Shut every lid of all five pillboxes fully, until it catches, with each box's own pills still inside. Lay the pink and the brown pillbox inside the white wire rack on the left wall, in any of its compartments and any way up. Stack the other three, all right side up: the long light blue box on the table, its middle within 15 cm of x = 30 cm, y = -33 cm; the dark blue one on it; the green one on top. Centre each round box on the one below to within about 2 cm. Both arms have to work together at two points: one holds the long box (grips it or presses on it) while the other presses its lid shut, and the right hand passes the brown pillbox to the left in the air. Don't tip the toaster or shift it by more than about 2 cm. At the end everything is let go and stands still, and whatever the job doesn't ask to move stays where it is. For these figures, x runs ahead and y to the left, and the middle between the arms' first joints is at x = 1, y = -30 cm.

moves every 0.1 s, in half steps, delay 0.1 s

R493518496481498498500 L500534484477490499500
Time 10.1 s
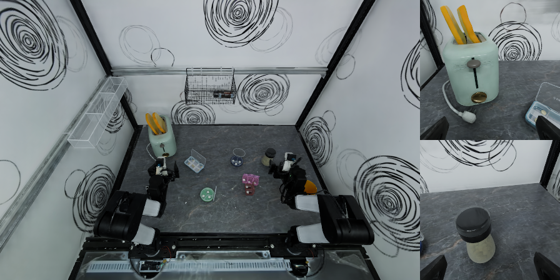C550 R594692375501526596600507497094 L445689371495512599600501505093

R486538491462496496500 L499568469454480498500
R467518501453490492488 L514566456446474496490
R454494515450486489488 L521556450443472495490
R442480524445482486481 L533538447447470492484
R436482523441478483487 L532530443447470492489
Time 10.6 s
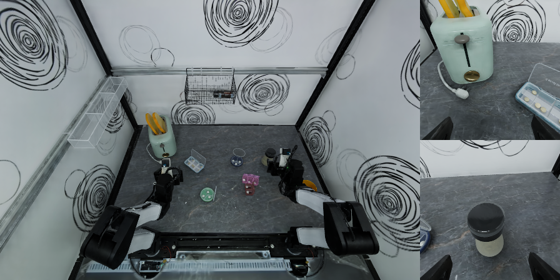C550 R588691378496543590600504503079 L452694366491532594600499510081

R428496525434476481482 L537528438444468490483
R422514526425474478488 L537526432442468491489
R418532527423472477481 L544524426438466490484
R420536527425472476487 L547526419434466491489
R425546524429472478481 L558528406422464490483
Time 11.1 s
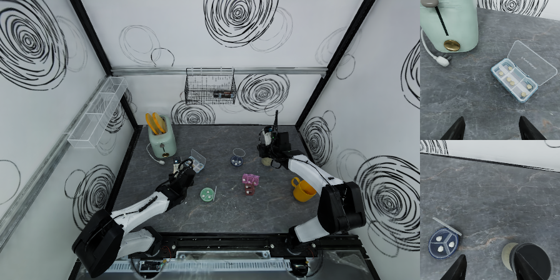C550 R570682393486569571598498521049 L469693358489559580598492520055

R427552523431472479487 L568524394415462489489
R431562522439474483481 L594518384404460483484
R433566522445476484487 L610514372395458483489
R444562517458480489493 L623510377393460482484
R455554517470484493500 L627504382395464483489
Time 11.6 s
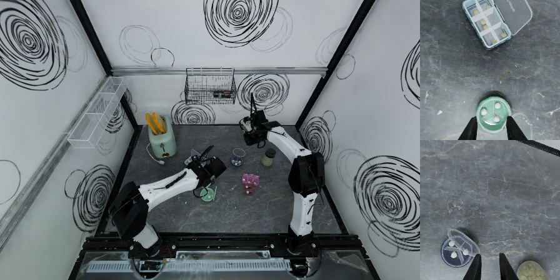C550 R554689407486588545593497536021 L496694346492591540592492538028

R476534502481490496500 L603502414421474488494
R487516499490496500500 L579502445445484492500
R493508489492496500500 L533504457466490502500
R494504491494498501500 L505502468477494505500
R494504491494498501500 L485502471484496510500
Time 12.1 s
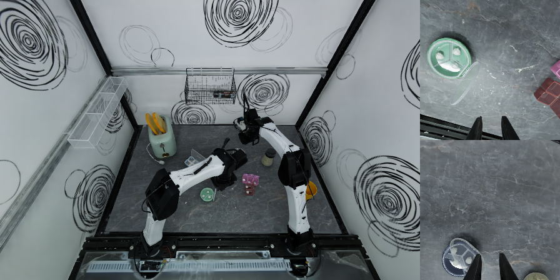C550 R551693410486592538592497540021 L518694339503600506587494549020

R494506491494498501500 L482502477488498511500
R494506491494498501500 L484502483490498511500
R494506491494498501500 L486502485492498510500
R492504494 L487502487494498508500
R493504497 L489502490496500507500
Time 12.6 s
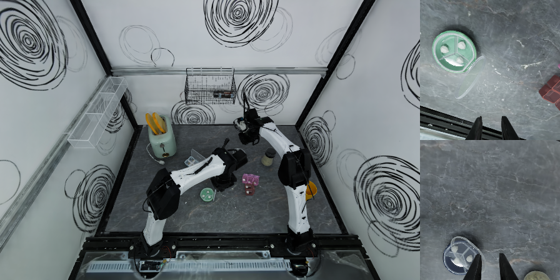C550 R551693410486592537592498540021 L517694337501600501586498551020

R495508497 L492502494
R497510497 L497502497
R501508498
R501506498
R501506498
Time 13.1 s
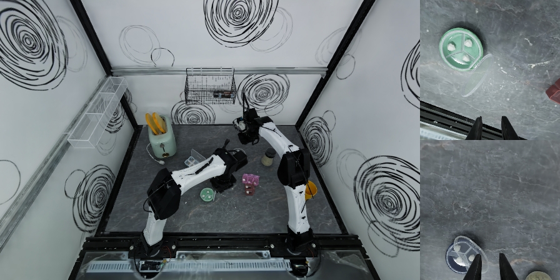C550 R550693410485592536591499541021 L516694335498600499586502550020

R502504500
R502504500
R502504500
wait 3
R495518505504498501500 L506520509503498495500
R489534513507496503500 L512540516504498493500
R487542513506496501500 L505554513
R483532516509496502500 L498556509501498498500
R480514501509498502500 L483538508500500500500
R479506478507498503500 L471522509
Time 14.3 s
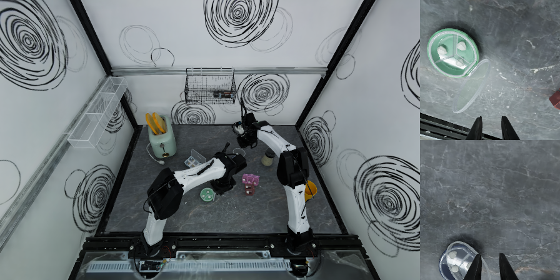C550 R549702409485593534591499542021 L517701335500600500586500550020

R477492464507500503500 L460512513
R476466460511500504500 L456504514
R477442472520502506500 L459494516503504495500
R479434482522504507500 L460490515504504493500
R483448488522506505500 L460496515506504492500
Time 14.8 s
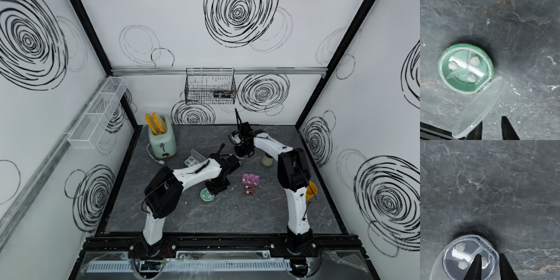C550 R545710398485595529589500545021 L509706337497600498586504552020

R485464487518506506500 L462502513504504493500
R487478487515506505500 L466510514505504495500
R487482489515506505500 L471516515506504492500
R489484496517506504500 L476522512506502492500
R489488498517504504500 L478522511506502492500
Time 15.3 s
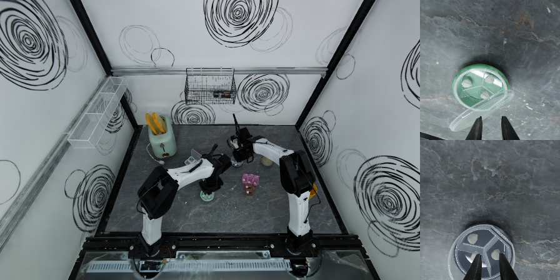C550 R543712392484594531590500545021 L502710339498600498586503552020

R491502498513504503500 L486522511507502494500
R491514496509502502500 L492524510507502494500
R496518499506502501500 L492526508505500495500
R499520502504504501500 L491528504
R504526491500504498500 L487522499500500500500
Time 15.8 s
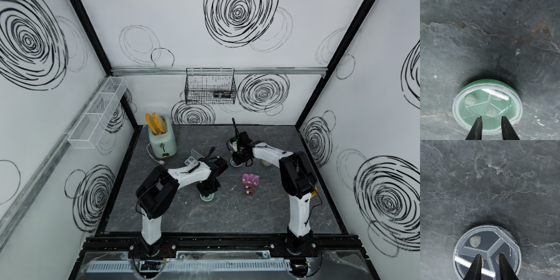C550 R541714391483592536589499545021 L500716339499600499586502552020

R508532482493504496500 L484518493497502503500
R512508473488502493500 L476492487493502506500
R517484465486502491500 L473466482492502508500
R516454470486502491500 L476438483492500508500
R514424474488502493500 L483412488495500505500
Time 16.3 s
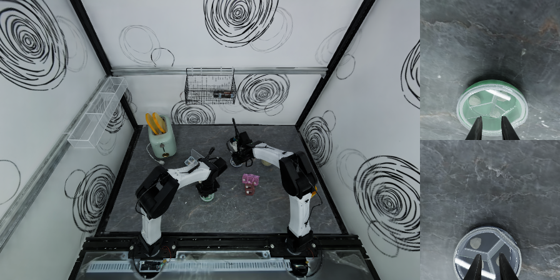C550 R542714391484592535590499544021 L498715338497600497585504552020

R507400503500502498500 L505404503503500497500
R498380533514502505500 L518408508508502492500
R499400531515502505500 L509438504505500495500
R502426518513502503500 L500462498
R505450503509502502500 L492478492
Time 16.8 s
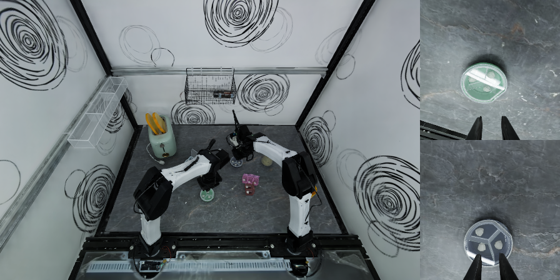C550 R541705392485594532590499544021 L501702340499600499586502552020

R505454503509502502500 L492482494
R504454507509502502500 L495482497
R504454507509502502500 L498482499
R502454510511502504500 L500482498
R501462512511502504500 L500484500
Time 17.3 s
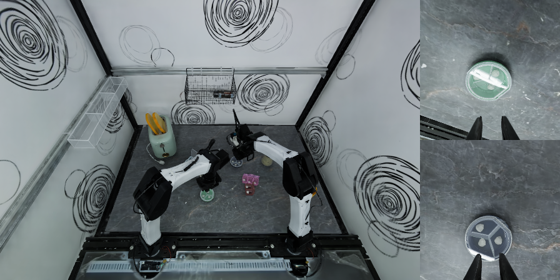C550 R542703391485594531590499544021 L500701339497600498586503552020

R500476510507502503500 L500492500
R502494510
R503506505
R502510501
R502512501
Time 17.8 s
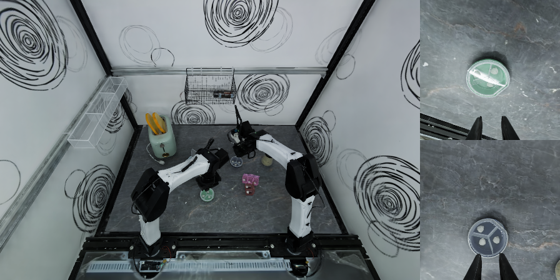C550 R541697392483592536590499544021 L500700339499600499585502552020

R500512500
R500510500
R500510500
R500510500
R500510500
R500510500
R522490479493504497500 L528500516518530490500
R546470459488508494500 L559496533534562480500
R572430438488514494500 L585490538551592472500
R591390421491516496500 L601482538560608467500
R595360416495518497500 L605480535565614469500
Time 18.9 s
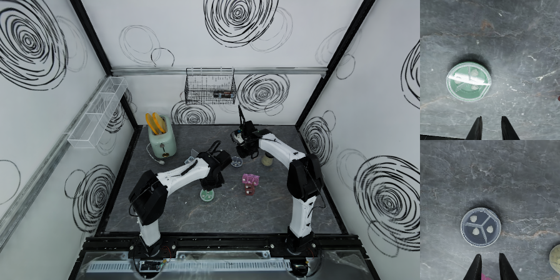C550 R548695389487594531591500540021 L507700341509599511596488526020

R597356412495518497500 L608476532566616468500
R592366417495516497500 L610476530568616466500
R587374424496516499500 L610472524568616464500
R572392438500514498500 L611470517567618462500
R554408450502510500500 L612464513567620460500
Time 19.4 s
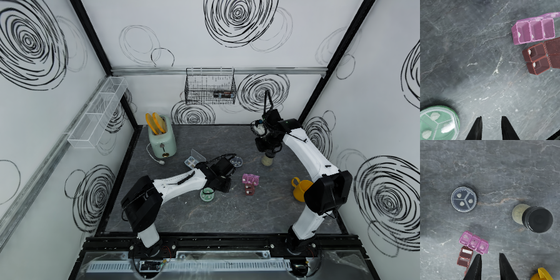C550 R566668379491593535596499528021 L522700342538589525586476456020

R527440465502504500500 L609464508566620458500
R513466476504500501500 L606470504566620458500
R504480481 L596488506561614461500
R502484483 L587502504556608466500
R502484483 L573502512543582474500
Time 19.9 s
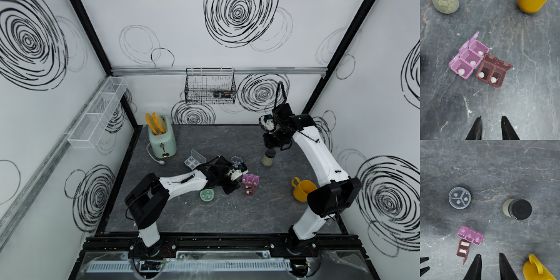C550 R571660377492593537597499524021 L538698342568572513533486407020

R502484483 L565488524533558474500
R504484483 L548476522524536478500
R504484483 L535478517516522482500
R502488483 L523484509511514485500
R501494487 L521488510507510488500
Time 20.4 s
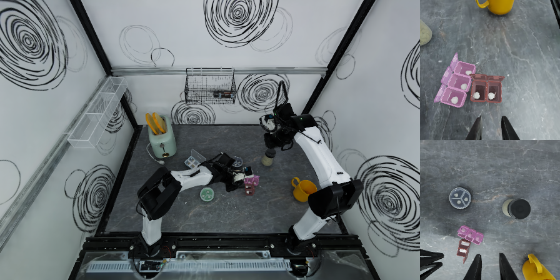C550 R571658376491592539597499524021 L544700344575566502506496400020

R501504494 L519490510507508488500
R500508498 L519490510506508488500
R500508500 L517490510506506490500
R498504500 L512492507503504493500
R499504502 L507494504
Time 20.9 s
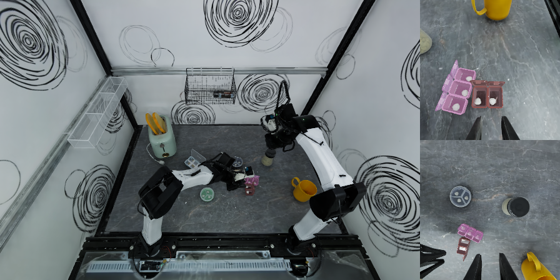C550 R571658375491592539597499525021 L546699344578563501502499400020

R499504502
R499504502
R499504502
R499504502
R499504502
R499504502
R499504502
R499504502
L521504503499498502500
L547508508499496504500
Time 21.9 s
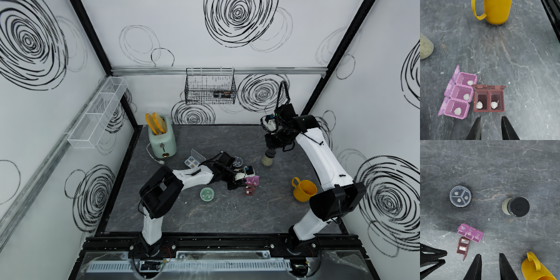C550 R571658375491592538597499525021 L547698345579562500501499400020

L576510507
L588514500497496505500
L587518496497498503500
L580524500499498502500
L558536501
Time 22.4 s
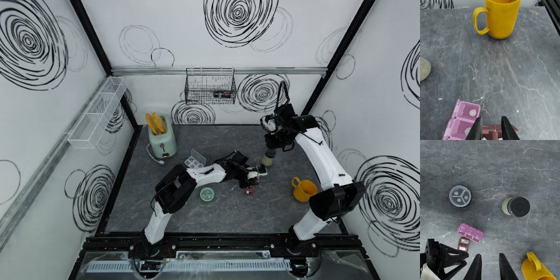C550 R571658375491592538597499525021 L563699347580560500500500400020

L541544499500498502500
L503536495
L477522497
L459510499
L450506497
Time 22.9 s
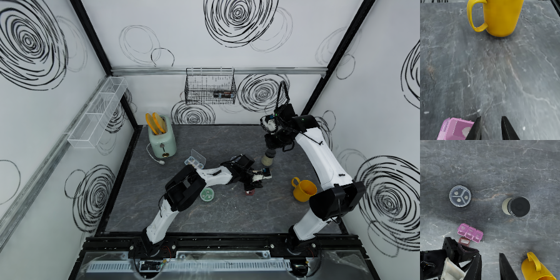C550 R571658375491592538597499525021 L568706347579561499499500400020

L447498500502498500500
L449498502503500497500
L463486500507502486500
L473472500511504475500
L480472501512504464500
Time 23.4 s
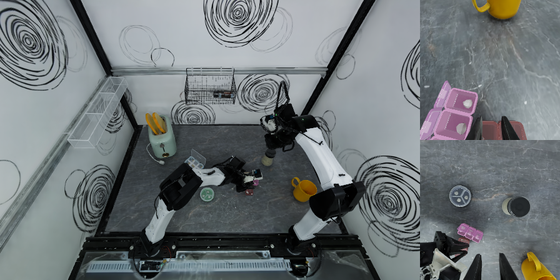C550 R571658375491592538597499525021 L559711348579562499501498400020

L480476501511504458500
L481496498509502459500
L481512496504500464500
L480538494499498478500
L480562492493496489500
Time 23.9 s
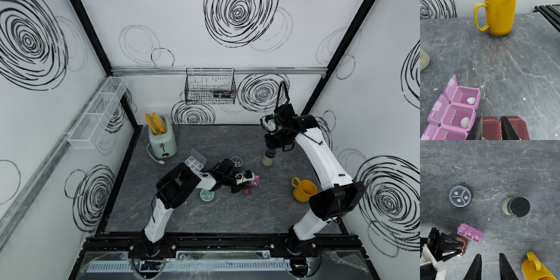C550 R571658375491592538597499525021 L555710348591541500498504400020

L473578488487494507500
L461592484481492523500
L461560480481492535500
L455552476479492552500
L455528474479492560500
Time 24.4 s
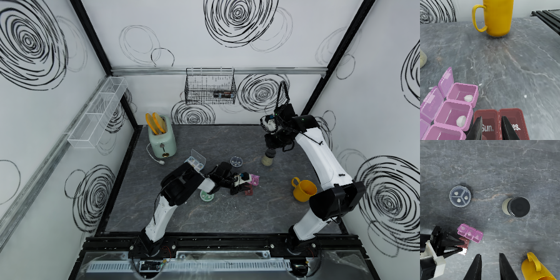C550 R571658375491592538597499525021 L555714348593537499498503400020

L456508471482494564500
L457478475490496554500
L464444476495500542500
L458422487503500522500
L455412500510500506500
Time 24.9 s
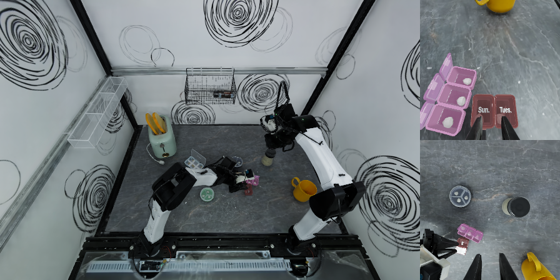C550 R571658375491592538597499525021 L550709347579561498501496400020

L463442498507500503500
L472472496
L481496490
L487498487
L489496488
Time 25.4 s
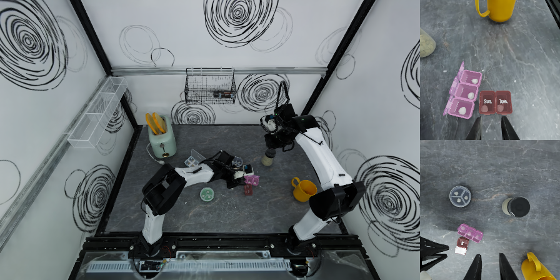C550 R571658375491592538597499525021 L547701348579561500501499400020

L491494490
L492492492
L494492493
L497496495
hold
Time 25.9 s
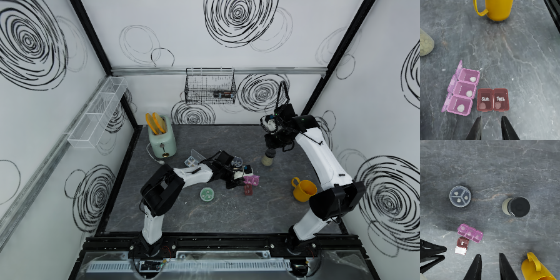C550 R571658375491592538597499525020 L546700347579562499500499400020

L498504499
hold
hold
hold
hold
R492510502509510502510 L475494498500496500500
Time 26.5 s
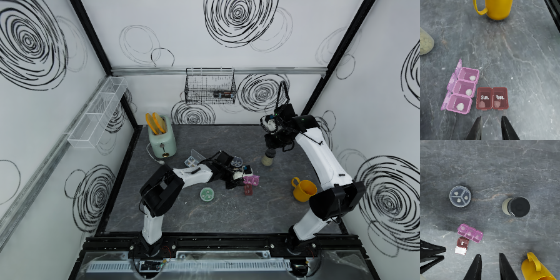C550 R571658375491592538597499525020 L545700346578562500500499400020

R486522503517518504510 L447486494500492500500
R476550477522528505515 L409474488500488500500
R466554459530532507510 L383462492500484500500
R460560442533534509515 L375460492500484500500
R460562444533536509510 L376466490498484500500
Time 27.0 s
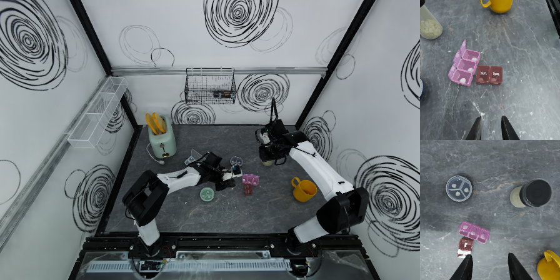C550 R566674366494592539599499517042 L530696344578563506508499400020

R461570447531538511515 L405476487496488499500
R461576447531540511510 L427484488496492499500
R463580445527536510515 L465494490
R462578443527534508510 L486502493
R472564451519524504505 L499506494495504497500
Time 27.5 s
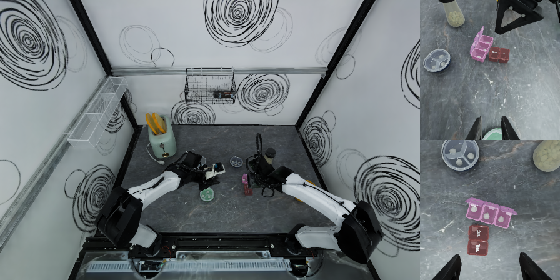C550 R558694349499589546600498506063 L513690345577562516518502402020

R482550457513514501500 L503506493495504497500
R492518485513512501500 L503504495495502497500
R501500504513510501500 L503502497
R505490513513510501500 L503502497
R507490511510508500500 L503502497
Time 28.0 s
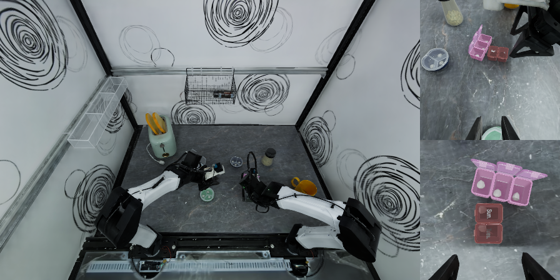C550 R553706338500587548600499502068 L512690344577562514518501402020

R508492508508506498500
R508492508507506496500
R508492506505504497500 L500504502
R505494503 L500504502
R502496501 L500504502
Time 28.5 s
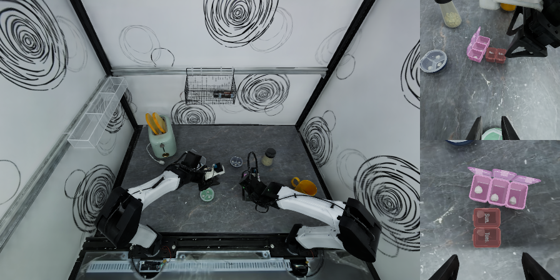C550 R554706339502586551600498500068 L512690343578561513517500401020

L500504502
L500504502
hold
hold
hold
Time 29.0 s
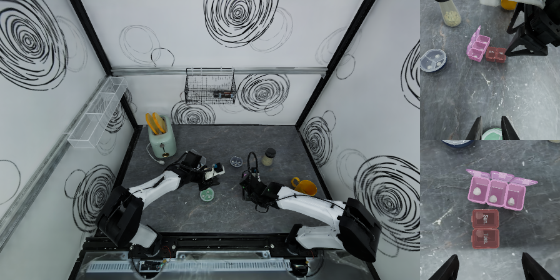C550 R554705340503586552600497499068 L513690344578562513517500401020

hold
R482516519503498505500
R464536539509494510500
R469556542506496509500
R483570533503494503500
R499562521498498499500
R503552514496498499500
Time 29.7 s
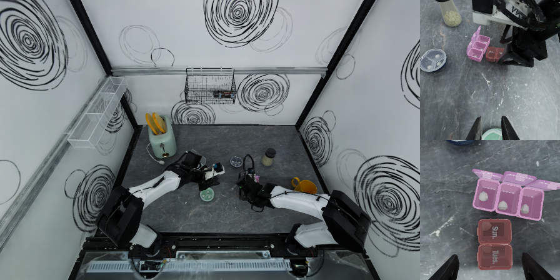C550 R552713344502584553600498499068 L513690344578562513517499401020

R500534508
R501524504
R499516502
R498514500496496501500
R500516498494496499500
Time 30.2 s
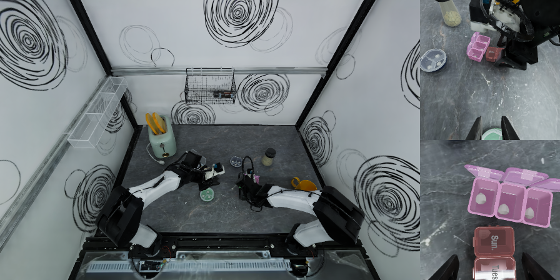C550 R552716345502584554600498499068 L513690344578562513517499401020

R501516498494496499500
R501516498494498499500
R501510498
R500506498
hold
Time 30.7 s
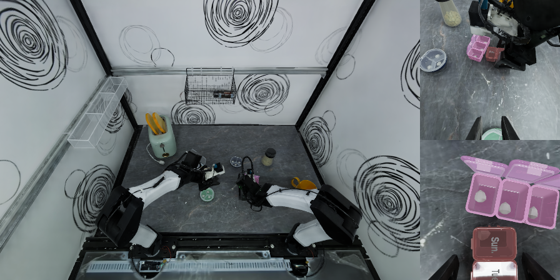C550 R552718345502586552600498500068 L513690344578562513517499401020

hold
hold
hold
R502500500500500500460 L484490483456492504513
R502500500500500500460 L465480465412482508513
R502500500500500500474 L456442477380470505519
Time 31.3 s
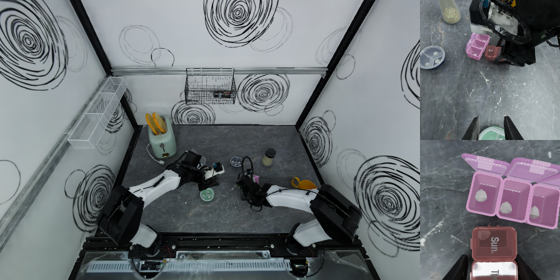C550 R552719345502586551600498500044 L511690344577564510519492402029

R500498500502500500485 L453414484365462503512
R500498500502500500486 L456400498367462500517
R500498500502500500486 L460398505372462499512
L469420507399472497506
L477436507423478495500
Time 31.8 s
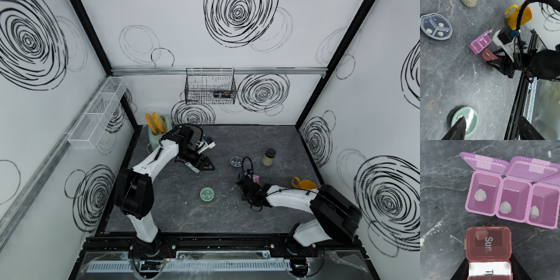C550 R552719345502586551600498500038 L504674356578562488541437434055

L488462494454490496500
L498478490477496497500
R509480494497498495490 L502486483487500497500
R517462486493496489490 L505488485489500496500
R492420500504482493490 L505488485491502496500
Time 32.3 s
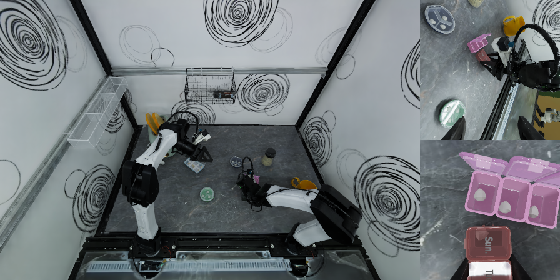C550 R553718344502586551600497500038 L501669360579559483545426450055

R458384522519466502490 L505488485491502496500
R409364540543438510490 L503488485491502498500
R377364543560412513490 L503488485493502497500
R365378529566398511490 L504490489493502497500
R363388522569394513490 L502496491
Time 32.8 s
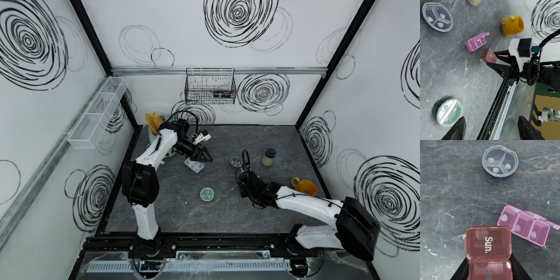C550 R543700348484575564596496529038 L501668359579558482544424452055

R367392510568392511490 L501498496
R364386505571390514490
R370386506568394517490
R382392507566400518490
R411420513548426511490
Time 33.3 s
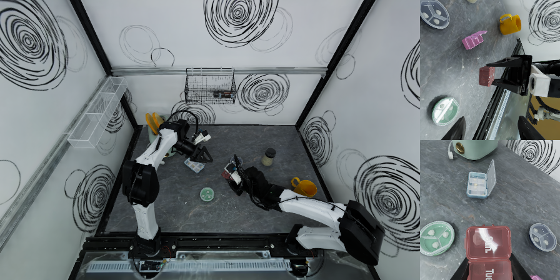C550 R523687349441552562563481576038 L502667358580557480544423454055

R430434518533450511490
R448434516524468513490
R462440513518480514490
R473450506513486513490
R477456505511490512490
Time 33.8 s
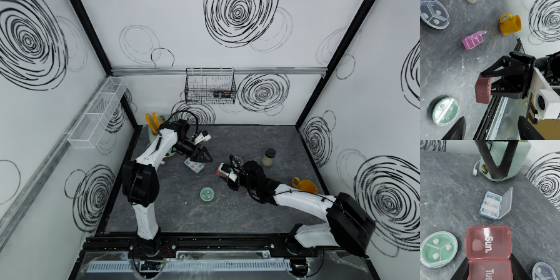C550 R515683351427544552544471585038 L502668358580557480544423454055

R479458507509492512490
R479460507509492510490
R483466506507494511490
R489476505504496507490
R497490503
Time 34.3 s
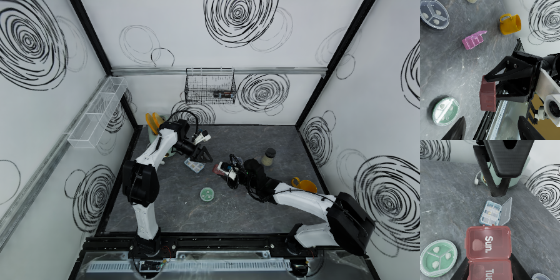C550 R513679352423539551542470586038 L502668358580557480544423454055

hold
hold
hold
hold
L519514504504498501500
L537528508507494503500
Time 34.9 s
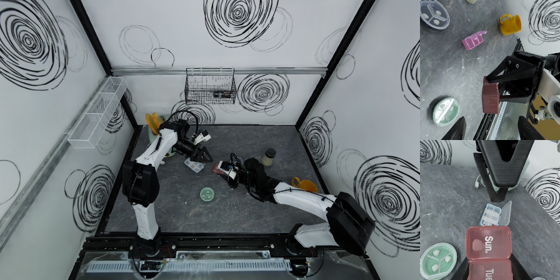C550 R513678352422538550541470586038 L502668358580557480543423454055

L545536500505494503500
L543534490501496504500
L534522486501498504500
L526516482
L514510482
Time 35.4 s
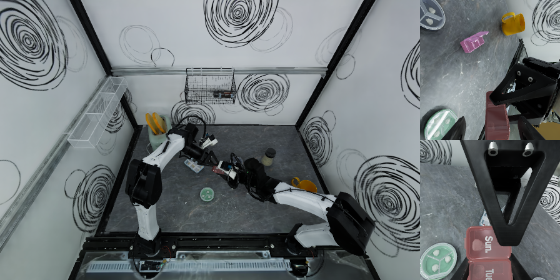C550 R513678352422538550541470586038 L509674357580557479544423454055

L503502487
L497490497
L495488497
L492490494
L492490494
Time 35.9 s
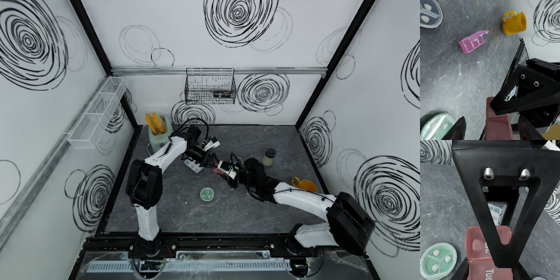C550 R513678352422538550541470586038 L512677356579557479544423454055

L494492493
L497496497
L498504499
L500506498
L500504498
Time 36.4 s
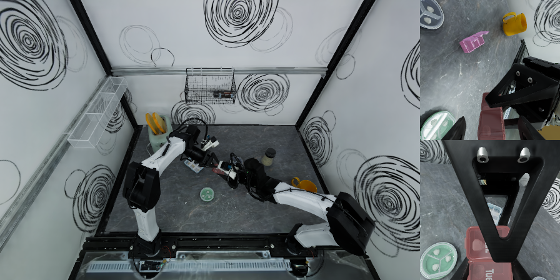C550 R513678352422538550541470586038 L511675355579558482545424453055

hold
hold
hold
L502500500498502500460
L502500500498502500460
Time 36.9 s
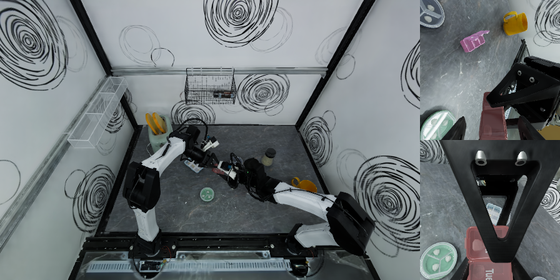C550 R513678352422538550541470586038 L511676355579559482546424454046

L502500500498502500472
L500500502500502500485
L500500502500502500485
L501500504500502500485
hold
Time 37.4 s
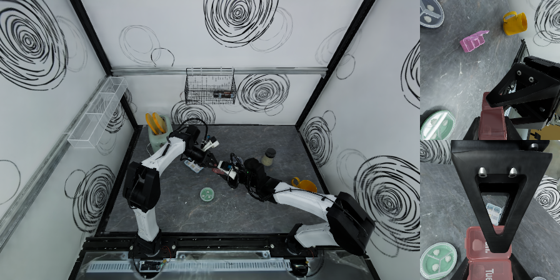C550 R513678352422538550541470586038 L511675355579558481545424454024

hold
R500502498500500500524
R500502498500498500524
R500502498500498500516
hold
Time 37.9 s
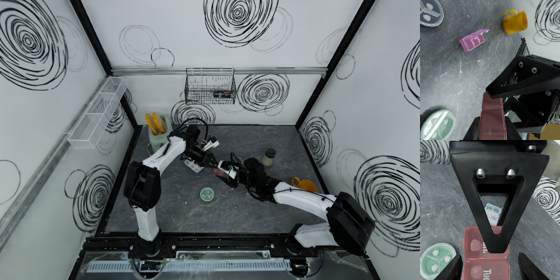C550 R513678352423538551542470586061 L511676355578559480545424454024

hold
hold
R518502481497498497500
R535504467494496493500
R554486459497498497500 L477482507
R563468454502498501500 L454464513
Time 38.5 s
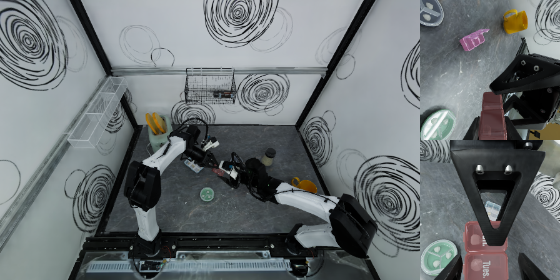C550 R515677351423539551542471586061 L511676355578559480545424454024

R543476465 L459466510
R523496474 L469480501
R506520482495496495500 L489498486
R505526485494496493500 L498502484494502499490
R505522486497496495500 L500500490
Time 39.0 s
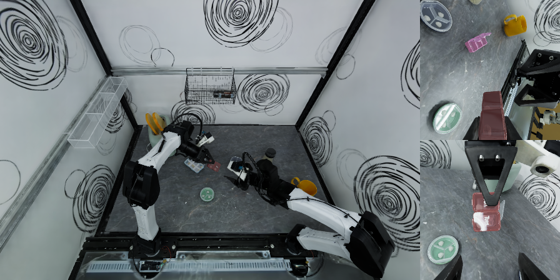C550 R522671347422535552543470585061 L505671358579559483546425452024

R503520487497496495500 L500500490
R504514489 L500500490
R501504494 L500500492
R499498496 L501500494
R500496498 L501500496
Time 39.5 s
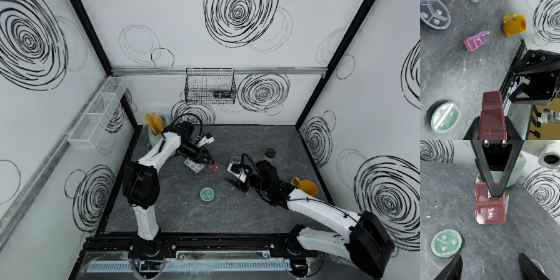C550 R522674346423539550541470586061 L505671357579559481546424453024

R500496498
R500496498
R500496500
L500496500
L500496500
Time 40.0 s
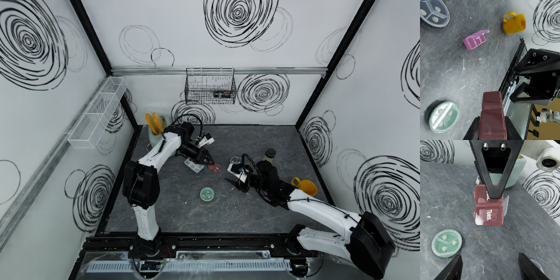C550 R522674346423538550541470586061 L505672357579558481545424454024

hold
L500496500
L500496500
L500496500
R532510521492540508492 L466484504507488511490
R565522542483582514492 L432472506511474522490
R596544543475614518488 L391446507522458532490
R610550538472630523492 L359430512529448538490
R618556530472634523488 L347424511530442540490
R622562521472636523491 L346430509528442541490
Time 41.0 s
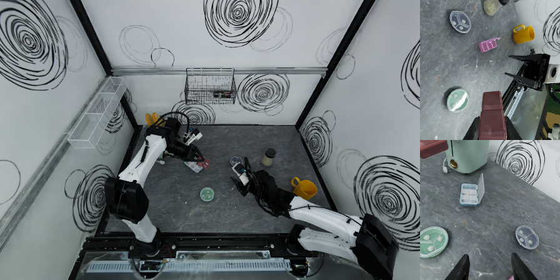C550 R532682348449544574576482563044 L490660356574567504561435455024

R618570514474630518487 L347436513526442541490
R614574506473624515491 L346430517528442541490
R598552508478616513489 L345418522532442540490
R584534509484606512493 L344412520534442539490
R562522510490584509500 L344408518534442539490
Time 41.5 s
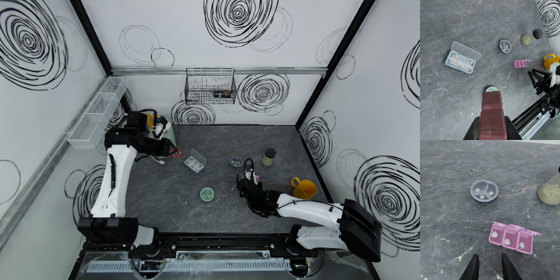C550 R547696350501560580600496501024 L462643357551574543586458470024

R549518509493564504500 L342408518534440539490
R535504508500538498500 L340406519536440539490
R523494511505522495500 L338404519536438539490
R517488510506512492500 L336396518538438538490
R515488511508510492500 L334388520540438540490
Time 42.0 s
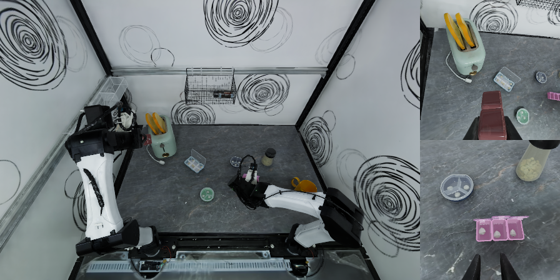C550 R551700351519566573597500475023 L434624358516568572598480497024

R515488511508510492500 L334386520542438539490
R515488511506510492500 L335390524540440538490
R515488511506510492500 L360416524530450530490
R515488511506510490500 L386434522524460523490
R512490509506508492500 L424456518516472517490
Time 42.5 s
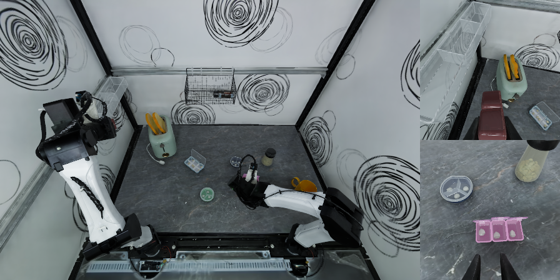C550 R551699351520565573597500474023 L409607358479551583596496526024

R512494506504506493500 L448466514511480512490
R509498502 L460470513511486510490
R504498501 L464474514509488510490
L466480514508488508490
L468480514508488508490
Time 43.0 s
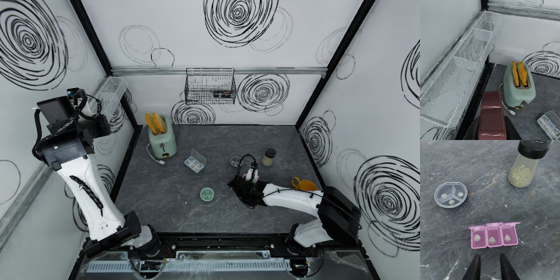C550 R553698352525562574596497471023 L405605359474548584595498531024

L472482513508490506490
L479486507505492505490
L488490503503496503490
L496494501
hold
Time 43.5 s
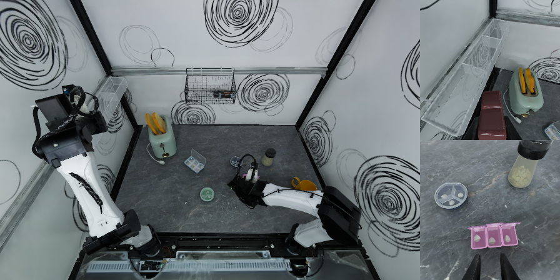C550 R553698352525562574596497471023 L401602361468544584593500536024

hold
L502504500
L502504500
L502504500
L502504500
hold
L501504498
L502504500
L501504498
R490496543500484502500 L485490534510504506490
R479490587503470503500 L469478569520506514490
R490490617505470505500 L452488610523510517490
R497494626507472504500 L442504639521514518490
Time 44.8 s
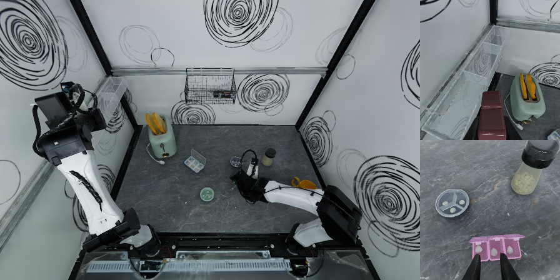C550 R554697359522562575596498473023 L399601365467540586594501535024

R498522595505482503500 L444524640513520513490
R497542564505490503500 L453534632509528510490
R491540512500494502500 L455528607503534505490
R490528476499496502500 L455514589503538503490
R488516458 L457492563506532507490
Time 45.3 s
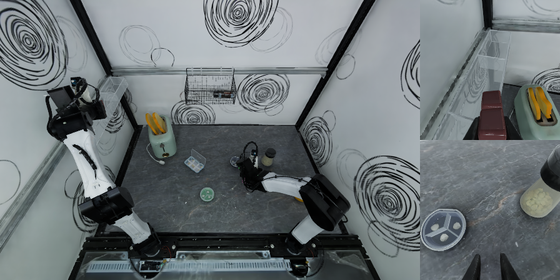C550 R558704373521562575597497476023 L385611391476538589597503524024

R487512452 L469492544503524505490
R488502458507500504500 L485520534497514503490
R493496463510502506500 L495542532490508502490
R495496470518504506500 L501566531483504498490
R493492479526506506500 L498574535483504496490
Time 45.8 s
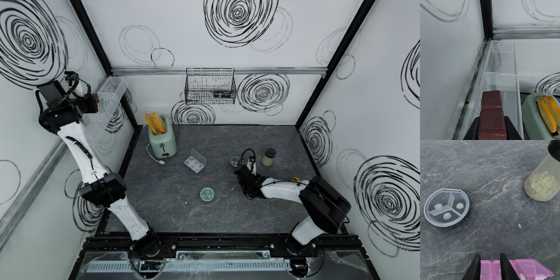C550 R555707366519563575598496479023 L377611399482535592598506517024

R492494481536506506500 L498574535483502496490
R488494484545506506500 L501566531485502495490
R492508483542504505500 L505546519489502498490
R497522486539504501500 L505532513491502498490
R501534485526502498500 L505522511494502499490
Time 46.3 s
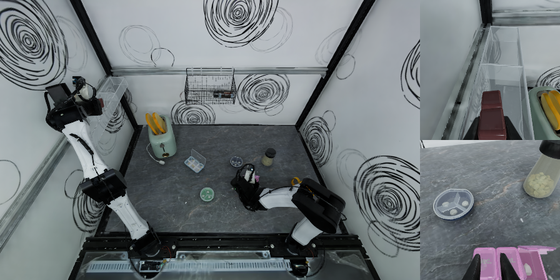C550 R553709361519548586597501478023 L376620403484542589599504516024

R504544483515498494500 L506514509
R517556469490494484500 L506510507
R530582452465488473500 L508510506
R541542445427490478500 L505510505
R549500439397492483500 L503508505
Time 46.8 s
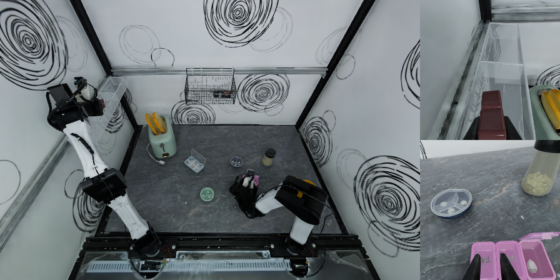C550 R552713360522540589597500476023 L377621404484543589599505515024

R529442477421488494500 L500508502
R508388519462488505500 L499508502
R517408547490488511500
R536458557502486508500
R552534545496492501500
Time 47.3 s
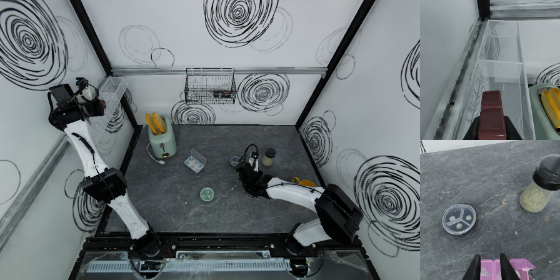C550 R556695367518559579598500478023 L377622405485544588599505515024

R540566538496496499500
R513562501494496499500
R499548469494496499500
R490520455
R486508456503498505500
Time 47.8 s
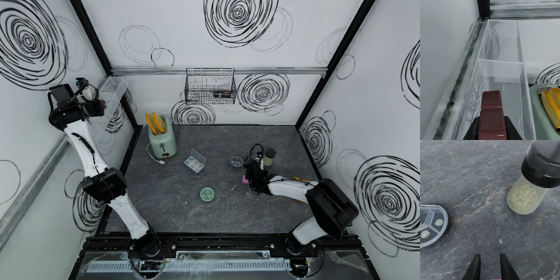C550 R564705370521564574597495476023 L377622405485544588599505515024

R487498462508500506500
R492496465512502506500
R493496471517504504500
R493494477526504506500
R490492484537506508500
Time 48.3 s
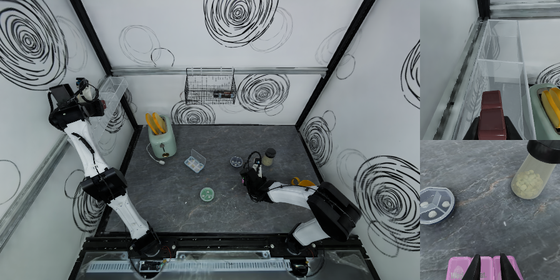C550 R561707363519562576598497478023 L377622405485544588599505515024

R489492486545506508500
R491502488546506506500
R495516489542504503500
R501528487529502499500
R503532487520500497500
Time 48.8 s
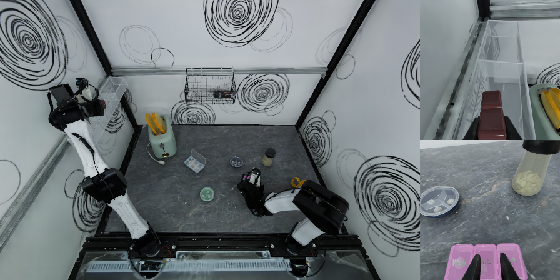C550 R559712359520546587597500478023 L377622405485544588599505515024

R507530484504498493500
R513546474489494488500
R519542467470492484500
R523540460457490483500
R523526460452490487500
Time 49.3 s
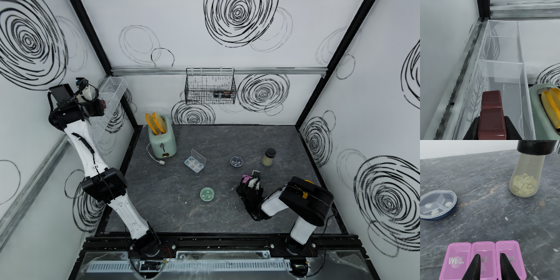C550 R559713359523539589597500475023 L377622405485544588599505515024

R522514460451492491500
R521498466452496495500
R516480472457498500500
R511460469466502504500
R511452460474504504500
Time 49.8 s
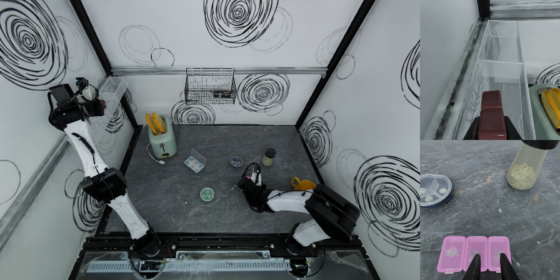C550 R561709356522558579597493478023 L377622405485544588599505515024

R496452456485500508500
R481452455496496509500
R482472465499496506500
R491486478
R504494489
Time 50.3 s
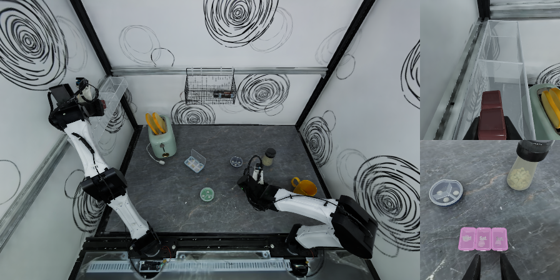C550 R558699351518562576598496480023 L377622405485544588599505515024

R505494495
R501492498
R500490500
R500490500
R500492500
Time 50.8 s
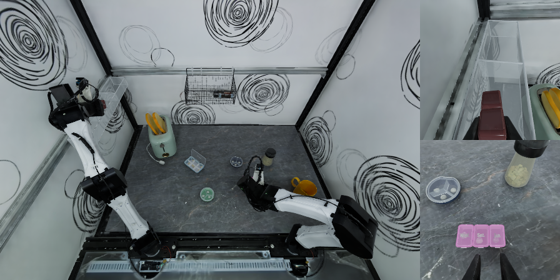C550 R559699350519563575598496479023 L377622405485544588599505515024

R500494500
hold
hold
hold
R539496458494508493500 L500500500500500500516
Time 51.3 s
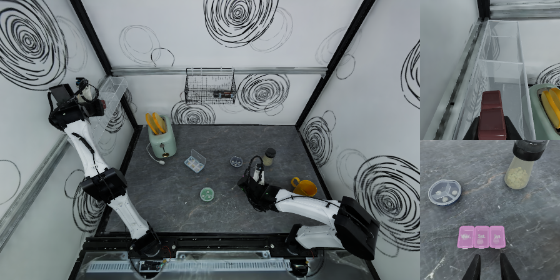C550 R559698350519562576598497478023 L377622405485544588599505515024

R579492416489516488500 L500500500500500500516
R600474384493516487500 L500500500500500500513
R613472369495518487500
R590482393495510489500
R566490423495508489500
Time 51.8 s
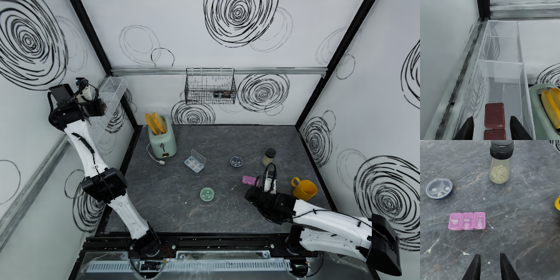C550 R567690335518562577597501476023 L377622405485544588599505515038

R542504459495506489500 L506480490506502499500
R521506483496502491500 L510458481510504500500
R511506495496502493500 L505432470517500502500
R508506498499500494500 L505406462524496505500
R508506498498500492500 L513404440524482507509
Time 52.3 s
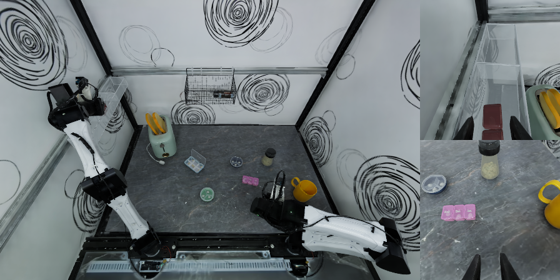C550 R571688329519562576597502475023 L377620404485543589599504514038

R508506498498500492500 L525404422525472509509
R508508498498500492500 L572424403519476510512
R508506498498500492500 L606434399518484514508
R508506498499500494500 L639482427510512516512
R508506498499500494500 L647524453502536518509
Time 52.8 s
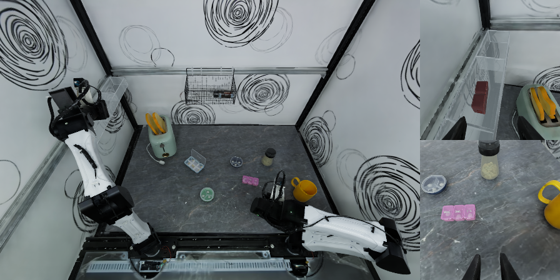C550 R571688329519562576597501475023 L387613390476538589597506524054

R506504499 L640562474494546518510
R504506499 L638582484488550517506
R504506499 L641584481488552517500
R504506499 L644572475491552516500
L645562470495552515500
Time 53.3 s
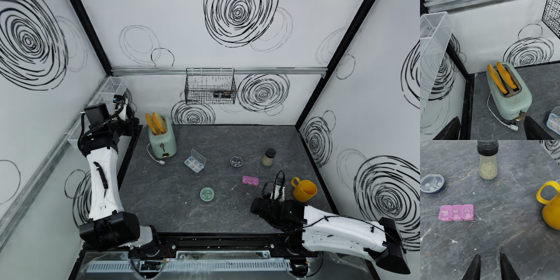C550 R572689328520562576597500475023 L420628383501545589599513492068

L643562471497552515500
L642566473495552515500
L642572475495552514500
L642572475495552514500
L640572474495552514500
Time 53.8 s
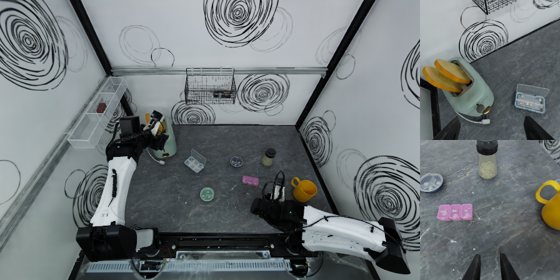C550 R572689328520562576597499475023 L451644379528554579588518457068

L639570472494552512500
L638574476494552512500
L641586478490552511500
L640594476488552511500
L640592474488554511500
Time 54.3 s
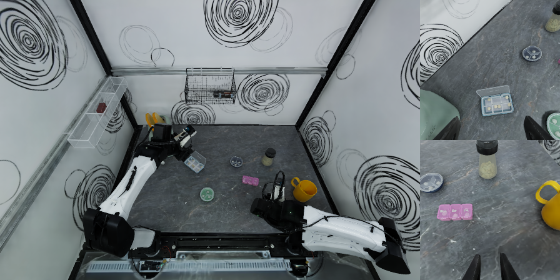C550 R572689328520562576597499475023 L481660373549563561565520427068

L639590470488554511500
L638590468486556509500
L640582467488556509500
L641570469489556507500
L640568467487556507500
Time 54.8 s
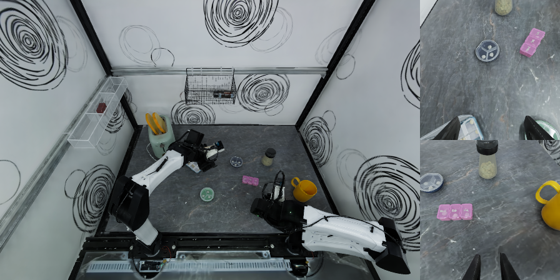C550 R572689328520562576597499475023 L510681367559574531533513407068

L633572463483556508500
L627580456480558511500
L620582451478556511500
L620582450476554514500
L601562464481542508500
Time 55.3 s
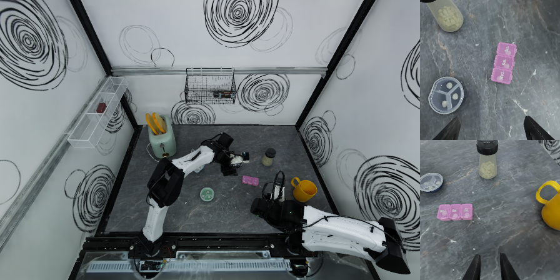C550 R572689328520562576597499475023 L540698364560580503497506400068

L583546477487532505500
L536524479488518503500
L508508480490510502500
L489502480490506502500
L490502482490504502500
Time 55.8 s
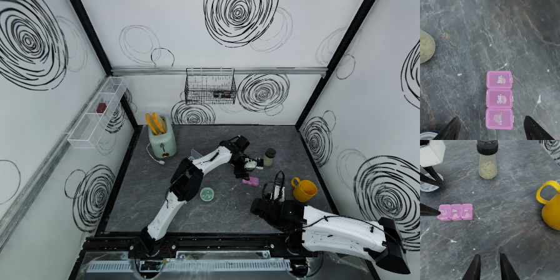C550 R572689328520562576597499475023 L554705362558581492482503402068

L490500484492504502500
L492500485492502500500
L493498489494502499500
L494498493
L495500495
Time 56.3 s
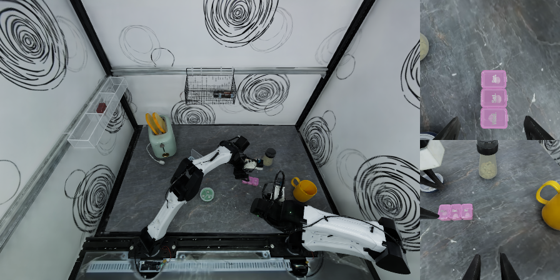C550 R572689328520562576597499475023 L554705360557581489480500402068

L496500499
hold
hold
hold
hold
hold
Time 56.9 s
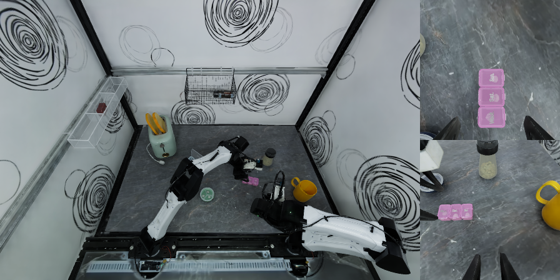C550 R572689328520562576597499475023 L553706360557581487480499402068

L500496500
L500496500
L500494502
L503490503
L503490503
L503490503
L526508504
L548524505505498497500
L564546500
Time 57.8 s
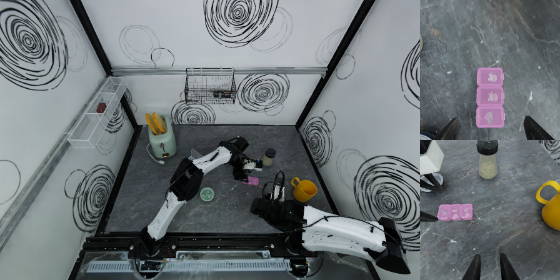C550 R572689328520562576597499475023 L554706360557581488480499402068

L568580492
L554598485496498507500
L540592489496498509500
L528570498497496507500
L525554500
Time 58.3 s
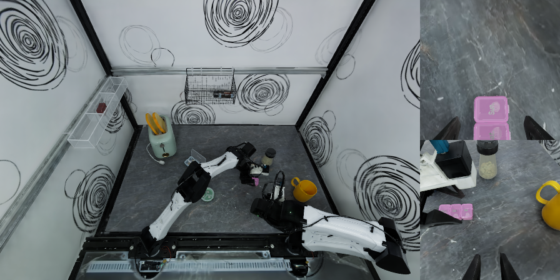C550 R572689328520562576597499475023 L563714357558580487478500402068

L519542504
L515540503
L513540501
L511538502
L508540500499498506500
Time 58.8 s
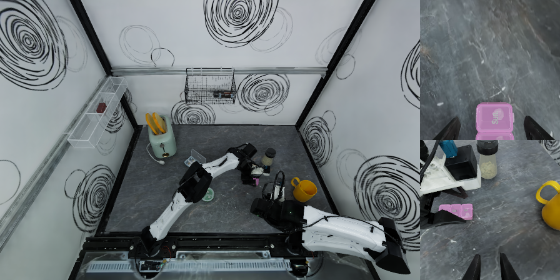C550 R572689328520562576597499475023 L565715358559580488479501402068

L508540498497498507500
L503536497497500507500
L501522498
L500506500
L498496500
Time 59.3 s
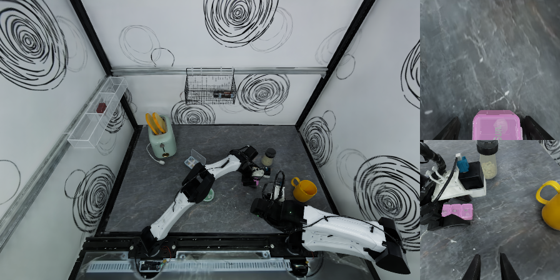C550 R572689328520562576597499475023 L566720358557581488480500402068

hold
L497500497
hold
hold
hold
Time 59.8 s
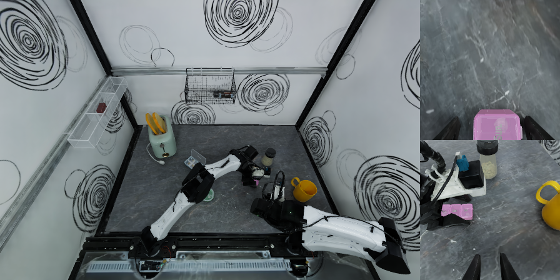C550 R572689328520562576597499475023 L566720358557581488480499402068

hold
hold
L500498502500500498460
L500498500500500498460
L500498500500500498473
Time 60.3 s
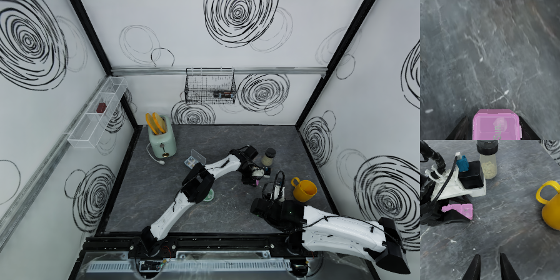C550 R572689328520562576597499475023 L566720358557582488480499402044

L500498500500500498484
L500498500500500498484
L500498500500500498484
L498474499498498500490
L494452493497498503490
L487412505501490496490
L482376519507482488490
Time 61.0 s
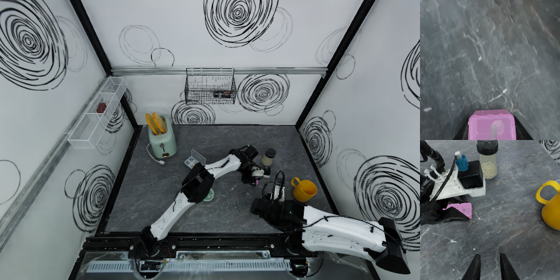C550 R572689328520562576597499475023 L565719357556582487480498402039

L446358525512470481490
L415352532515458478490
L379364534513450478490
L365376540514444480490
L362390532512444483490
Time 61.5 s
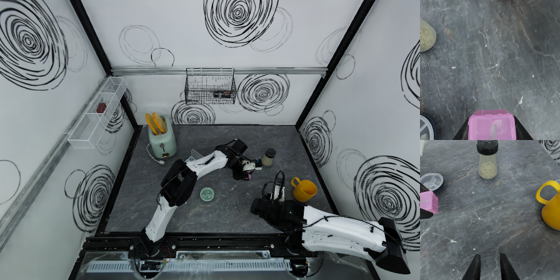C550 R572689328520562576597499475023 L548700357562579499500499400039

L360396524511446485490
L361398522511448487490
L359400519511448487490
L356404517512448489490
L355408511512448489490
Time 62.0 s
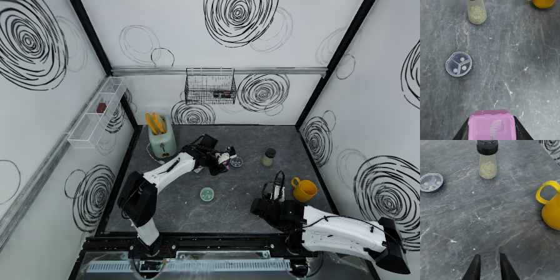C550 R572689328520562576597499475023 L519681359564573524533502406039

L354412509510450491490
L351418504508450492490
L352420502508452492490
L352424500506452492490
L356424499506454492490
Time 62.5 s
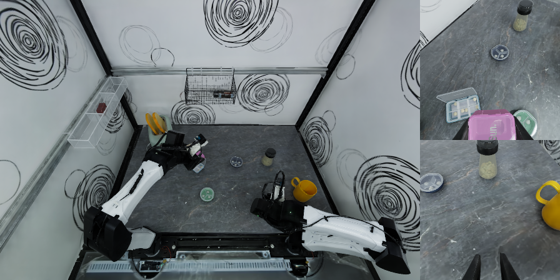C550 R572689328520562576597499475023 L489662362557565550563505422039

L358422498508456492490
L362412499512458489490
L367398500516460490490
L367390502518460490490
L369392502521460491490
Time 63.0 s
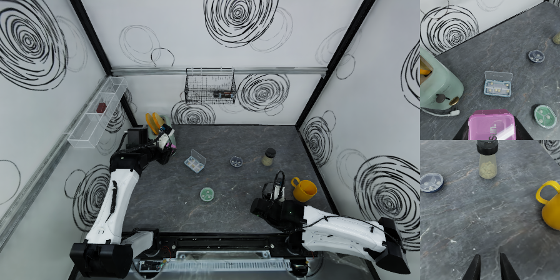C550 R572689328520562576597499475023 L457648364539559571586505449039

L367396500521460491490
L367400500519460494490
L366400505519460494490
L364404507517460494490
L362408507517458494490
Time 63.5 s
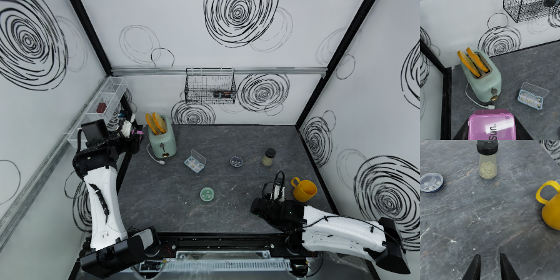C550 R572689328520562576597499475023 L427628366515548587598506480039

L360408506518458496490
L366406505518462498490
L369406504518466498490
L386428512514486499490
L400450519510506500490
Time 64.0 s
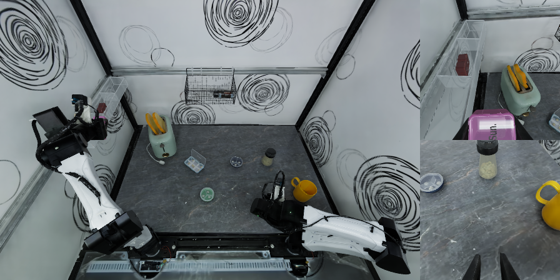C550 R572689328520562576597499475023 L396611368490538592600504509039

L410478529506516501490
L417496534503520503490
L456500521501518506490
L489494507503514505490
L513486495503510505490
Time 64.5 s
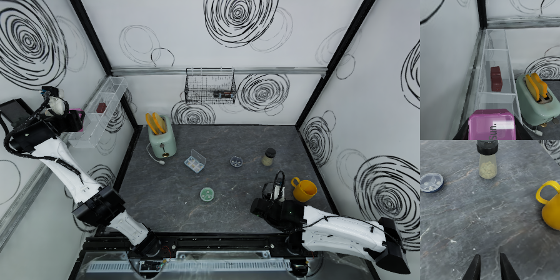C550 R572689328520562576597499475023 L376610374494537593600502505039

L517478492506506507490
L511478493504504507490
L509478494504502509490
L509478494504502507490
L505488495503502505490
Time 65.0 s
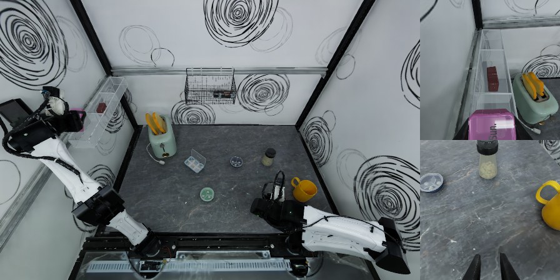C550 R572689328520562576597499475023 L378609374497536593600503502039

L503490495
L501492498
L500494498
L500496498
L500496498
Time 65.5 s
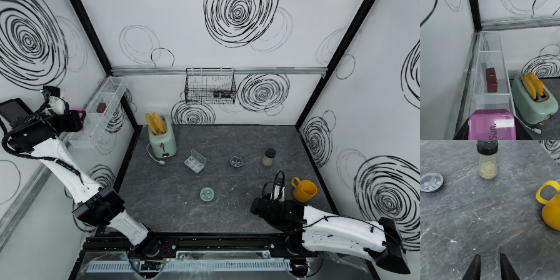C550 R572689328520562576597499475023 L378608374497535594600504501039

hold
hold
L497502503
L497504503
L497504503
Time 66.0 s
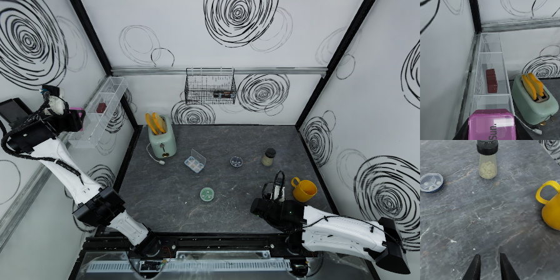C550 R572689328520562576597499475023 L379607373497534594600505501039

L496504501
L496506501
L492522510496498501490
L486540520493496504490
L488558527488496503490
L490562529486496503490
L500548527489498505490
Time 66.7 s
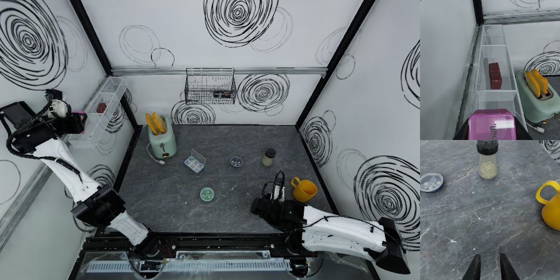C550 R572689328520562576597499475023 L376613375496537593600504502039

L501538520491498504490
L500530516493498504490
L501530514493498504490
L502522510495498503490
L501514506
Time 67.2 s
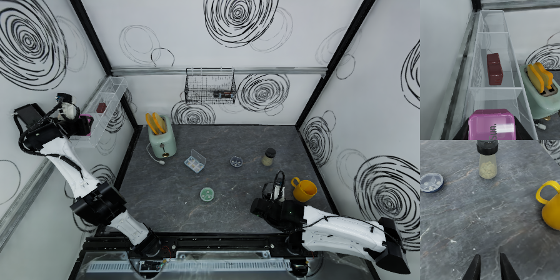C550 R572689328520562576597499475023 L376622379497543590600504502039

L502506501
L502504500
L502506500
L502506500
L502504500
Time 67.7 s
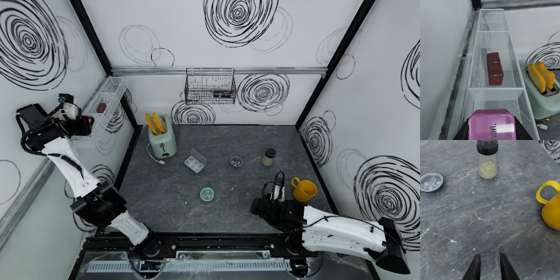C550 R572689328520562576597499475023 L376622380496543590600505502039

L502504500
L502504500
L502504500
hold
hold
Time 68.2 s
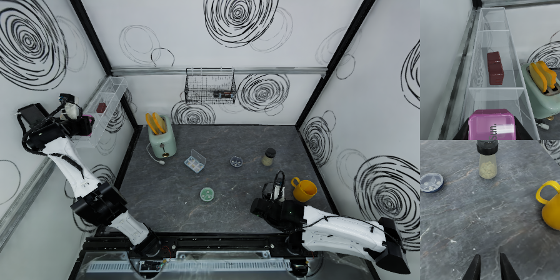C550 R572689328520562576597499475023 L377622380495544590600506503039

hold
R448498522503482505510 L502504500500500498514
R398498546507462511510 L502504500500500498513
R357504566511446514516 L500502500500500498510
R340508578513436513511 L494504499
R330512581515430511516 L494504501
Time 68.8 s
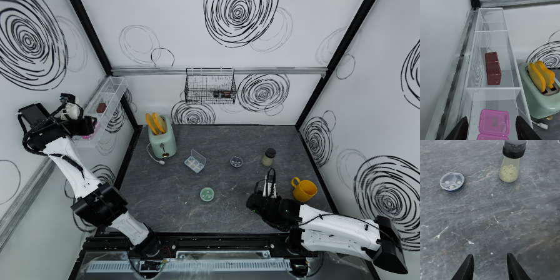C550 R561690334508561579599500490040 L377622380495544590600506502051

R323508584517426510511 L496504501
R318510583517424510516 L504484493503502495500
R320508581515424513511 L510466481506504492500
R321510579515424513516 L504440474511500495500
R316502582514424515511 L493420471516494498500
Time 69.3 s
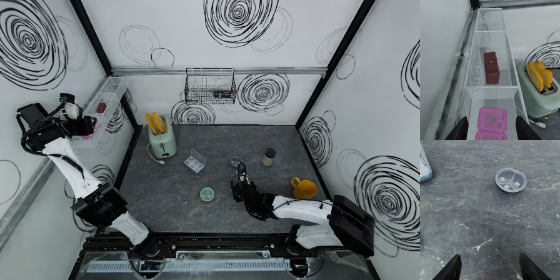C550 R536703348481563575596495528066 L378620378496543590600505502051

R318496581514426517515 L510422463516480500500
R325498578512428516510 L531434456516466498500
R344498569512436516516 L550448451512468497500
R359502564509442514511 L559438453513474503500
R385500560509454512506 L539444474514486507500
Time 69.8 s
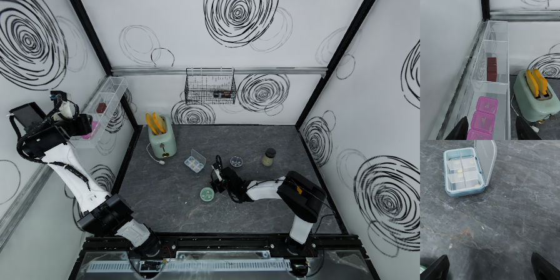C550 R508712362454563563579497561091 L383610370484538591599503516051

R405498559509466512500 L517474492507494504500
R437490539509478512500 L495496505
R459486520507484511500 L490504511
R475482508504488509500 L490504511
R477480507504492509500 L492504510
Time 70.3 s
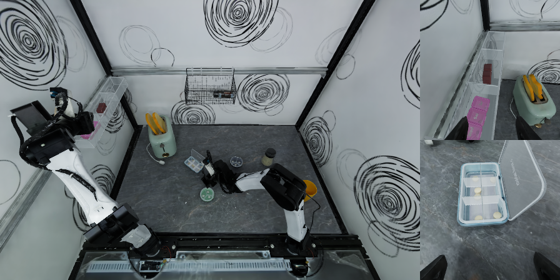C550 R497715370445562556570497571093 L388605366480534592598505519051

R479480509504492509500 L492502510
R479482509504494509500 L492502510
R484484510504494509500 L494500510
R487490507504496507500 L496498507
R493496504 L499496502
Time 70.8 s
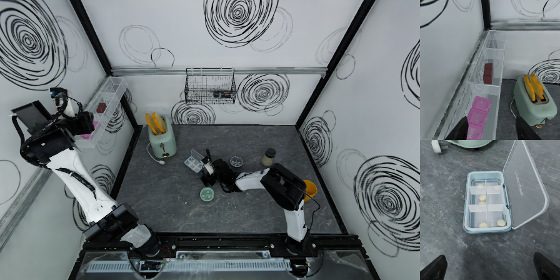C550 R495713371441559555568499573093 L387605367480535592598505519051

L498496500
hold
hold
hold
hold
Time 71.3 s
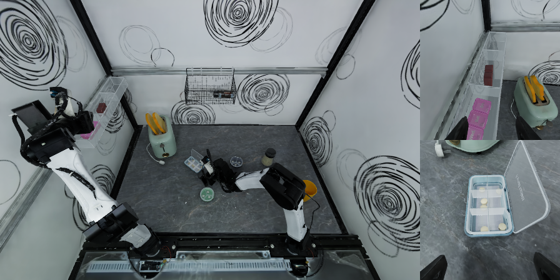C550 R494713371440558555567499574093 L387605368480534592598505519051

hold
R493510506500498498500
R484516512500494498500
R480522519500494498500
R480526521498494499500
R481520525
R479514525497498497500
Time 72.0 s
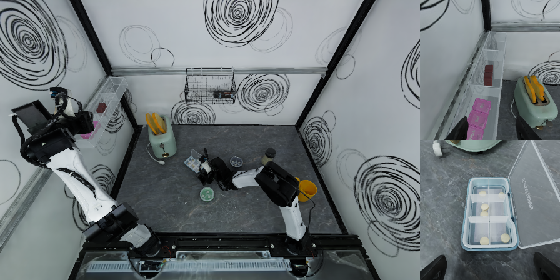C550 R490716375439558554565499576093 L387605368480534592598505519051

R477508526
R477510524495500495500
R478512521495500495500
R480514521495500497500
R490518511495500495500
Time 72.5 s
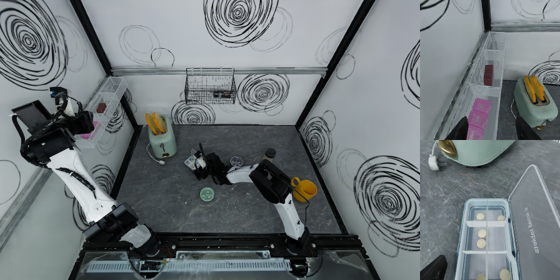C550 R483714381437556555565499576093 L387605368480534592598505519051

R500518502495500495500
R507518496495500495500
R509516494495500495500
R509516494495500495500
R509514494495500495500
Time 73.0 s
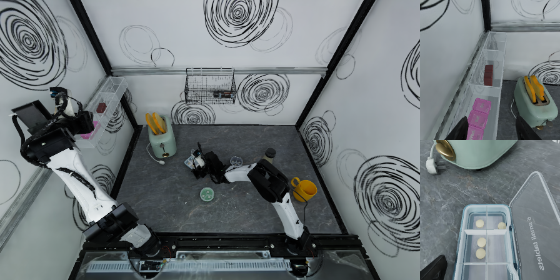C550 R482715383437556554565499576093 L387605368480534592598505519051

R507514496495500495500
R505510497
R503508497
R500502500
R500500500
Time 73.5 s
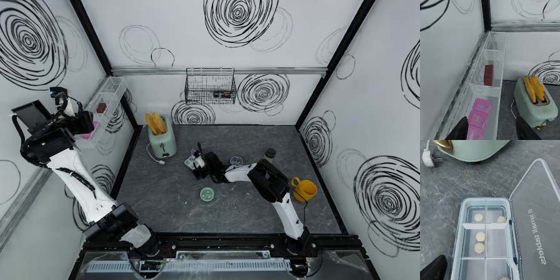C550 R483717382439558553565499576093 L387605368480534592598505519051

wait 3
R495498497
R492498494
R492498494502500501465 L529526499489502496492
R492498494502500501465 L558552501480506492492
R495498497502502501482 L597580504469512489487
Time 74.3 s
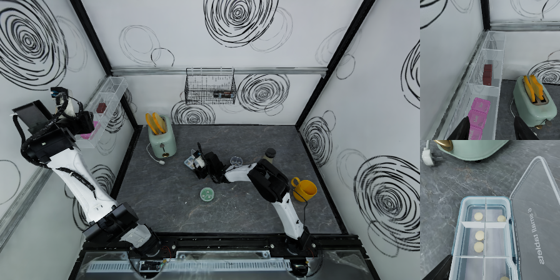C550 R483717382439559553565499576073 L389606368482536592598504518045

R498498499502502501491 L621592499462514488491
R498498499502502500491 L633588498463516490488
R498498499502502501491 L633584496463516492492
L629586499463514490487
L627590499463514490491
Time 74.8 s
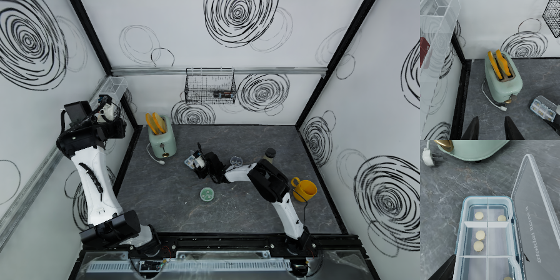C550 R483717382439559553565499576069 L417623373502556583600499499025

R499480494500498500490 L628592501462514488488
R502462489498494499490 L628592501462514488492
R527444475500488500490 L627592505462516488491
R551424462503480503490 L626598512460516489495
R576418447503476505490 L628604511458518489493
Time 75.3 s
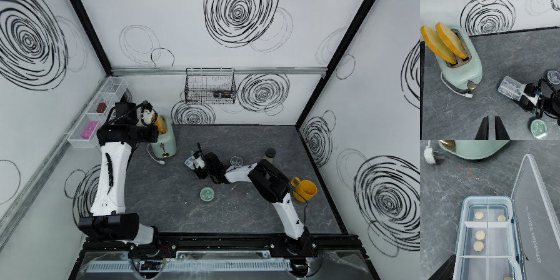C550 R484717380439560551563499577069 L448639375522572566597488480005

R586414453506474509490 L632602510458518489500
R589424459509474510490 L633600506458520489500
R586438455511470510490 L634596504458520487500
R583454450511468510490 L634590504460522487500
R580464448511468512490 L636580503462524486500
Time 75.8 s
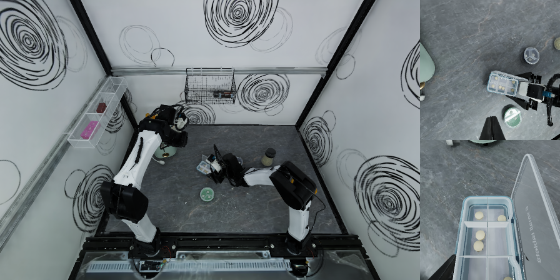C550 R504711370434561543555500584069 L477661378537585538591475468000

R579472453513470511490 L638574501460524487500
R578478455513472513490 L639576496458524485500
R558486468513480511490 L634578493456524488500
R541492480513484511490 L627580491457524490500
R518498488509488510490 L604564498468518493500
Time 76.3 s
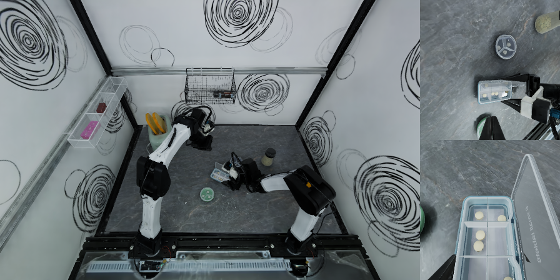C550 R523716361430561537547501588069 L506678382548587509582459459000

R506506492506492507490 L579550504478514495500
R501502496503494505490 L540524495485506497500
R499500494501494504490 L512504489490502500500
R500498492499494504490 L498498482490500502500
R502500491499494502490 L496498484492500502500
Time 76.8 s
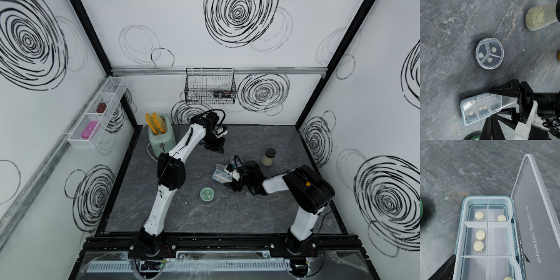C550 R525717361428558538545498589069 L520687384551586498577453456000

R502500491499494502490 L495502489492500502500
R502500489497494503490 L495504489492500502500
R502500491497496503490 L498504490
R501500494 L499506494
R501500494 L499506496
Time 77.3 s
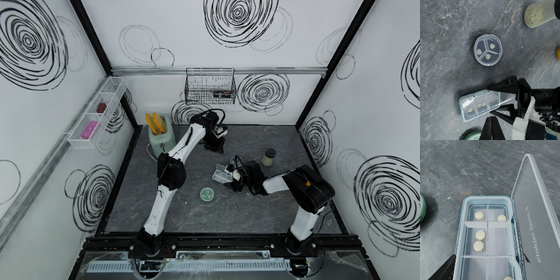C550 R525717361427558536544499590069 L519686383551586496577452457000

R501500496 L500504500
hold
hold
hold
hold
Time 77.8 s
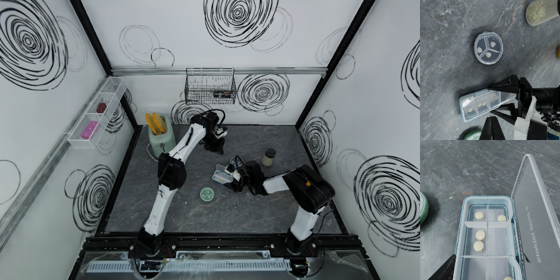C550 R525717360426557536543500590069 L519687382551586494577452458000

R500500498500500498509 L504514509505500497500
L508530519511500495500
L508546515509500496500
L505536511511500495500
L503520514515498492500
L503510514517498492500
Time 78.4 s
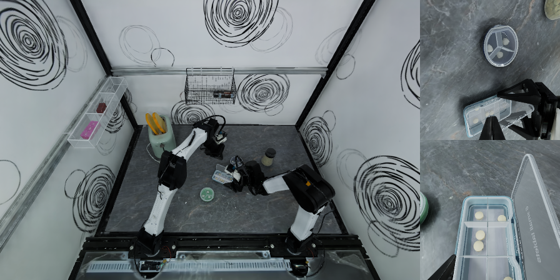C550 R525717360426557535543500590069 L519700382549587491578452460000

L501506506513500495500
L498506500509500496500
L498494500509500496500
L499482502509500496500
L501466506511500495500
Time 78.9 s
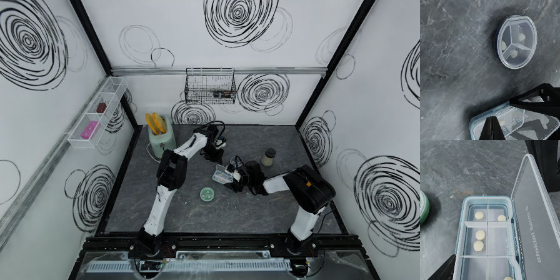C550 R525717360426558535543500590069 L519709381549587491578452460000

L502462508511500495500
L501462504509500496500
L501462504509500496500
L501468504509500496500
L499482502506500499500
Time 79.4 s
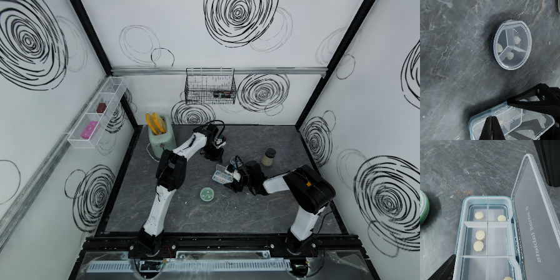C550 R525717360426558535543500590069 L519705382550586493577452459000

hold
L498512499
L497514497
L498512499
L498510499
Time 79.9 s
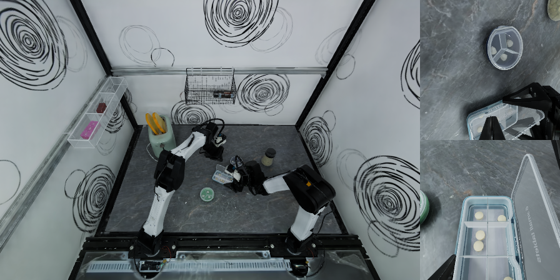C550 R525717360426558535543500590069 L519703382551586495577452458000

L498508500
L498508500
L498508500
L500508500
L500508500
L496506493500500500500
L492504485503500497500
L488504474
L487482472507500496500
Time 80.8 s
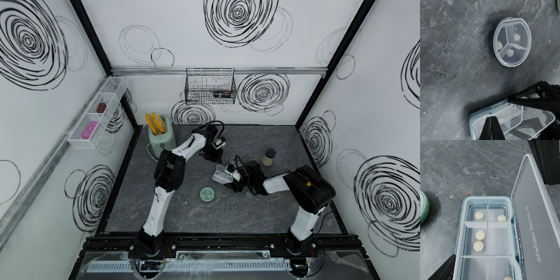C550 R525717360427558535543500590069 L518707380550586494577452459000

L490464474509500494500
L486466468507500496500
L484478465
L483486461
L482496459
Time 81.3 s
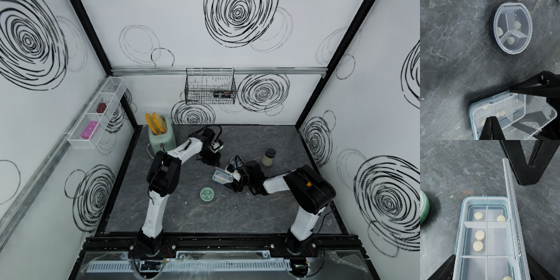C550 R525716360426558535543499590070 L515707375551586497577453457000

L482500459
R502504500498502500490 L485506460
R502504500 L488508466
R501506498496500501488 L492510475
R501506496496500501489 L495510481505500495500
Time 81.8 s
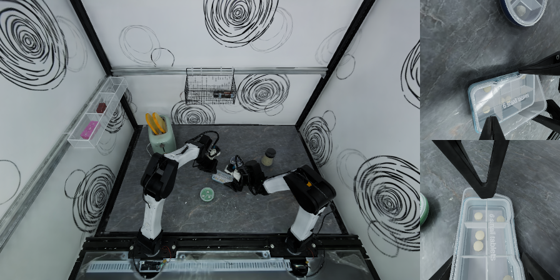C550 R525716360426557536543499590068 L511711367550586496577453458000

R501506496496500501489 L496520482
R501506496 L495528481
R503508495498500499490 L499526488500500498500
R501508496498500499491 L500532490
R501508496498500499491 L497536486497502503500
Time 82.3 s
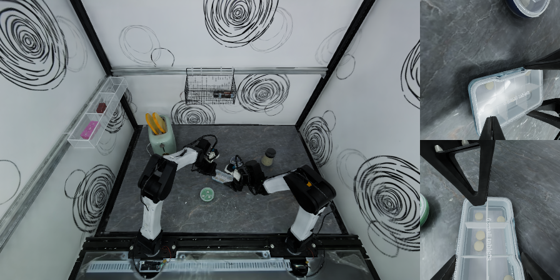C550 R525715361426557536543499590066 L510714365553585498576452457000

R503508495 L494538483493502506500
R503508497 L490538482492500508500
R503508495 L490538482492500508500
R501508496 L483512471486500511500
R501508496 L479486462481500515500
R503506497 L485454473488500511500
R503508497 L493424489497500507500
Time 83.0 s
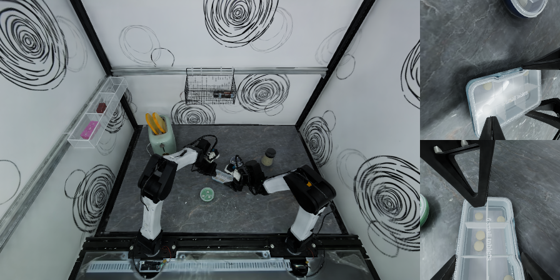C550 R525715361426557536543499590066 L510714364552585496577451458000

R503508497 L502428500
R501508496 L506436507507502496500
R501506496 L504456501505502497500
R503506495 L504472499
R503506497 L504474499
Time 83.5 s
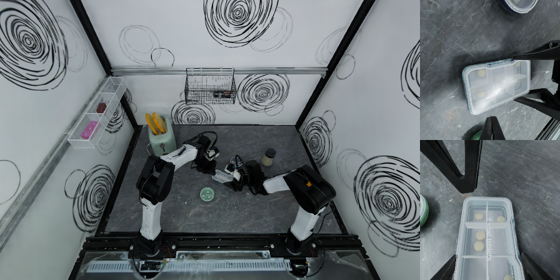C550 R525715361426557536543499590066 L509708363550587494578452459000

R503506497 L505474503
R503506495 L505474503505500497500
R501506496 L505476505505500497500
R501506496 L505484503
R503506495 L502494501
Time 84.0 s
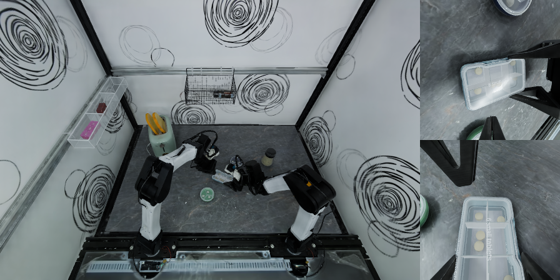C550 R525715361426557536543499590066 L509705363550586495578452459000

R503506497
R503506495 L500504498
R501504498 L500504498
R501504498 L500504498
L500504498
L500504498
L500504498
L500504498
L500504498
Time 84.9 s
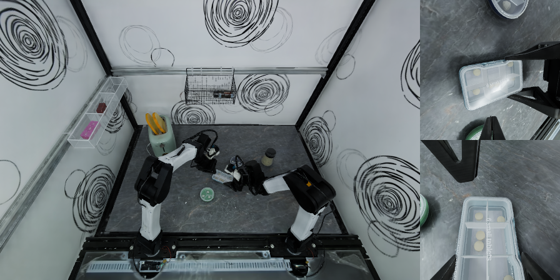C550 R525715361426556536543498590066 L509704364551586496577452458000

L500504498
L500504498
L500504498
R500502498498500500529 L472512476520526522540
R500502498498500500529 L444518452539550542540
R498498500500500500518 L424512413555570559540
R500500500500500500500 L500500500500500500540
R500500500 L500500500500500500540
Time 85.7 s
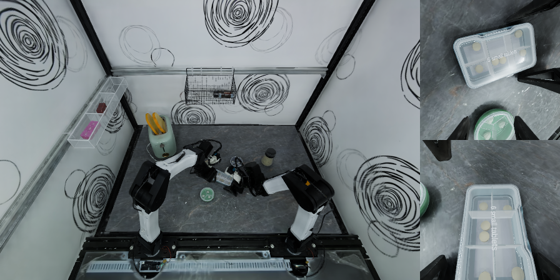C550 R526719358427560534542501591093 L504706353536593498573471438057

L506508527495490495527
L490516494499500504511
L495508489
L495506497
L494504501
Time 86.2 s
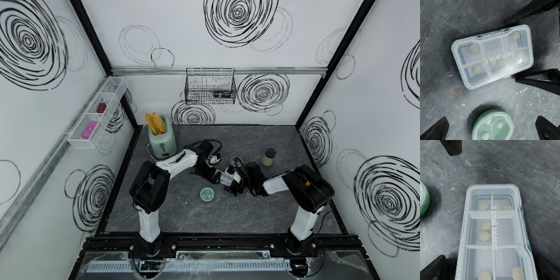C550 R526719358427560534542500591093 L505706355538592498574468441093

L494502501
L496502501
hold
hold
hold
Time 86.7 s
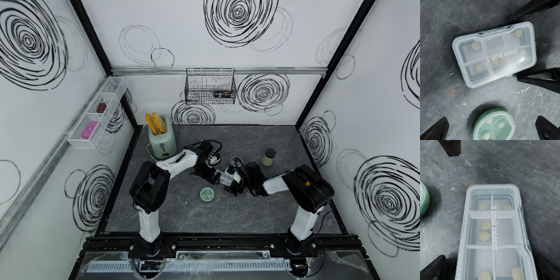C550 R526719358427560534542500591093 L505707355537593498575469441093

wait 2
R509490488493500497500
R521482475486498495500
R533454464484496493500
R539430458486496495500
R548402468491500496500
R548380485500504500500
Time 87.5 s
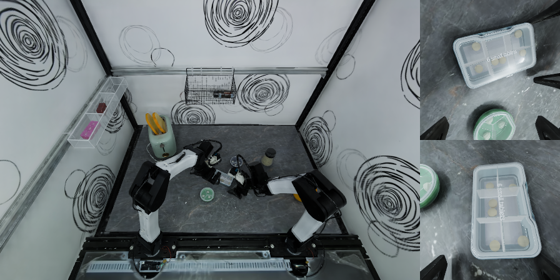C550 R533717352433570527545509589093 L505707355537593499575469441093

R541398536496524484500 L480482484509516512500
R536426582488542468500 L462466468520530526500
R529446616479554454500 L451464441533548535500
R532462620471560447500 L451474421543560541500
R528466613470558450500 L459508421533552535500
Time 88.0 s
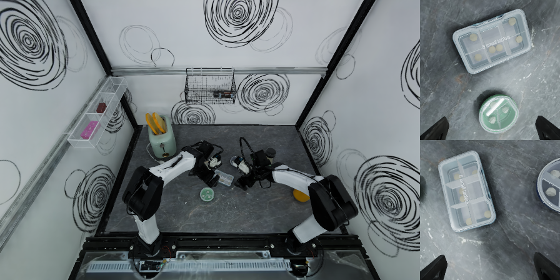C550 R542709360457587525567512573093 L501701350529595506567484427093

R522462602473554453500 L467534438521538528500
R510456596479546464500 L481536470508520517500
R501454594487540470500 L489524488502508510500
R486452591501526485500 L500506502
R474452590512514497500 L501502506
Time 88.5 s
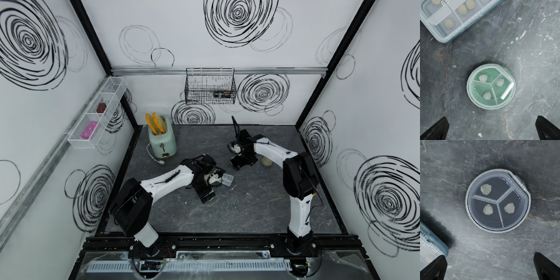C550 R545709380492599512589502546093 L496705338518598510552500415093

R476454563515504505500 L503502503
R476454547518500508500
R480456536519498510500
R476456538519496512500
R473454543522496513500
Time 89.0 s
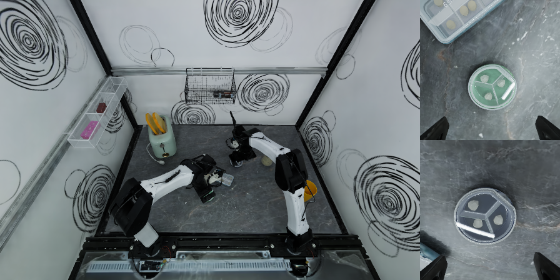C550 R545709384498600508591498541093 L496705338518598511552500415093

R473454543524496513500
R475458541521496511500
R480468529517496510500
R485472522512496507500
R491480512510496506500
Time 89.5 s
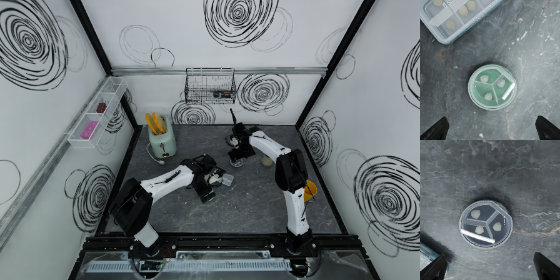C550 R544706388495599514591498541093 L496705338517598511552501414093

R493482506505496503500
R496486501
R497488497
R499490496
R499494496
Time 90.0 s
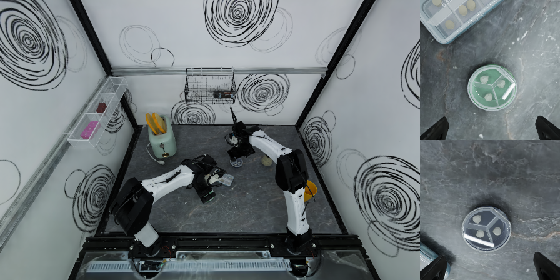C550 R543704389494598517591498542093 L496705338517598511552501414093

R499498496
R501502496
R501502496
R501504498
hold
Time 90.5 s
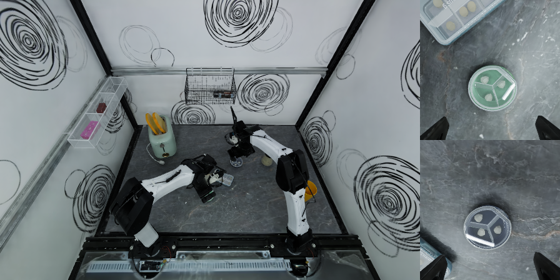C550 R543703389493598517590499543093 L496705338517598511552501414093

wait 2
R491528512505502503500 L515524513503496495500
R483556524509502504500 L533548527508490492500
R484576520505502503500 L530568522505492495500
R490592511 L516578509501494498500
R499590502493502497500 L499566494497496503500
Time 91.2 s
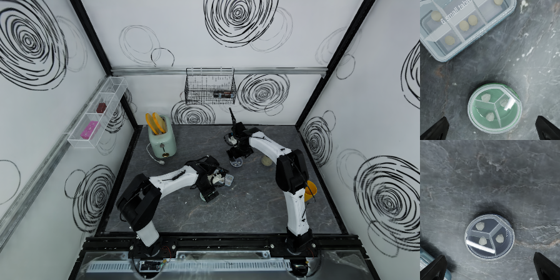C550 R541706391491597521590499543093 L500711341519597513552501415093

R504592493488504494500 L489554490495496503500
R504576493488504494500 L492534492
R506562490491504496500 L489522490
R504550493493504497500 L489516490
R506548490493504497500 L489514490
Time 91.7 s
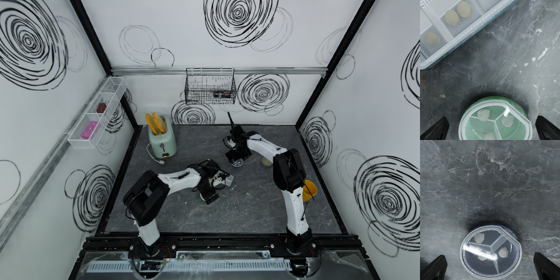C550 R540713392492598520590499543093 L501718341518597513552501415093

R506546490491504496500 L487514489497496503500
R506544490491504496500 L487514487497496503500
R506540490493504496500 L489512488
R504528493495502497500 L495504495
R503514495
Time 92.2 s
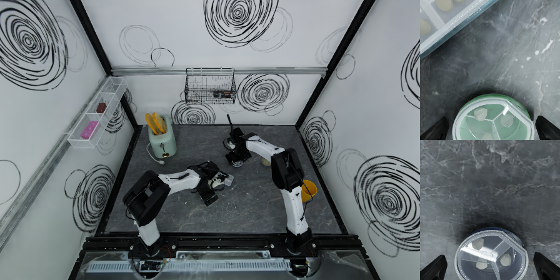C550 R541717391493598518590499543093 L500720340517598511553500415093

hold
hold
hold
hold
hold
R502500500500500500464 L486480485498494500500
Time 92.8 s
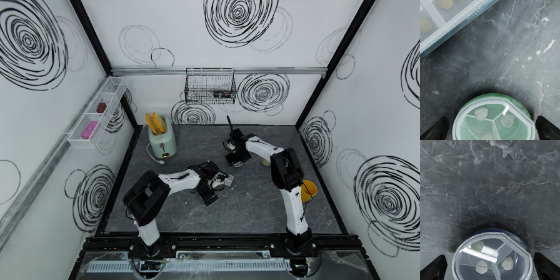C550 R541718390493598517591499542093 L499720340517598512554501416093

R502500500500500500464 L474464469498488500500
R500500500498500500481 L457434448498482499500
R502500500500500500485 L446412435500478498500
R502500500500500500485 L440392428503476495500
R502500500498500500485 L439386422505474495500
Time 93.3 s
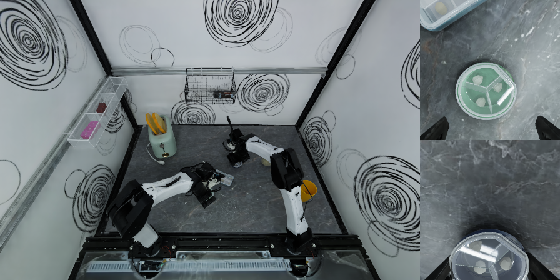C550 R541718391493598518591499542073 L495709334520597515561500420093

L450404434505480495500
L462424449503484495500
R504478491495500497490 L475462473500490498500
R508458482491502496490 L489480490500496500500
R495428479496504499490 L500486500
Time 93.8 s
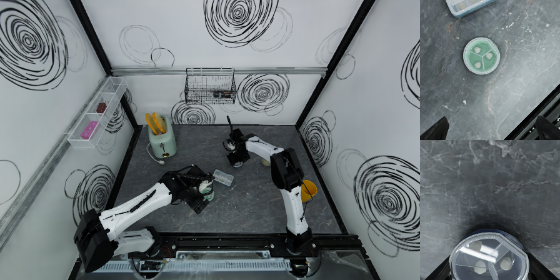C550 R541718390494598516591499542073 L489692324524594522568500426093

R480404478502508501490 L503486503
R448410446509510504490 L503486503
R423412417514510507490 L503486503
R411422391514506507490 L503486505
R414436387512504506490 L503486505
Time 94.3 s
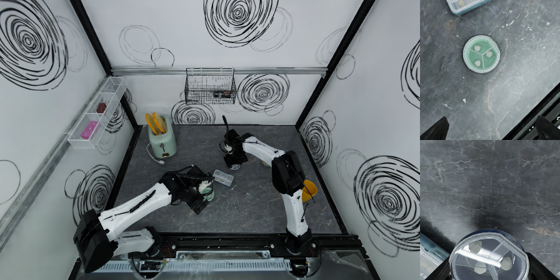C550 R533710378495599513591499541073 L488692324524595522568500426093

R436452412509502504490 L503488503
R454460435509500502490 L500492502
R477464471511502504490
R495464495511506504490
R504464509511506504490
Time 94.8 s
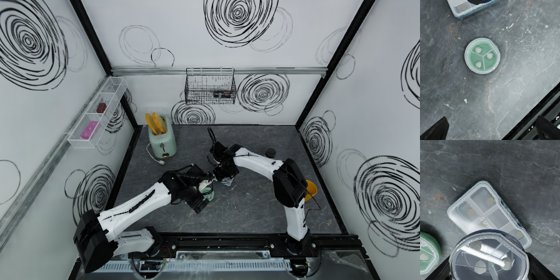C550 R520707359495599512589500545073 L489691324524594523568500427093

R503462514511506504490
R503464514511504504490
R503462514511504504490
R503466512511502504490
R502474510507502504490
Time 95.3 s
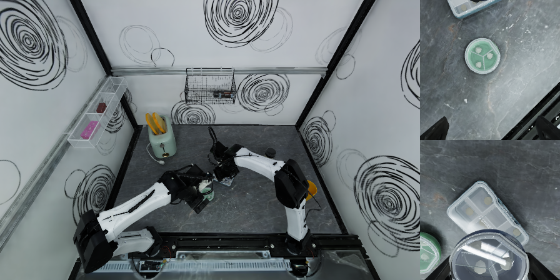C550 R521705360494599514590499544073 L489691324524594523568500427093

R501488506
hold
R500506502
R499506502
R498506500
R498506500
R498506500
R500506500
R500506500
R500506500
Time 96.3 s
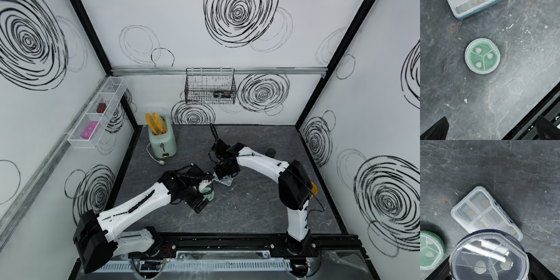C550 R521702361493598518590499543073 L489691324524594523568500427093

R500506498
R500506498
R487524515502500500490
R473540533502500501490
R475556533
R479560525
R491546512
R497540505502500500490
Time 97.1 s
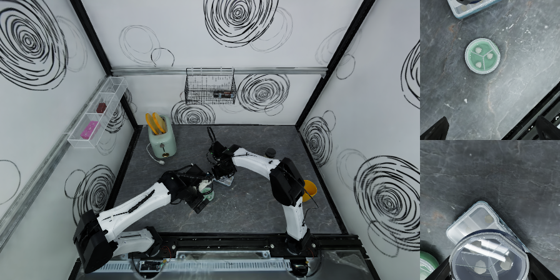C550 R518710365492598518591499543073 L489691324524594523568500427093

R502532500
R503522497497500497490
R505520497497500497522
R505520497497500497522
R505518495497500497516
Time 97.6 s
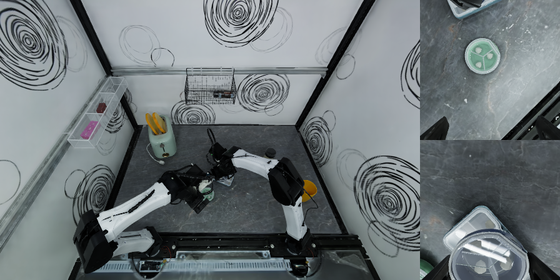C550 R518712365492598519591500543085 L489691324524594523568500427093

R507520494497498495500
R506520492495498495500
R507518494
R516486482492500494500
R526452471489500490500
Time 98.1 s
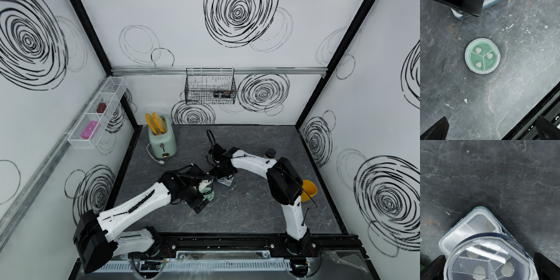C550 R518714365493598517591499542093 L489691324524594523568500427093

R514408480497500497500
R499370496505498505500
R491380504511498510500
R493404504511498510500
R499440496505500505500
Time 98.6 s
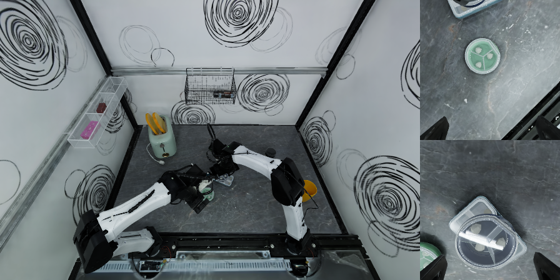C550 R519704364494599516591498542093 L489691324524594523568500427093

R501462494
R498462499
R494462501505498505500
R493466504505498505500
R494472501505498505500
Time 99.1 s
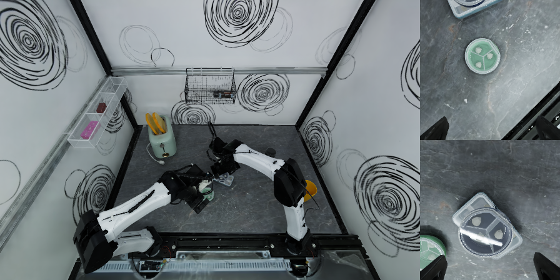C550 R519701363495599515591498542093 L489691324524594523568500427093

R496480501
R498488499
hold
hold
R500504500
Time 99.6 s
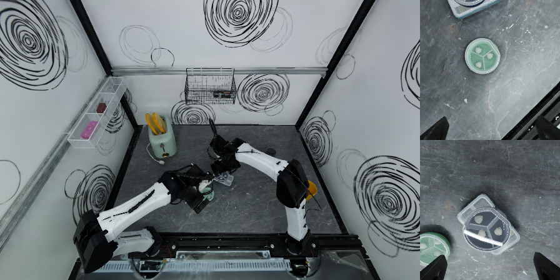C550 R519698364493598518590499543093 L489691324524594523568500427093

R500504500
hold
R500504500
R500504500
R502504500
R500504498
R500504498
R524486480497502497500
R549466462495504495500
R580440436495506495500
R600418419497508497500
R613418410497510497500
R614428408497512497500
R613450404495512495500 L520520524501536504500
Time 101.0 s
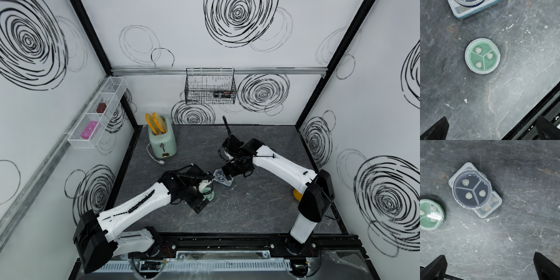C550 R534683351493598519591499541093 L489691324524594523568500427093

R611466402493512496500 L540540548502572508500
R590480419495510495500 L555566578499588515500
R569490437495510497500 L563580592495590515500
R537502467498508499500 L557584577498564509500
R520512487495506497500 L548586557500538502500
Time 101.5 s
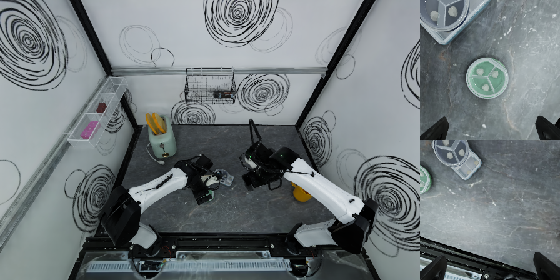C550 R551674335493598520593499537093 L494699335522597513542503409093

R508514498495506497500 L527584520500518498500
R504514501495506497500 L517582504496508499500
R504514501495506497500 L503578485490504502500
R504514501495506497500 L494572475487504507500
R504514501495506497500 L492552475487502505500
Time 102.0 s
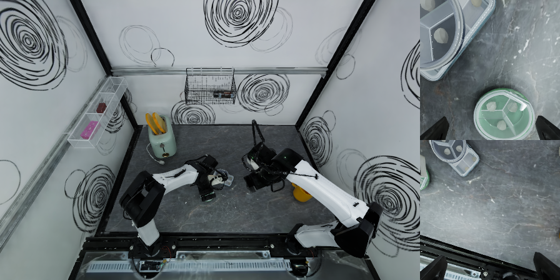C550 R553674334493598520593499537093 L500714343522597511528505404093

R504514501495504497500 L491538478489502505500
R502512500 L491532479491502504500
R502508500 L491532479491502504500
L489532480491502504500
L489532478489502505500
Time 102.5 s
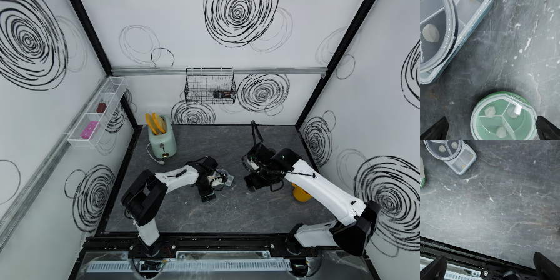C550 R553675334495598518594499535093 L501715343522597510528504404093

L487530480491502506500
L487526487494500508500
L484518493498500509500
L492500502
L503488505
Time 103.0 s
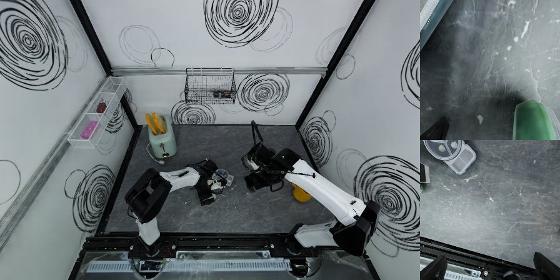C550 R553675334495598518594499535093 L499721340519598505528500404093

L505486505
L507486503
L507486503
L507486503
L507486504
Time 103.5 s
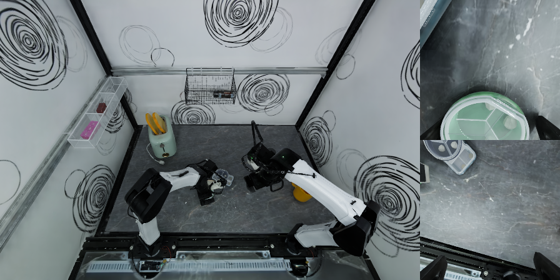C550 R553675334495598518594499535093 L499721340518598505527500404093

L507488504
L505492503
L502496500
hold
hold
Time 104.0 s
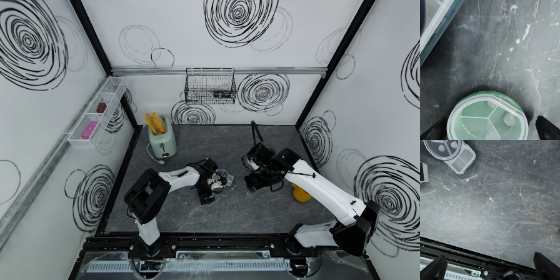C550 R553675334495598518594499535093 L499719340519598506527501404093

hold
hold
L500502498500500500463
L500500498500500500463
L500502498500500500481
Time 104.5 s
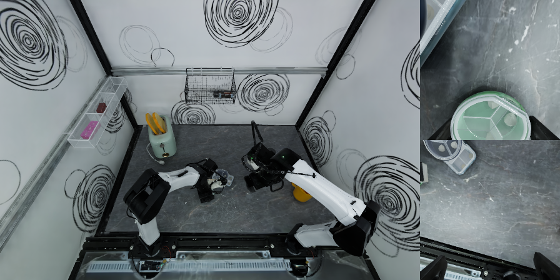C550 R553675334495598518594499535093 L499719340520598506527501404074

L500502498500500500485
L500502500500500500485
L500502498500500500485
L489476486493500506490
L478450474488500511490
L498418499488500509490
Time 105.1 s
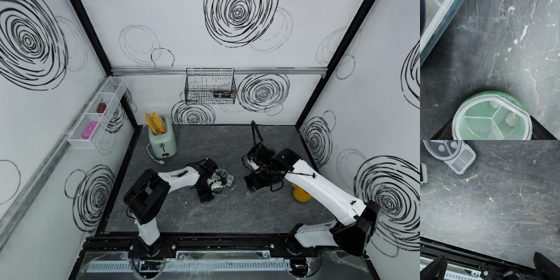C550 R553675334495598518594499535093 L499718339519598505527500404072

L521398528491500506490
L560408572497500503490
L580436596493500506490
L575478591493500506490
L564498580495500503490
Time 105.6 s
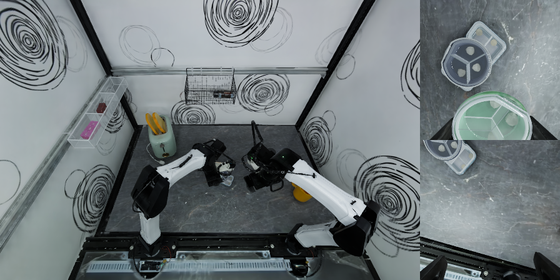C550 R553675334495598518594499535093 L511697354522597508527502404072

L529508536495500505490
L509510512493500506490
L497516497493500506490
L495518497493500506490
L500518502495500505490
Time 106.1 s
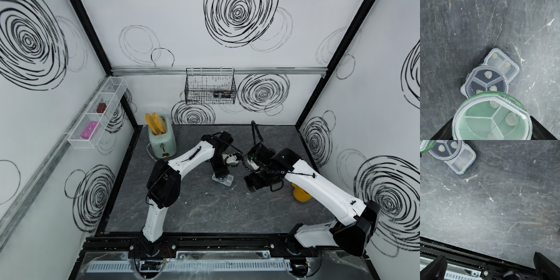C550 R553675334495598518594499535093 L517695361521597508527501404072

L501518504
L501516504
L500512502
hold
hold
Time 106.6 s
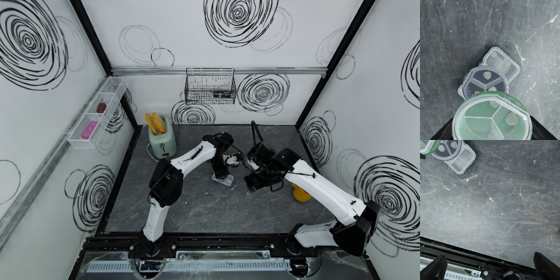C550 R553675334495598518594499535093 L517698361519598505527500404072

hold
hold
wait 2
R522500470500502498500 L510522516503500497490
R546502440498502499500 L522544532507500494490
R556498423 L521558530505500495490
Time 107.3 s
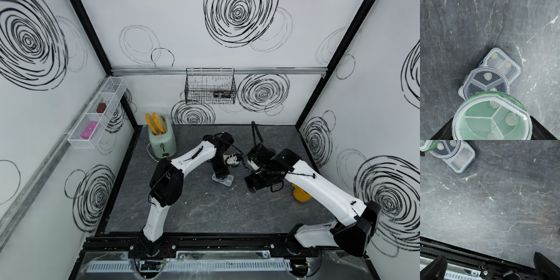C550 R555676332495598517594499535093 L518699362520598506527500404072

R554490424 L517564521
R532490453502500501500 L506556507500500500490
R513498478 L500548502
R503502493 L498534500
R499502496 L495526497498500500490
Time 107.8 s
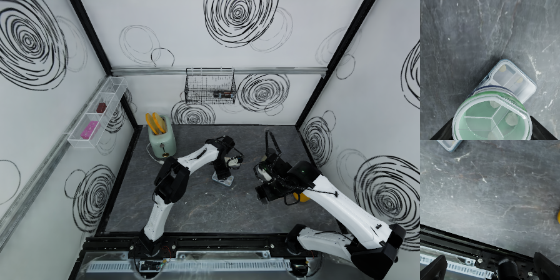C550 R563675323494598519594499534093 L520707364520598506527501404072

R499502496 L495526497499500502522
R499502496 L495526497499500502522
R499502496 L495524497499500502517
L493520496
L493516496
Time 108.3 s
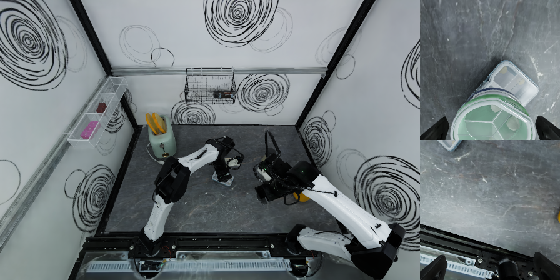C550 R562675322494598518594499534093 L520709364520598506527501404093

L493514496
L487488489495500503500
L479466480491500506500
L477432479493500506500
L478398485
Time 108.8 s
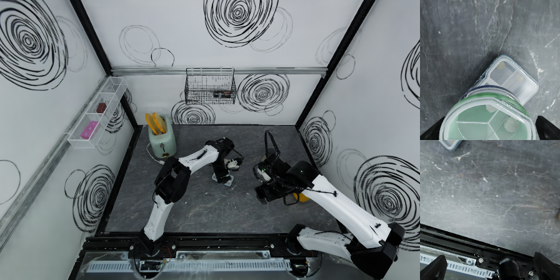C550 R562675322494598518594499534093 L518710362518598503527498404093

L473374480
L462360468505500495500
L453366456507500494500
L452378454508500492500
L465420465505500495500
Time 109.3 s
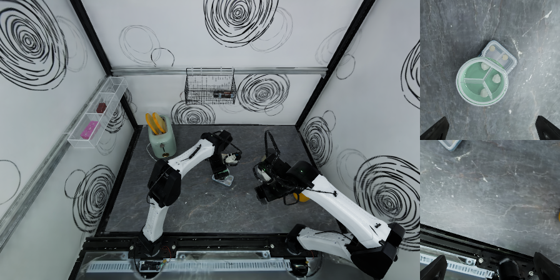C550 R562675322494598518594499534093 L514692359519598505527500404093

L476460475
L484484485
L489488488
L491488490
L494486491
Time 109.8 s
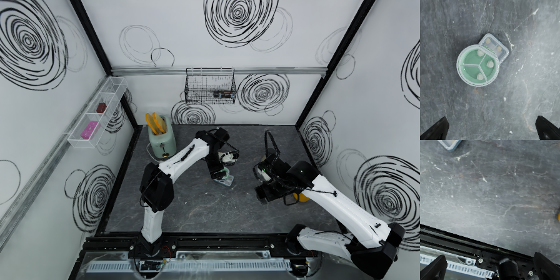C550 R562675322495598518594499534093 L511686356519598505527500404093

L495486495
L497486497
L500488500
L502494500
hold
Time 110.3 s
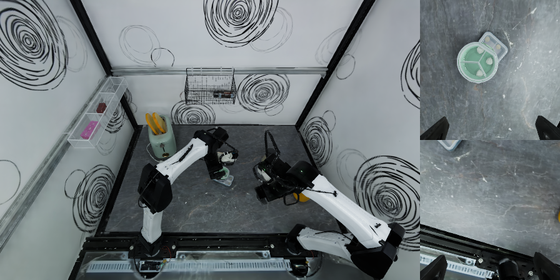C550 R562675322495598518594499534093 L510684355520598506527500404093

hold
hold
hold
hold
hold
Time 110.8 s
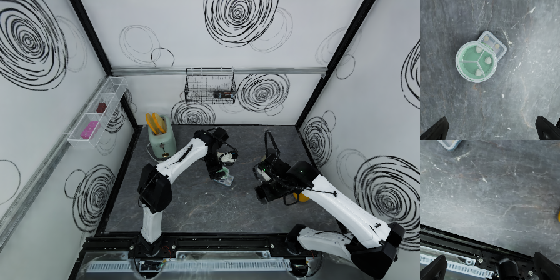C550 R562675322495598518594499534093 L510684355520598505527500404093

hold
hold
hold
hold
hold
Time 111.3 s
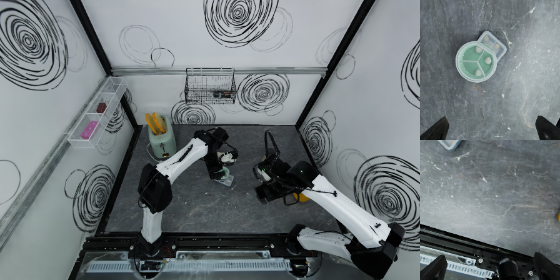C550 R562675322495598518594499534093 L510684355520598505527500404093

hold
hold
hold
hold
hold
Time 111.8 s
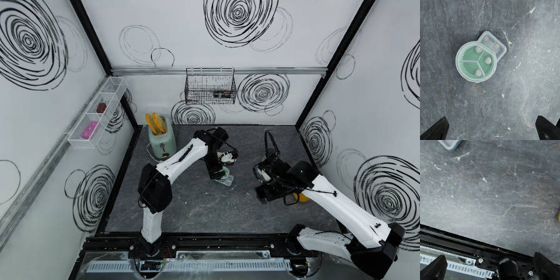C550 R562675322495598518594499534093 L510684355520598505527500404093

done
